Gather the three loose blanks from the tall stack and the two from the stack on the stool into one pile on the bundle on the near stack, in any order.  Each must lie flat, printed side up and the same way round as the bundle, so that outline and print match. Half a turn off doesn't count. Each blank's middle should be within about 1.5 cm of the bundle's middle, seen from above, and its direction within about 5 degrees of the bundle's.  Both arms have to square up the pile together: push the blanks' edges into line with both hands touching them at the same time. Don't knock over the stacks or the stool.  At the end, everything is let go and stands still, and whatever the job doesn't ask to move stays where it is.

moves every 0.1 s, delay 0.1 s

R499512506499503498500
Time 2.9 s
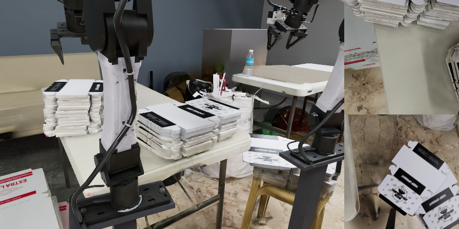C520 R605523488483588545591497541092 L442528419483591539592500539092

R497525513497506497500
R497534517496509496500
R497537518496511495500
R498538518497512494500
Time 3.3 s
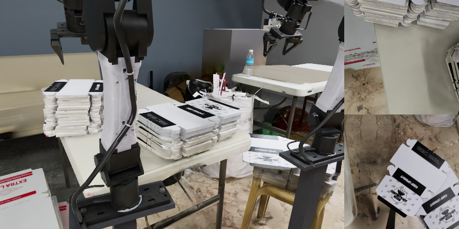C520 R603531492486589543592496538092 L442528419483591539592500539092

R499537518497512494500
R500537518497513494494
R500537519498513494494
R499537518499513494495 L503503510501502501493
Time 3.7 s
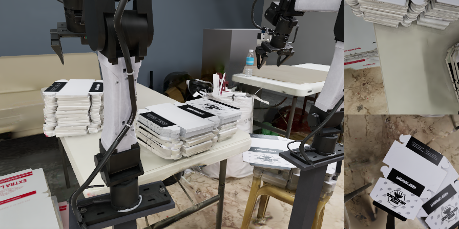C520 R602544498495591541595492529088 L442528419483591539592500539092

R499537518500513493500 L505506520501503503493
R499537517500513493500 L508509528502504504486
R500537517500513493500 L508510529501503504489
R500538517501512494495 L507511528501503504484
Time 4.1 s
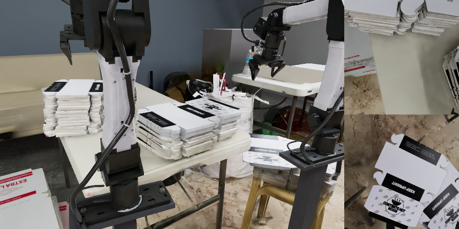C520 R600557504504592540597487520085 L444530426483589542594502534078

R500537517502512494495 L506510529501502505488
R499537515503512494500 L507510528501502505483
R499538515503512494500 L507510528502502505488
R499538514504512494500 L507510528502502506483
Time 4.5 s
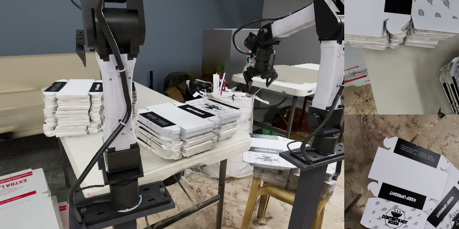C520 R598569510512590541598482510081 L446533436481587545595506530056

R499538514504512493500 L507511528502502506488
R499538514505511493500 L507511528502502506483
R499538514506511494500 L507511528502501506488
R500538513506511494500 L508511528502501506494
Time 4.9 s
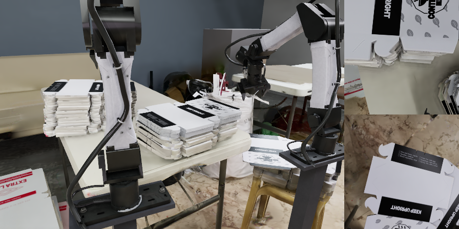C520 R596582516520588543597477501081 L449537446477584549596510527034

R500538513506511494500 L508512528502500507500
R499538513507510494500 L507512527502500507500
R500538512508510495500 L507512527503499507500
R500538511508509495500 L507511527503499507500
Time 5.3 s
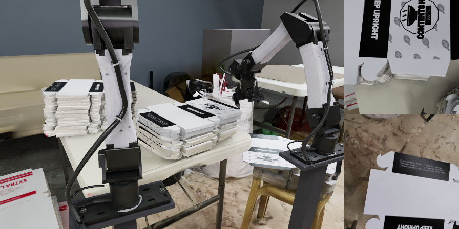C520 R594596521527584547596474491081 L452540457473581553596515525031

R500538510508509495500 L507512527503499507500
R500538510508509494500 L507512528503499507500
R500539509509509494500 L507513527503498507500
R502525505507507496500 L504509517502498505500
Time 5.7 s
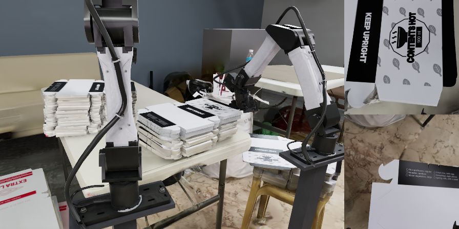C520 R592609525532579552595473483081 L455544467468576557595520525031

R502520506507506496500 L503508515502498505500
R501517508508506497500 L502505517503498505500
R500522507507506496500 L504507518503499505500
R500515504505504497500 L503507512501499504500
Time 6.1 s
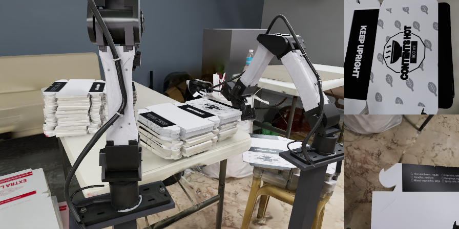C520 R592618527536575555593471477081 L456546473464573559593524527031

R498508508507504498500 L501505510501499504500
R497504511508504498500 L501503510502499503500
R498508509507504498500 L502504510501499503500
R498508508506503498500 L503504509
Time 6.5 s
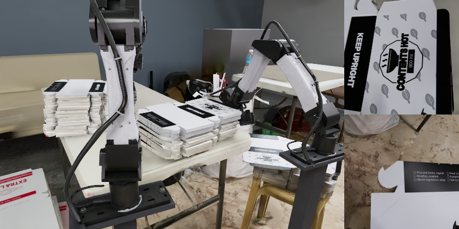C520 R592623527539573556592470475081 L457548476462571560592526528031

R497504509506503498500 L503503509501500503500
R497502509506503498500 L502500511503500503500
R496503510507503499500 L502498510503500503500
R496503509506503499500 L502501508
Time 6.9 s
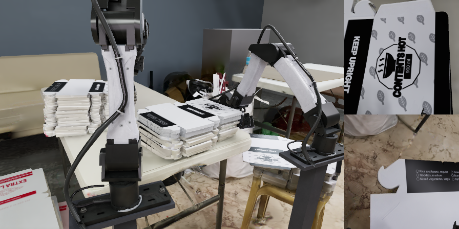C520 R592626528540572557591470473081 L457549478461570560592527528031

R497501508505502499500 L502502506
R497498508505502499500 L502500505
R497496508505502499500 L502497505
R497496507504502499500 L502497504
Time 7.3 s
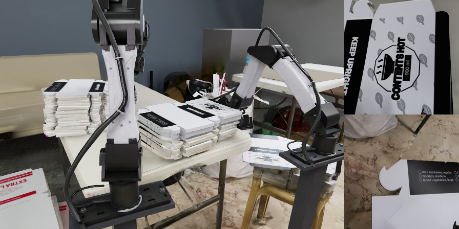C520 R592628528541571558591470472081 L457550479460570560592528528031

R497496507504502499500 L502497504
R497496507504502500500 L502497504
R498497504503501500500 L502498504
R499498502 L501498503
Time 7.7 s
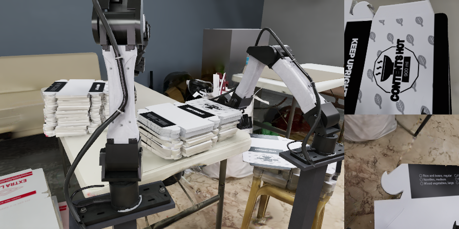C520 R592627530542569559591470471081 L457550479460569560592529528031

L500497502
L500495502
L500495501
L500496502
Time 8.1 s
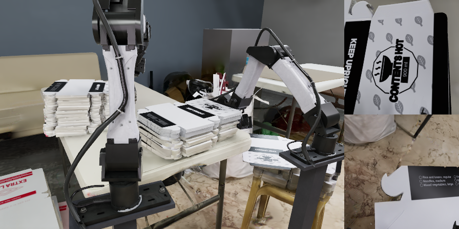C520 R592627530542568559591470470081 L457551479459569560591529529031

L500496501
L500496501
L500497501
L500498501
hold
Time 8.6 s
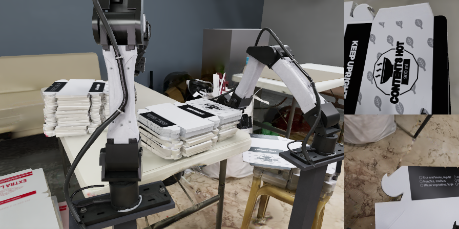C520 R592627530542568560591470470081 L457550480459568560591529529031

hold
hold
L499505511500500500540
L498509521500500500540
L497515529500500500540
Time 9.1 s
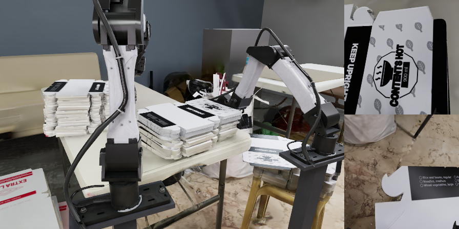C520 R592627530542568560591470470081 L457549482459568561591529529060

L497518529499500500522
L497513519499500500510
R500510501 L496509516
R499517501 L496505515
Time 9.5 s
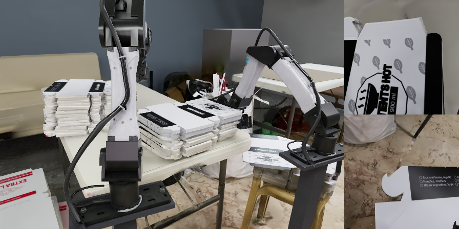C520 R591627530542568560591471470081 L457555490459568561591529528091

R500522499 L496506516
R503520497 L495511512
R503515498 L493512509
R502511500 L493511506
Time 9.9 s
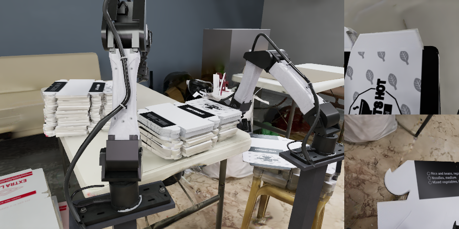C520 R591633530542568560591471470081 L457556495459568561591529528091

R502508500 L494508504
R503508499 L493508504
R505508499 L492508505
R506509499 L491510505
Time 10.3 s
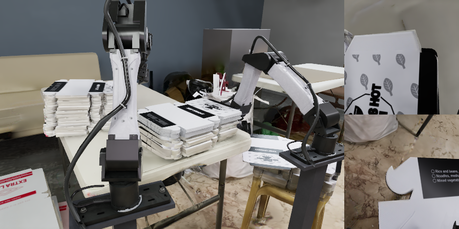C520 R591635530542568560591471469081 L457558497459567562591530528091

R507511498 L490511504
R506509497 L491509503
R505506497 L492506501
R504504498 L493504501
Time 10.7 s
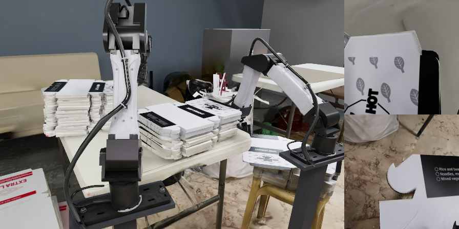C520 R592637530541568561591472469081 L456560498459567561591530528091

R504503498 L493503501
R504503498 L493504500
R504503498 L493505500
R504503498 L495505500
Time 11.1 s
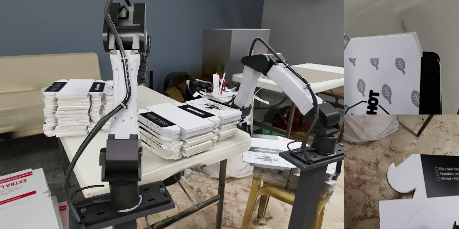C520 R592637530541568561591472470081 L456560498459567562591530528091

R504503498 L497504500
R503503498 L500502500
R502503498
R501502498
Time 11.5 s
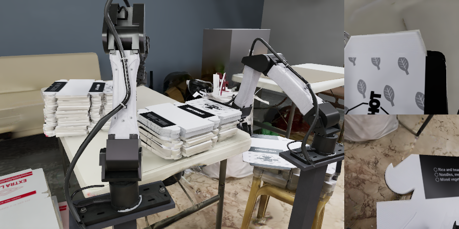C520 R592638530542568560591471470081 L455561498460568561592529528091

R501501498
R501501498
R501501498
R501500498
R501501498
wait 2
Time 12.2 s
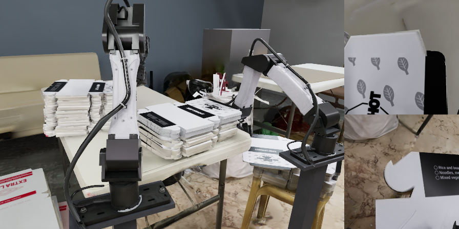C520 R592638530542568560591471471081 L455561498460568561592529528091

hold
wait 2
L500500500500499500471
L500500499500499500471
L499499500500499500486
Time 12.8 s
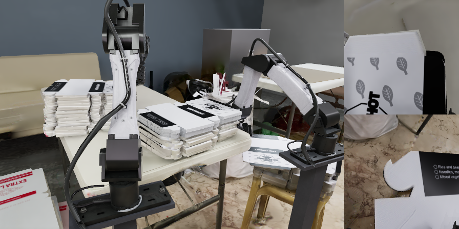C520 R593638530542568560591470471081 L455561499460568561592529527070

L498499499
L498499499
L498500499
L498500499
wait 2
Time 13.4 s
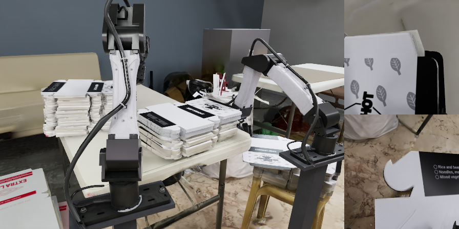C520 R592638530542568560591470471081 L455561499460568561592529528063

hold
hold
hold
hold
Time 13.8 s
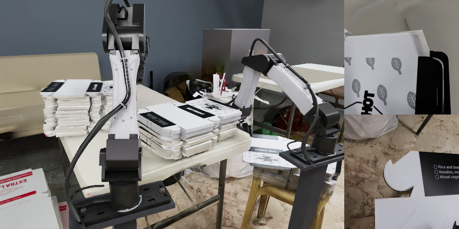C520 R592638530542568560591471471081 L454561498459568561591530529063

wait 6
R504499499 L502503501
R508499499 L502506501
R512499499 L501506501
R512498500 L500506501
R513497503500500500500 L497506502
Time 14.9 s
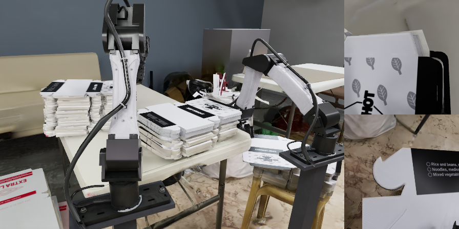C520 R596639529542568560591471470081 L454561498459568561591530529063

R513495506 L493505504
R514494508 L489505506
R516494508 L485504508
R516494508 L482504507
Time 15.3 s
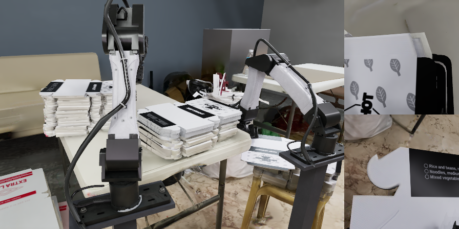C520 R601640529543568559590471468081 L453561499459568561591528529063

R515494508 L481503507
R515493507 L480503506
R514493507 L481503506
R508492506 L487503504
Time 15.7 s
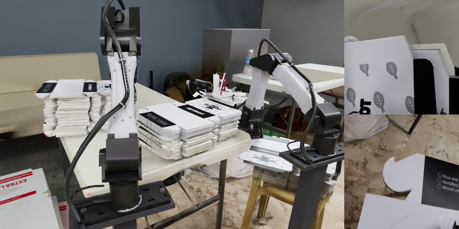C520 R607640530543568559590470468081 L447561502459568561591528530063

R507491506 L489503503
R506491506 L490502503
R508490507 L489503503
R505490507 L490503502
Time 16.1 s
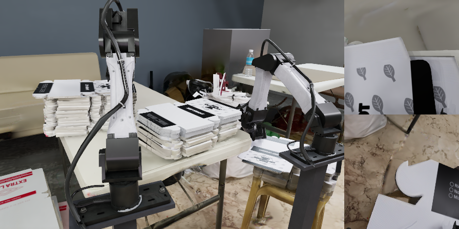C520 R611641530543569558590470469081 L443561503459568561591528530063

R501489507 L491503502
R497489507 L491502502
R497489507 L490502502
R497489507 L489502502
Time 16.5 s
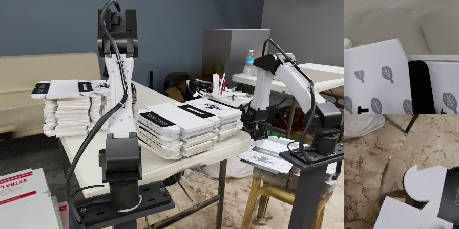C520 R612641530543569558590469469081 L441561503459568561591528530063

R497489507 L492503501
R497489507 L495503501
R498490507 L497503500
R499492506 L498503501
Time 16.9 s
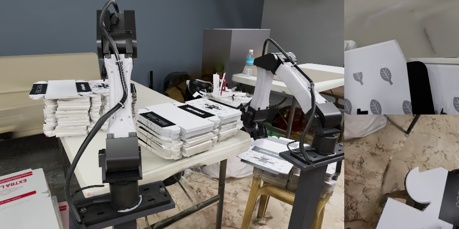C520 R612640531542569559591470470081 L439561504459568561591528530063

R499496503 L498503500
R499498501 L498503500
L498503500
L498503500
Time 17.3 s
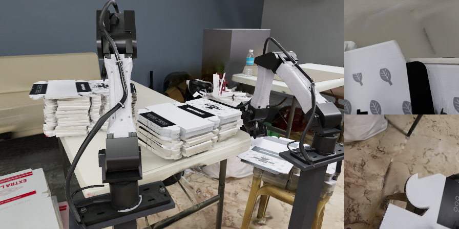C520 R612639532542569559591471470081 L439561504460568561591528529063

L498503500
L498502500
L498502500
L499502500
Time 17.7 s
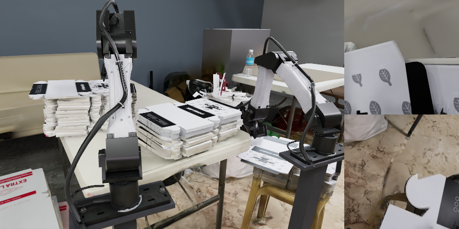C520 R612638532542568560591471470081 L439561504460568561592529528063

L499502499
L499502499
L499502499
L499502499
L499502499
L500502499
L499502499
L499502499
L501502500
L503502500
L504501501
L504501501
L506498502
L508495503
L512486504
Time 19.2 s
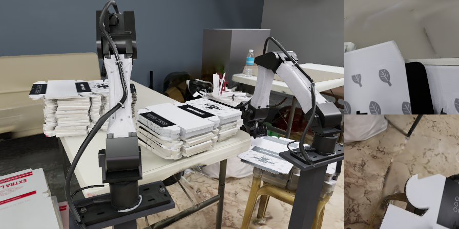C520 R612638532542569560591471470081 L439561504460568561592529528063

L515477505
L516469505503501502500
L519461506506503503500
L518460495508510507500
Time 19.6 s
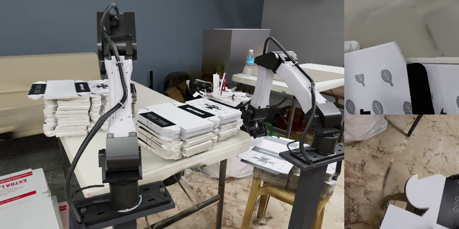C520 R612638532542569560591471470081 L439559504459570558591530528063

L515460483508515511500
R499500501 L510459468507519514500
R498500502 L507454463508522516500
R497499503 L502458460508523516500
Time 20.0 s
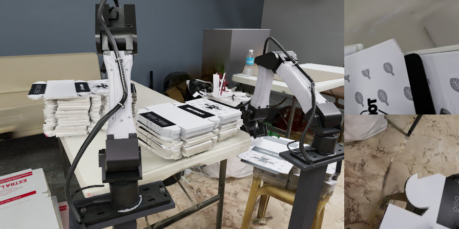C520 R612639532542569559591470470081 L440555499459563565590539519063

R497499504 L499467458506522516500
R495495506 L500475459504522516495
R493492508 L502478461505523515495
R490483509 L502478462506523516500
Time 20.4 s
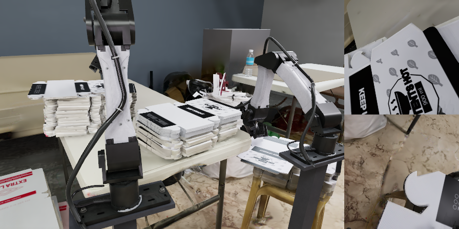C520 R612639531543570558590469470081 L435550486461554575585552506059

R486474512503500500500 L503477462507523516500
R484469514503500498500 L503478463508523517500
R485469515503500496500 L504479464510524517500
R487477513499500490492 L504481464510523518500
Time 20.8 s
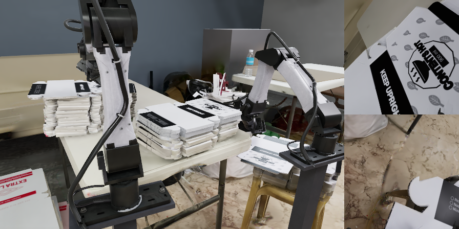C520 R609633533543570557590468472081 L429548473466545583576564496058

R490485511495501484492 L505483464510523518500
R490492512494501480491 L505484465511523519500
R490500512494501477494 L505485466511523519500
R494515505491500475491 L505489467510522520500
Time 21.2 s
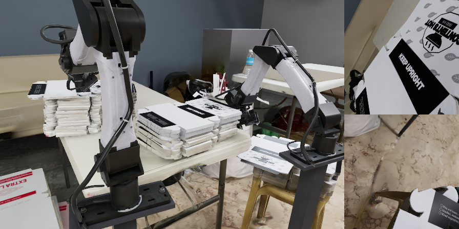C520 R604625537552567553585454475069 L422547460472532591563577493058

R497525499489500473493 L506491468510522520500
R499526499489499473492 L505495469509521520500
R499524501491498473495 L505498470509520520500
R499522500491498473500 L503506474507518520500
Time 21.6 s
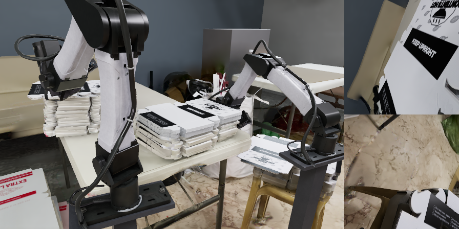C520 R601629539567559545572432483058 L415546448478518596545589494058

R500523498491497473500 L501516477505517518500
R501524497491496473500 L498522482503516517500
R502524496491495473500 L496522484503516517500
R504522493490495473500 L496522491504516517500
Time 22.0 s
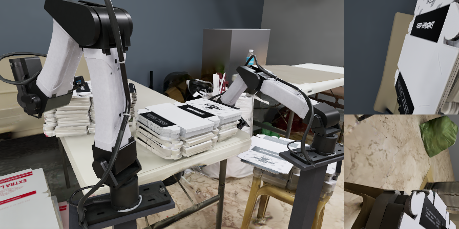C520 R600633539578547541553416494057 L408551440483508598525597496058

R506520491490495472500 L495520496505516517500
R508516490492495474500 L497514504505516515500
R508515490494495477500 L497505509505515514500
R507512492498496484500 L503496509504512510500
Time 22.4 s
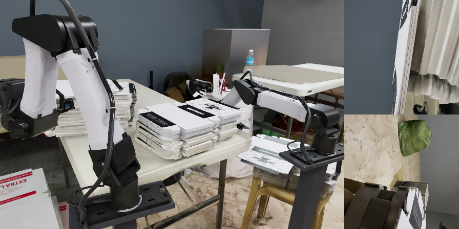C520 R602636537587531539530405509057 L402560438492502600508600499058

R504511495501497490500 L507493507502509506500
R503510495501498494500 L509489505502507504500
R503512494501499495500 L508489505502506504500
R508514489500500495500 L506490511502505503500
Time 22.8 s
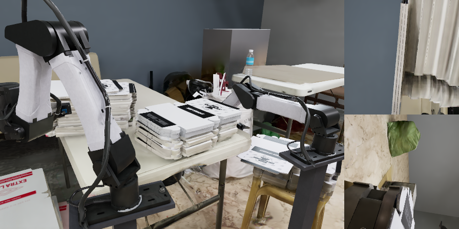C520 R603636537588525540523403509057 L401561439498500600504600500058

R512516486500502496500 L505490516501504502500
R512517486499502496500 L505489515501504502500
R513518485500502497500 L506490517501504502500
R512518486500502497500 L506491517502504502500
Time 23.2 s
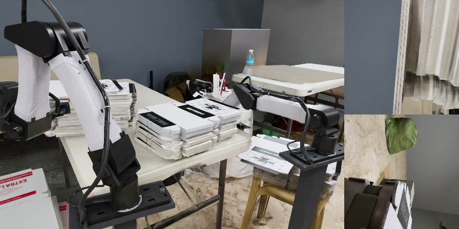C520 R604635535589523539522403509057 L400561441499500600503600500058

R514518485499502497500 L506492518501503502500
R513518487499502497500 L506492515501503502500
R514521486498502497483 L506492514502503502482
R514522487498502497483 L506495514502503502482
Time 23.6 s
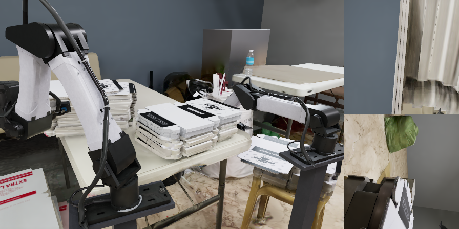C520 R605635533590523538522403507053 L399561443499500600503600500054

R514524486497502497492 L507497515501503501491
R514525486496502497500 L507495514501503501500
R512524487496501497500 L507491512502503502500
R510522488497501497500 L507492510502503502500
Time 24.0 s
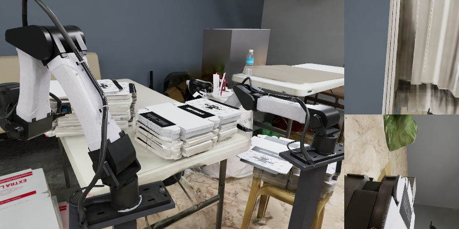C520 R606636533590522536522403505041 L399563445499500600503600500041

R509521488496501497500 L508491509502503502500
R509521489497501497500 L509490509501503502500
R508520491497500498500 L509489509501503502500
R507516492498500498500 L509489509502504502500
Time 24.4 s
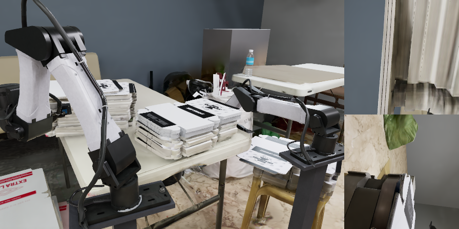C520 R607638531591522536521402506041 L399564446499500600503600500041

R505508495498500498500 L507488507502503502500
R503505497498500498500 L504490503
R501502498 L503492501
R499499502 L502493500
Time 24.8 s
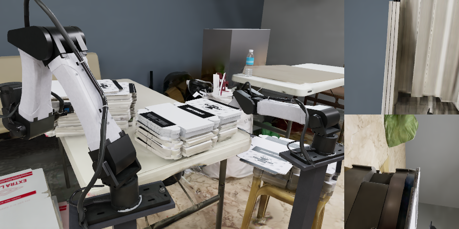C520 R609642529591521534519402509041 L400563447501499600503600501041

R498496504 L501493500
R498496503 L501493500
R499497501 L501495500
R499498501 L500497500
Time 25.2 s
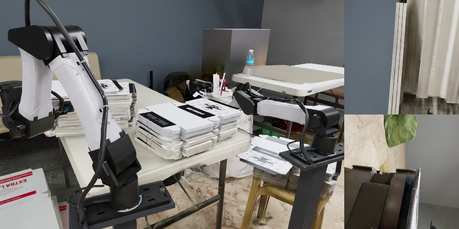C520 R609642529591521535520402508041 L400561448501499600503600501041

R499498501
hold
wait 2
R503499500499502501500
R505499499499503501500
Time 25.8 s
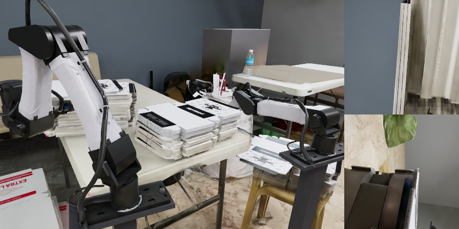C520 R609641529591521535519402508041 L400561448501499600502600501041

R508501498500505502500
R509504497500506503500
R507508495500505503500
R504509495500503503500
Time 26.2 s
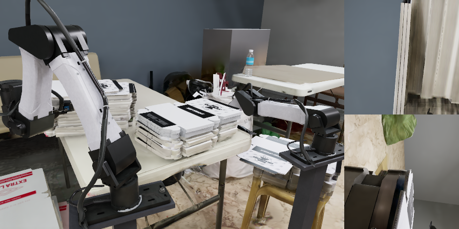C520 R611639530592521532519402507041 L400561448501499600502600501041

R502508495499502502500
R502508495498502502500
R502507494498502502500
R502507495
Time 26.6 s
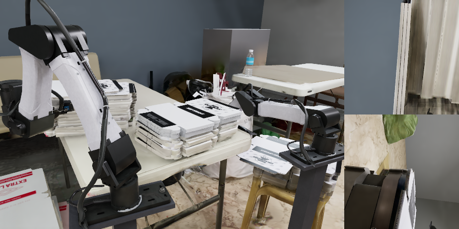C520 R611640530593522531521402507041 L400561448501499600502600501040

R502506496
R502504497
R502503497
R502502498
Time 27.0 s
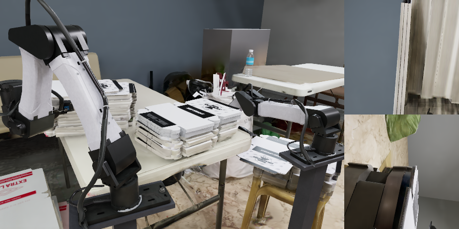C520 R611641529593523530522403507041 L400561448501499600502600501040

hold
hold
hold
hold
R499499500500500499465 L500500500500500500466
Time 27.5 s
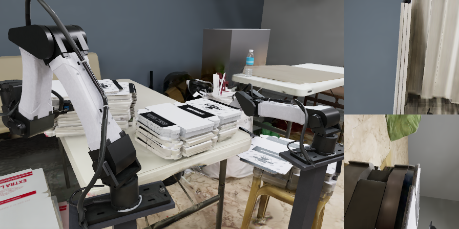C520 R612641529593523529522403508041 L400561448501499600502600501040

R499499500500500499465 L500500500500500500466
R499500502501500500487 L500500500500500500486
R499508498502502504500 L501503500
R499500496500502504500 L501493500
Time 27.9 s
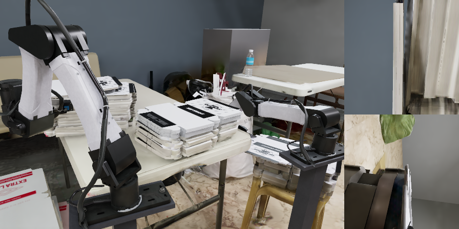C520 R612639530593519532518402508006 L400560448501498600501600502007

R500490495499502503500 L501484500
R499476495498503504506 L501470500
R498464497498504505500 L501461500
R496467502501503505500 L500466500502500504500
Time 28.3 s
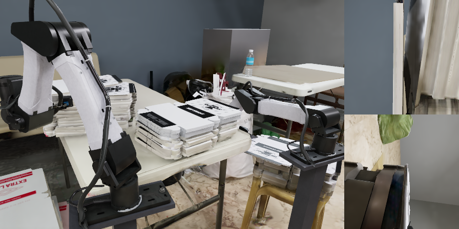C520 R613638528593519532516402510005 L401557448501500600505600500007

R494471508504502505500 L500478500502500504500
R494477509504501503500 L500492500
R495479509504500502500 L500498500
R495480509504500502500 L500497500
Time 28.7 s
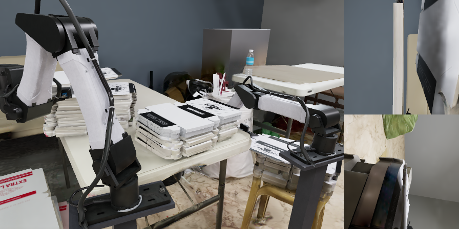C520 R613635527593522529519403511005 L401551448501499600502600501007

R495480509504500502500 L500497500
R495481509504500502500 L500497501
R497485507503499501500 L500496500
R499491504 L500496500
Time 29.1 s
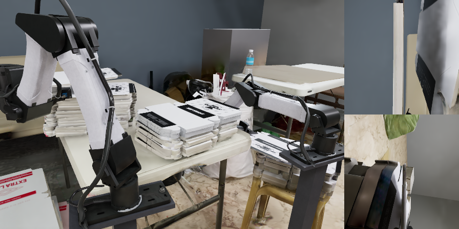C520 R612632528593524529522403508005 L401551448501499600503600501006

R500497501 L500497500
L500498501
L500499500
L500499500
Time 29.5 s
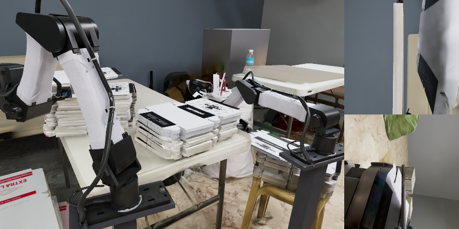C520 R611630529593524529523403507005 L401550448501499600502600501006

hold
hold
hold
hold
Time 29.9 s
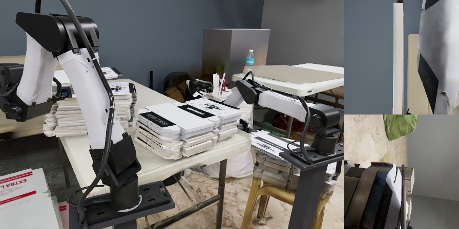C520 R612631529593524529522403508004 L401550448501499600502600501006

hold
hold
hold
hold
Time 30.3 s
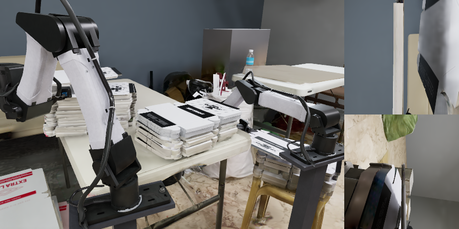C520 R612630529593523530522403508004 L401550448501499600502600501006

R496486502499500502500
R492472504497499503500
R491468506498499504500
R487461508498497506500
R485461505496496506500
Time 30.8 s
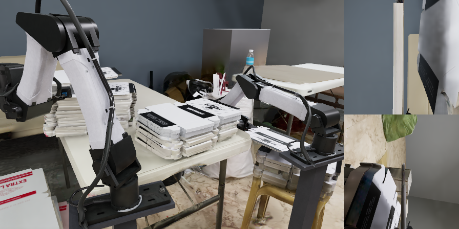C520 R611623530592524531523403509004 L401550448501499600502600501006

R484459502492495505500
R485470501493495504500
R483471500494494504500
R482470497493492504500
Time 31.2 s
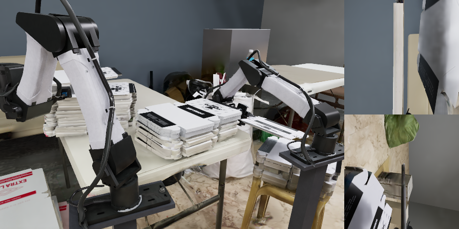C520 R607611532589529535526404512004 L401550448501499600502600501006

R479465497492491504500
R481469499494492503500
R479469498495491503500
R478471495494489503500
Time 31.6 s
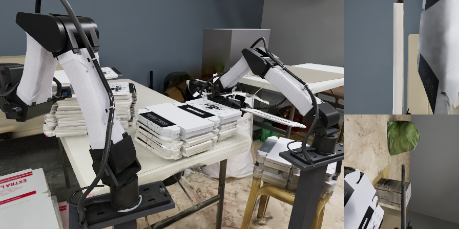C520 R602600532585532541527405518004 L401550448501499600502600501006

R475467493493487503500
R478472495494489502500
R477472493494488501500
R476474490494487501500
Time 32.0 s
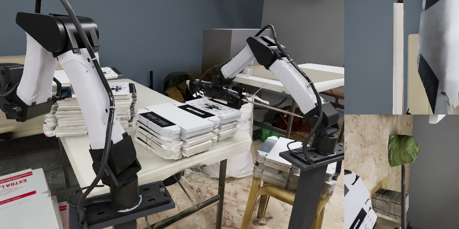C520 R595590531579535550527406522004 L401550448501499600502600501006

R472471488493485501500
R476475491495488501500
R475476490495487501500
R474478486495486501500
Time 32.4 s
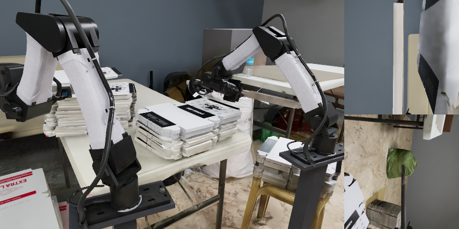C520 R588580528571537560525407528004 L401550448501499600502600501006

R470477483495483501500
R466473482496482501500
R467473480496481500500
R478484486495486500500
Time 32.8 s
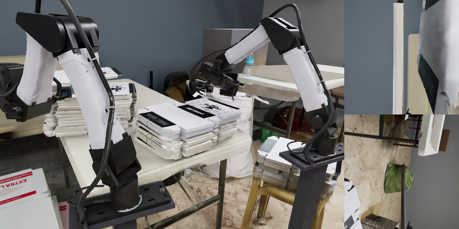C520 R579571523560538570521407531004 L401550448501499600502600501006

R478487484495486499500
R475488482496484500500
R469485476497481501500
R466481473497479501500
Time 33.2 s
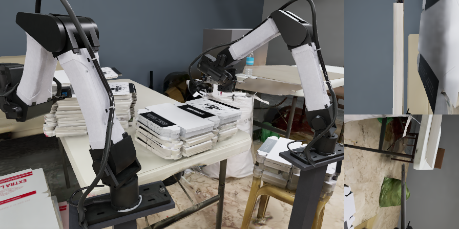C520 R573566517549538578517408535004 L401550448501499600502600501006

R467482472497479500500
R468485472497479500500
R468488470497478499500
R468490469497477499500
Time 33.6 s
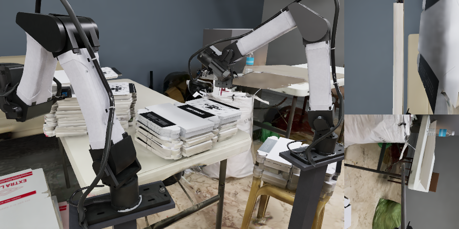C520 R563558508531538587511407536004 L401550448501499600502600501006

R469491468497477500500
R469492467497476500500
R469494465497476500500
R469495464498475500500
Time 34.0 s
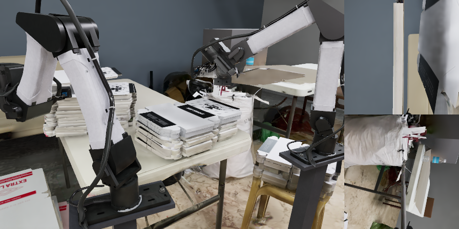C520 R555553497510537592505407537004 L401550448501499600502600501006

R469496462498474500500
R470498462499474500500
R470499460499473500500
R471501459499473499500
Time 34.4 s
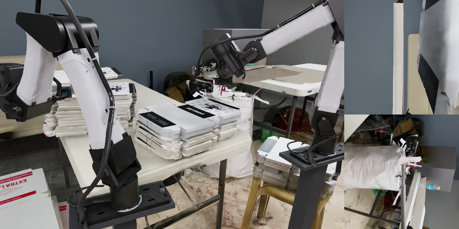C520 R547550486487535593499406535004 L401550448501499600502600501006

R471502458499473499500
R471502458500472500500
R472503457500472501500
R473504455500471500500
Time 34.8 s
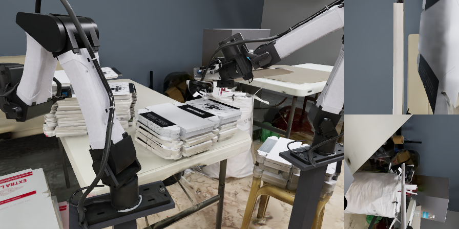C520 R541549473463532587493405532004 L401550448501499600502600501006

R473505454501471501500
R473506452501470501500
R474507451501470500500
R474507451502470501500
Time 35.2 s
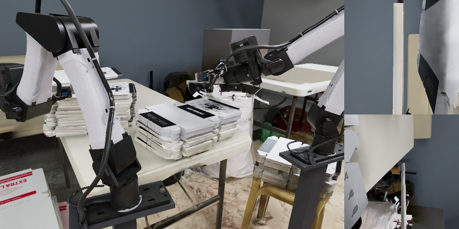C520 R535549460441528576489404527004 L401550448501499600502600501006

R475507450502470502500
R477509448503469501500
R478510447503468501500
R479509446504468502500
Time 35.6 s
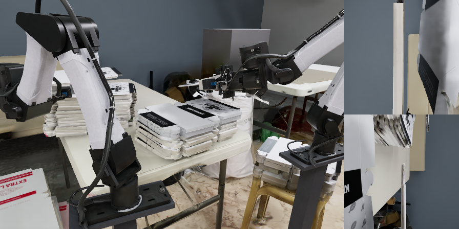C520 R530550447422522559487403520004 L401550448501499600502600501006

R480509445504468502500
R481512444505467502500
R483516444505467501500
R484521443506467500500
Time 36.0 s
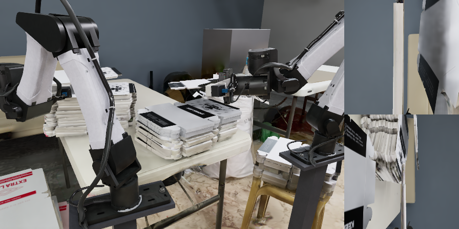C520 R525550434408512538491401512004 L401550448501499600502600501006

R487522446506468500500
R489521450506470500500
R492521457506474499500
R494520462505477499500
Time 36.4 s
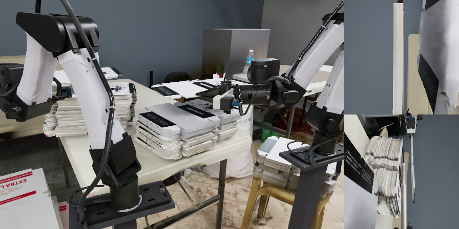C520 R522553423401506515494400504004 L401550448501499600502600501006

R496521471503482498500
R497524478502487497500
R498525483501490497500
R498525486500492497500
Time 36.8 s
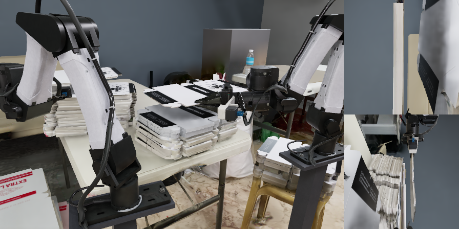C520 R522557418400505504495400500004 L401550448501499600502600501006

R498525487500493497500
R498525488499493497500
R498522489494493494517 L512499504499502499500
R498519489488493492517 L523498508499504498500
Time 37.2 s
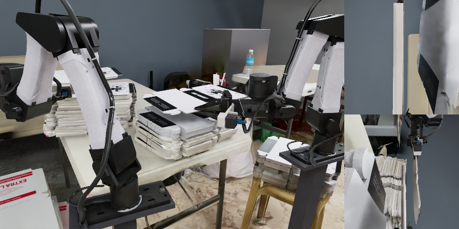C520 R521563417400505503495400499008 L401550448501499600502600501006

R498512490484494492517 L534496511499506498500
R497503490480494495509 L538500511497506496500
R497502490478494494508 L538505511496505494500
R496505489476493492505 L537505511497504495500
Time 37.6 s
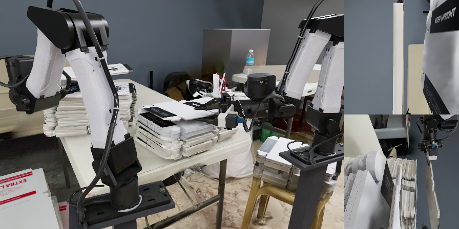C520 R522565417401511501489401509029 L411546452509499600503600500006

R497505488475493491507 L535506511497504496500
R497506487474493491505 L534507511497503495500
R498506485474493491506 L533506512497503496500
R497502484474493493505 L534506512496503495500
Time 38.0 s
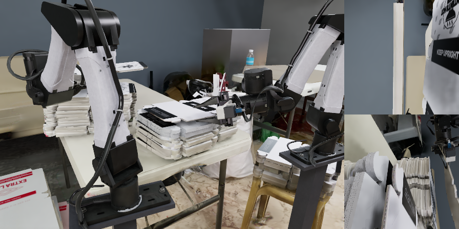C520 R522565418402519500482405527037 L423543457516500599504600499006

R501502475477492494500 L533506512496502495500
R504503466479492494500 L533506512496502496500
R503503467484492496500 L521508507497500496500
R502498471488493496500 L518509506497499496500
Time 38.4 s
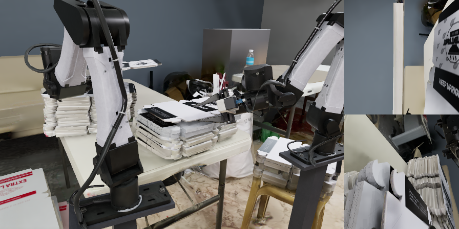C520 R523565414403523496478412542040 L435541462522501597506600497006

R502492481491496498500 L517511505496499495500
R501485483493496500500 L520510506496500495500
R498485487494497501500 L513510503496499496500
R496485489495497501500 L510511502496499496500
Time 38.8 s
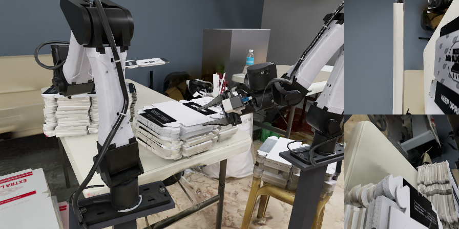C520 R525564409404526491473415545040 L441540465524502597507600497006

R495483490495497501500 L509511501496499496500
R494479489495497502500 L511511502497499496500
R494478489495497503500 L510510501497499497500
R494479489495498502500 L510511501497499497500
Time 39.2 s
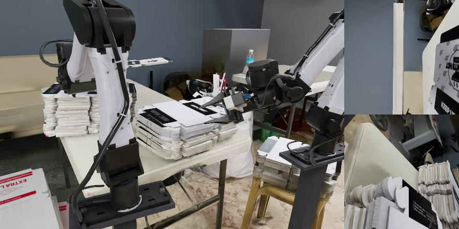C520 R526562409404527491472416546040 L444540466524502597508600496006

R494481489496498502500 L509511501496499497500
R494480490496498502500 L509512501496499496500
R494482491496497502500 L507512500497499497500
R494485491496497502500 L504512499497499497500
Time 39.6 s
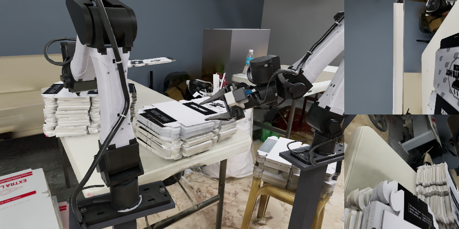C520 R526559408404527491472416546040 L446539467525503597508600495006

R494487491495497502500 L502512498497499497500
R494489491496497501500 L502512498497499497500
R494489491496497502500 L502512498497499497500
R494489491496497502500 L502512498497499497500
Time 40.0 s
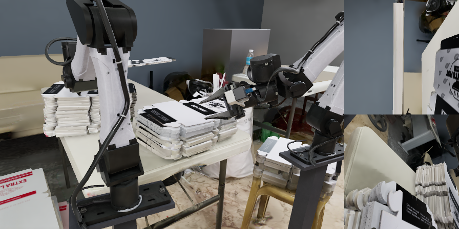C520 R526558408404527491472416546040 L447539467524503597509599495006

R495492493496497501500 L502510498498500498500
R497496495497498501500 L501506499
R498500496 L501503500
R499503497
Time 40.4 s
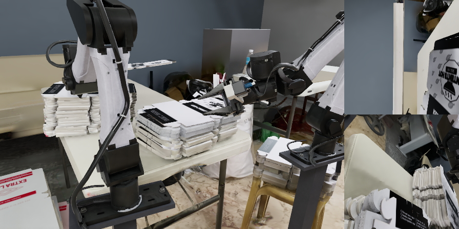C520 R524555407403524490474417549040 L447542467524504597511599493006

R500503497
R500501498
L500502500
L500502500
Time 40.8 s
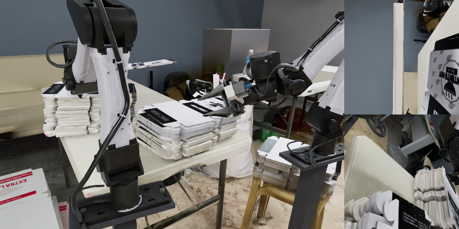C520 R524556406404524489473417549040 L447542467524504597511599493006

L499502500
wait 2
L499502501
hold
R504500508499499496500 L499502500
R508500515498499493500 L499502500
R512495525496499491510 L499502500
R514485529495499492510 L499502500
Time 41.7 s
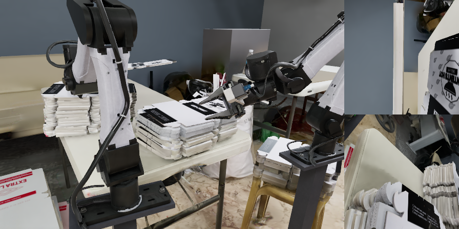C520 R526559409406533488465420549043 L447542467524504597511599493006

R515483531495499491512 L499502500
R516485530496499490508
R517487530497499489511
R518488530497499489508
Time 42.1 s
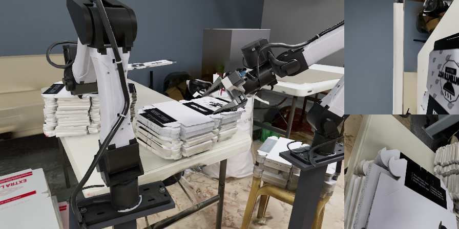C520 R531558419412546489456429556057 L447542467524504597511599493006

R518489530498500491512 L511498494497497499500
R519490530498500491508 L524495487494496498500
R521494529498501490511 L534487482495493501500
R520496530498501490508 L536473481499491507500
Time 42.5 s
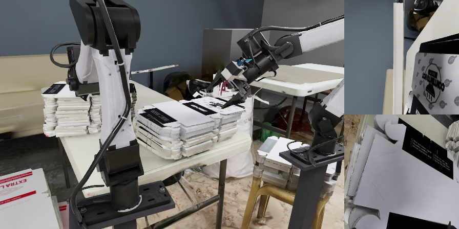C520 R539557432422562491448443563074 L452546464522512597516598484006

R521498530498502491512 L532476480500487509500
R522499530498502491509 L528482480499485510500
R524500529498503492508 L525486479498484510500
R524500529498503493505 L522486478498483510500
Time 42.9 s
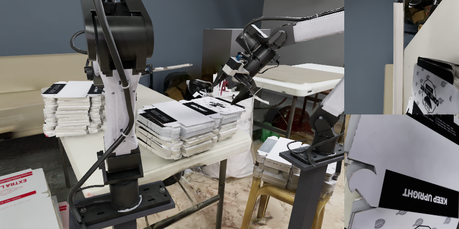C520 R547557443431572493445454570088 L467541458514518597511598481006

R525501528498503493500 L520485477499483509500
R525502528499504493500 L518484476500483507500
R526502529499504494500 L517485474499484505500
R526503529499504494500 L516485473499485503500
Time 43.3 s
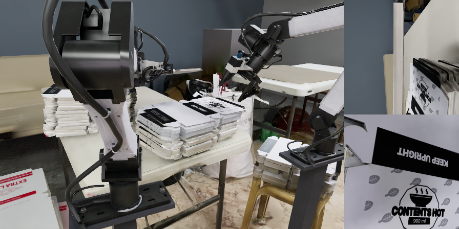C520 R555558454438578496447462576091 L479539450503524597504597476006

R526503529498504493500 L515482473500485501500
R526503528498503493500 L514477473501486499500
R527502529497503492500 L513472473503487498500
R528503529496502491500 L513465473505487496500
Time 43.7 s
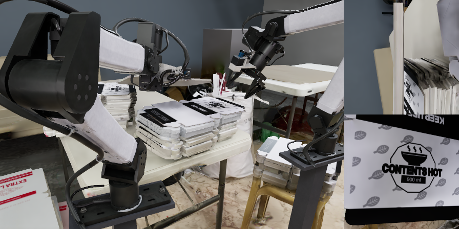C520 R563559463444583497451469582091 L488542442497533594501595467006

R528503530496501491500 L514466472505488495500
R529504531495500490500 L513470471505489495500
R530504531494499490500 L512476471505489495500
R530504531494497490500 L512479471506490495500
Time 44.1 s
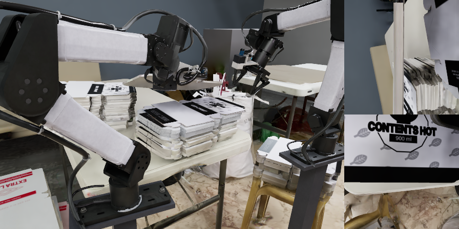C520 R572560474453588492453483587091 L499540431493537593499593463006

R531504530493495490500 L513484473508490495500
R531503529492492490500 L513489475509490496500
R522503519495493494500 L513495477512491496500
R513503510499494497500 L513497479515492495500
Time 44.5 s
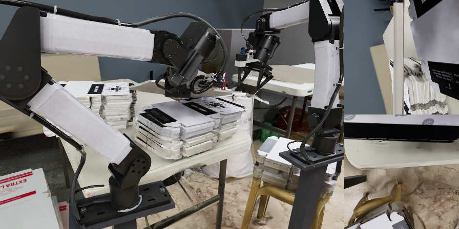C520 R580560484463591481451498587091 L508543421490537592494593462006

R508501500500495498500 L511504480517493493500
R507500498500497499500 L509513481518494494500
R506501497 L504515485518494493500
R506501497 L501512489517495492500
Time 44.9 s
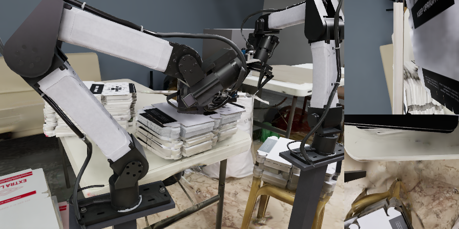C520 R581561486464591481448498586091 L515549414490527596495596473006

R505501498 L497509494514495492500
R504501499 L496509498511496493500
R502501499 L496510500508497495500
L495512499505498498500
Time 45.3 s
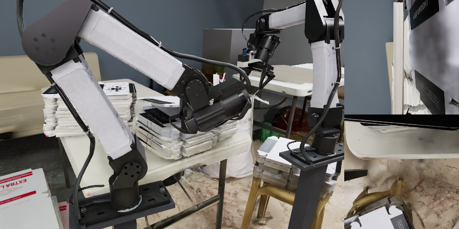C520 R583561486465592480447499585091 L515556412489518598502598482006

L496513499503498500511
L497514499503499499511
L498513499501499497516
L497513498499499499510
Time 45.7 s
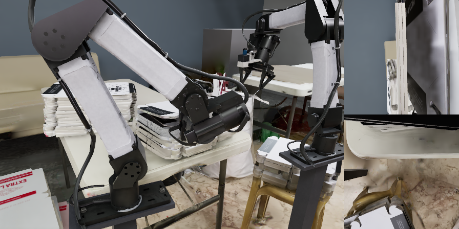C520 R583561486465592480447499585091 L515562412488518598504598483019

L498507499493500495510
L499502499488500490506
L501496500484500486508
L504492502482499483505
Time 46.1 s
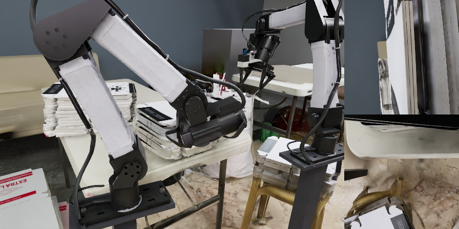C520 R583561486465592480447499585091 L513566411489526596504597474032

L507491501482499482506
L508492498483500484505
L512494490486501487500
L516494483489500488500
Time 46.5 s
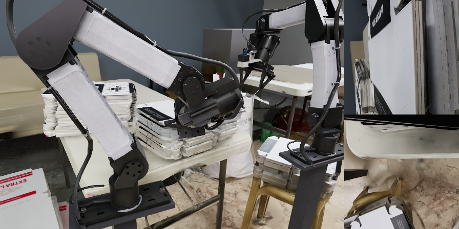C520 R583561486465592480447499585091 L513566411491544589516589458039

L518488482493499489500
L519482484495499489500
L516469487498498489500
L514460488499498490500
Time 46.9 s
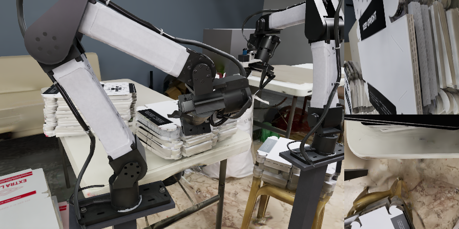C520 R583561486465592480447499585091 L516564405493552585518584449040

L507464495493498488513
L500472502486499486513
L485481509480499487520
L477485513477500490514
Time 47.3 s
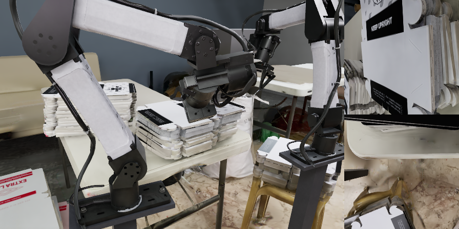C520 R583561485466592479447499585091 L517555404496560580529577444055

L474491513476502491521
L475494512476505491515
L476496510477507489518
L479495508479510487512
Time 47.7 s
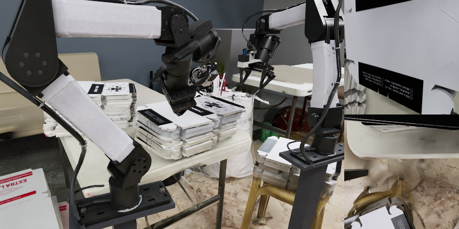C520 R583561485466592479447499585091 L505554410494576565543561433079

L481496507481511484506
L481496506483512483500
R492497497501501501500 L482498505485513481500
R485494494501502502500 L483497507487513480500
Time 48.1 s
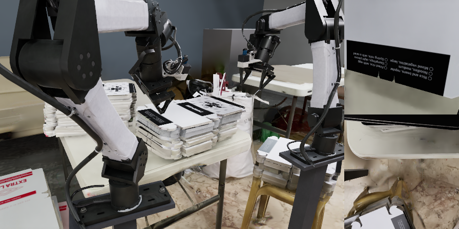C520 R583561485466592479447499585091 L490556415502590544555535424091

R477491489501502503500 L485494507492513479500
R472487486501501505500 L489491509496512481500
R473484487501502506500 L493489508500511483500
R480486492502502505500 L500487507503510488500
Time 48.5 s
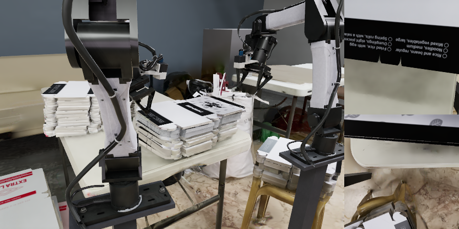C520 R578561482466591477448502585091 L480559416519594528559512420091

R482487493501501505500 L499487506504509490500
R483488493501500505500 L497487505503507491500
R483487493501500505500 L495489506502506491500
R484487493501500505500 L496489506503505492500
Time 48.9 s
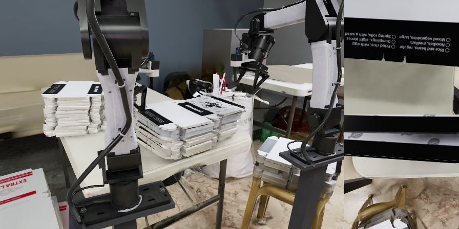C520 R575560480464590476448502585091 L477559418529592525556505418091

R485486494502500505500 L497489506504505493500
R485486495502500505500 L497488505504504493500
R485485495502499505500 L496489505503504493500
R485485496502499505500 L496489506503504494500
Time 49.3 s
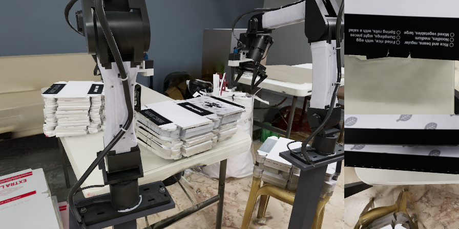C520 R572559478464590474448503585091 L474559418534591523555501417091

R487485498503500505500 L499489506504503495500
R489486499503500504500 L502488504504503496500
R491486500504500504500 L503488503504502497500
R491486501504500504500 L502489504504502497500
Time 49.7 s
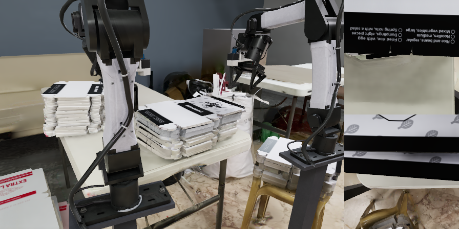C520 R571559477463589473448504585091 L473559419537590522554498416091

R492486501504500504500 L502489504504501498500
R492486501504500504500 L502489504504501498500
R493487501504500504500 L502491502503501498500
R495490502503500503500 L502494501
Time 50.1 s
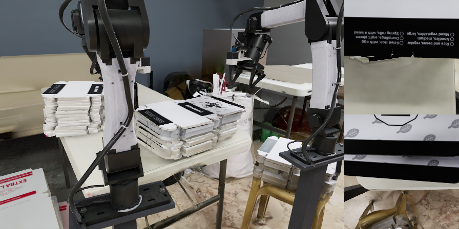C520 R570558477462589475448502585091 L474558419538589523553500415091

R497495501 L501497501
hold
hold
hold
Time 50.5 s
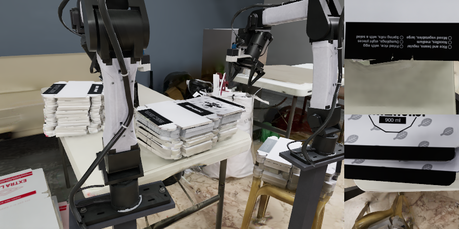C520 R569556477460589476448499585091 L474557420540588524552500415091

hold
R499513500503500496500 L501512500498499505500
R498525499506501492500 L503525501495498509500
R501536496505501488500 L503536498492498511500
R508542495502501486500 L503542493490498510500
R509541497501501488500 L501541493492498507500
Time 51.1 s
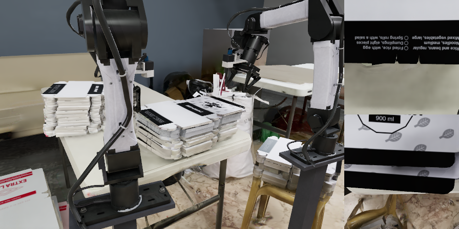C520 R565561477463591482447495584091 L475562422534591523552503414091

R509540497500501491500 L502539493493498505500
R504534494499501493500 L507533495494498503500
R500529491498501494500 L511528498494499502500
R494520489498501495500 L515520500495499501500
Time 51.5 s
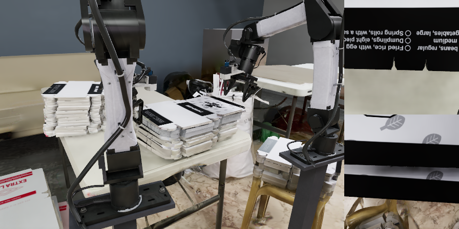C520 R565570476467593484447496584091 L476571422530593522552503415091

R493514488498501495500 L517514501494499501500
R497512491498502495500 L512511499495498501500
R499511493498502495500 L510510500495498501500
R499511494498502495500 L509508502497498502500
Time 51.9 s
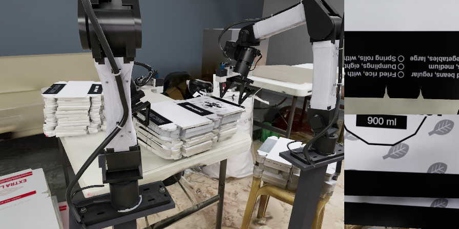C520 R560571473467593483446497584091 L480573424531593520552501414091

R498510494499501495500 L510507503497498502500
R499509495499501496500 L507505503497498502500
R499508497499501496500 L506504503498498502500
R498507497500501496500 L506502505499499502500
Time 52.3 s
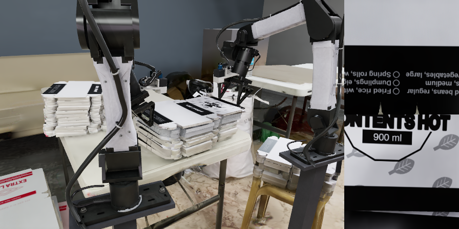C520 R559571471468593482447498585091 L483573424531593518552499415091

R496505496500501497500 L507500506
R496504497500501497500 L506499507
R499504500500501497500 L504501506
R499504501 L503501505
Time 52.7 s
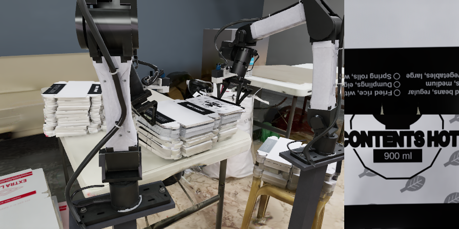C520 R558571470469593482447499585091 L485573425531593518552499415091

R499504501 L503501504
R500505500 L503501504
R500505500 L503501503
R500505500 L503501503
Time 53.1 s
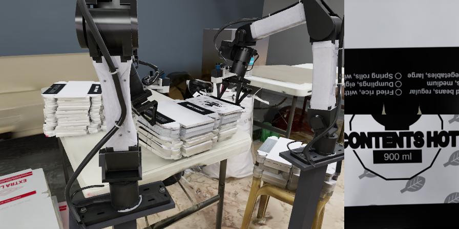C520 R557571470470594483448499585091 L485573425530594518553500415091

R500505500 L503501503
R500505500 L503501503
R499505499 L503500502
R499505499 L502499502
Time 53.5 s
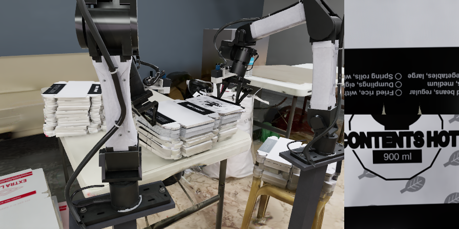C520 R557571470470594483448499585091 L485573426528594517553500415091

R499504498 L502499502
R499503498 L502499501
R499503498 L502499501
R499503498 L502499501
R499503498 L502499501
R499503498 L502499501
R499503498 L502499501
R499503498 L502499501
R499503498 L502499501
R500503498 L502499501
R504500501 L502499501
R508497503 L502499500
R514497507 L502499500
R519497511
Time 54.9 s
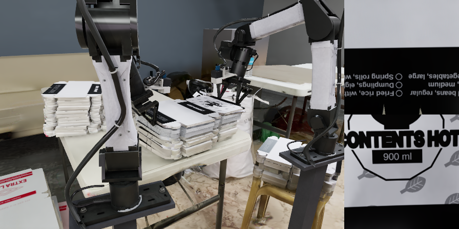C520 R558571471472594483448500585091 L485573426529594518553500415091

R521499513 L498501498
R522501514 L494503497498500504500
R518506511 L492505496498500505500
R515510506 L492505496498500505500
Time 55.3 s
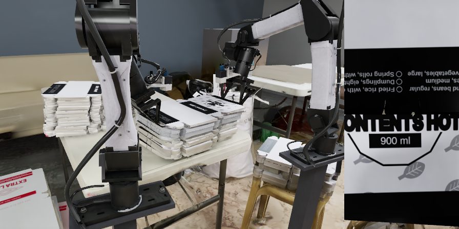C520 R563572474471594482447500585091 L487572427532593519553499415091

R509510500 L493505496498499504500
R505507498 L494504496498500503500
R500503496 L496504496
R497500494 L497503497
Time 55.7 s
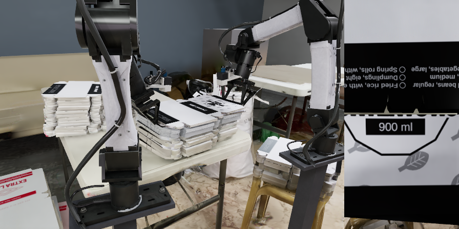C520 R563574475471594482446500584091 L486573427530594519553500415091

R494499492 L498503498
R494498492 L499502498
R496498494500503500500 L501502498
R495498495 L501501498
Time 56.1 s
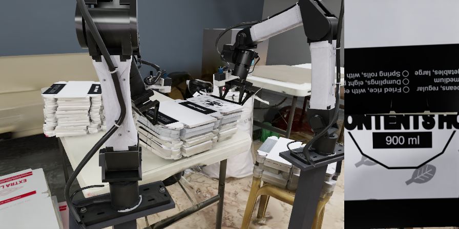C520 R561574472472594482446500584091 L486573427529594518553500415091

R495497495 L501501498
R494497494 L501501498
R496496496 L501501498
R495496497 L502501497
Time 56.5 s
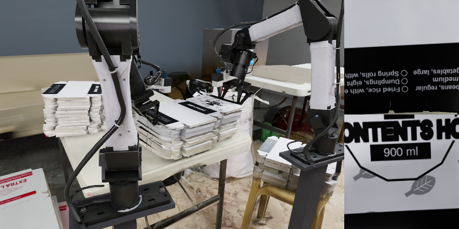C520 R559574472473595483447500585091 L486573426529594518552500415091

R495496498 L503501496
R495496499 L502501496
R495495499 L501501496
R495494499 L501501496
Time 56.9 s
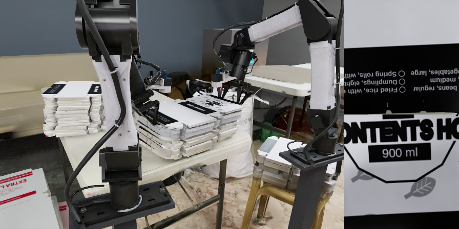C520 R559575471474595483448501585091 L486573426529594518552500415091

R495494499500500503500 L501501496
R495494499500500503500 L502501497
R495494499500500503500 L501501498
R496494500 L501501499
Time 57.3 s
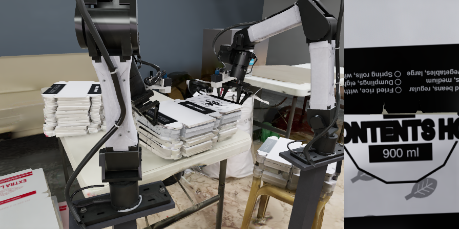C520 R559575471474595482448501585091 L486573426529594518552500415091

R496494499
R497495499
R498496499
R498496499
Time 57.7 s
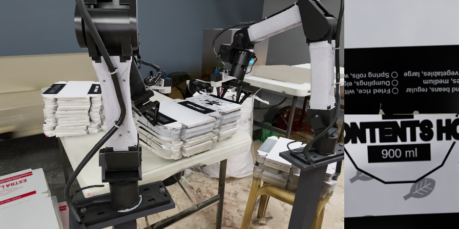C520 R558575471473595483448501585091 L486573425529594518553500415091

R498496499
R498496499
R498497499
R498497499
R499497499
R499497499
R499497499
R499497499
R499498499
R499499499
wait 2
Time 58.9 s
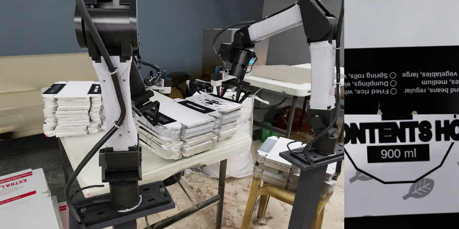C520 R558574472472594483448500585091 L486573425529594517553499415091

R500502498 L501500499
R500505497 L503500497
R500506497 L503500497
R501508496 L503500496
R508509498 L499500495
R514509501 L495500493
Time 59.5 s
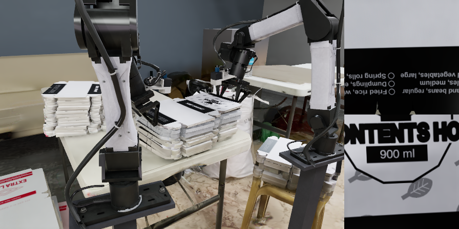C520 R557573472470594484447498585091 L486573425529594518554500416091

R518509504 L493500492
R522510506500500496500 L491500492
R524511507501500494500 L488499493
R528513509502501492500 L487496496
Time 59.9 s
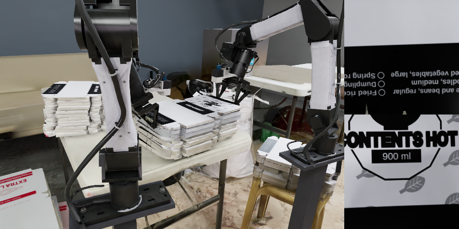C520 R556572472464591480447497585091 L485575423530594517553498415091

R530506511503501493500 L486492495
R531499511504501494500 L485489493
R531479511505500499500 L485478496505500499500
R528463512507500504500 L487468500507500497500
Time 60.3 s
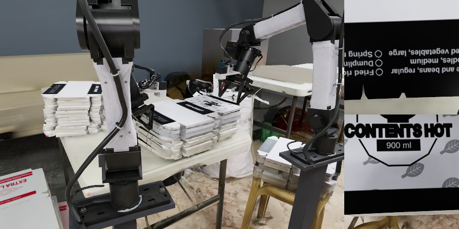C520 R560569472461589479447497585091 L482575420531594515553496415091

R524447516509499510500 L487453505510500495500
R521439516510499512500 L486441510512501494500
R518463514508499506500 L487446510513501495500
R514490512506499500500 L490457510512502497500
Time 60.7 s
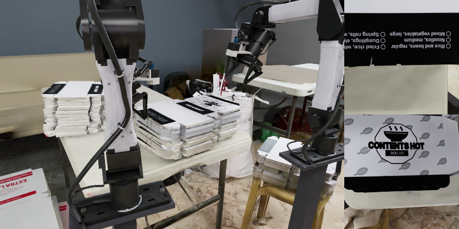C520 R563548474445582482449484584091 L479564418537591517554494416091

R514510509503500494500 L493468506509502498500
R516516509502502491500 L493472506508501499500
R518517510502502490500 L493475506507500499500
R519518510501503489500 L493478505506500500500
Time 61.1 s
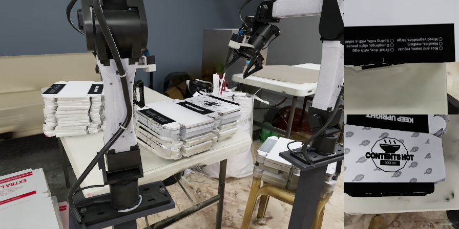C520 R563544474440578483448478583091 L478557419541589522553496415091

R517517509502502489500 L493479505505500500500
R513516507501502490500 L492480505505500500500
R511515506501501491500 L492480505505500500500
R509513504500501493500 L493484504504500500500
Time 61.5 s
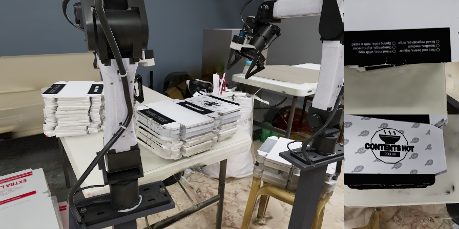C520 R565545476443581485448479583091 L477553419542587523552497415091

R506509503500501495500 L493486504504500501500
R504506501500501497500 L493489504503499501500
R501503500 L494489504503499501500
L494489504503499501500
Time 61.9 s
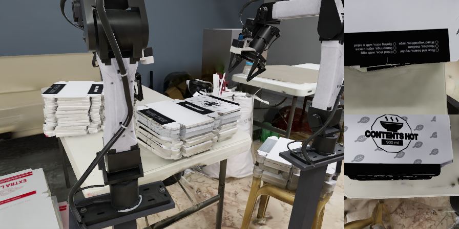C520 R567548476447584486448482583091 L477552419543587524552498415091

L494489504503499501500
L495492503
L497496501
L499498501
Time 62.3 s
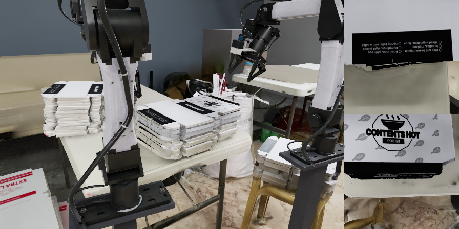C520 R567549476448584486448482583091 L476550420543587526553500415091

hold
hold
hold
hold
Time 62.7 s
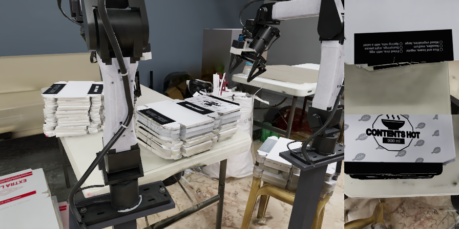C520 R567549476448584486448482583091 L476549421542587527553500415091

hold
hold
hold
hold
hold
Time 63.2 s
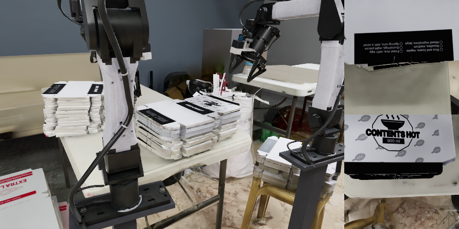C520 R567549476448584486448482584091 L476549421542587527553500415091

hold
hold
hold
hold
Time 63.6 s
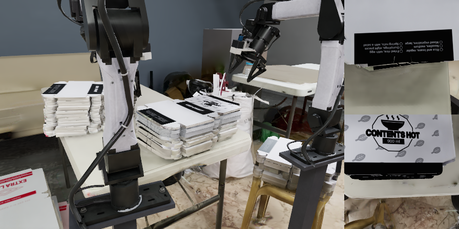C520 R567549476448584486448482584091 L476549421542587527553500415091

hold
hold
hold
hold
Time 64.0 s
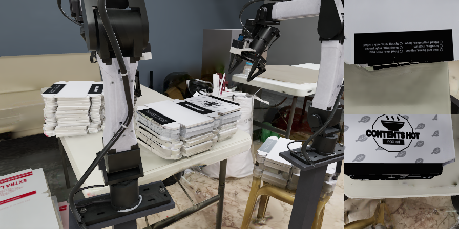C520 R567549476448584485448482584091 L476549421542587527553500415091

done
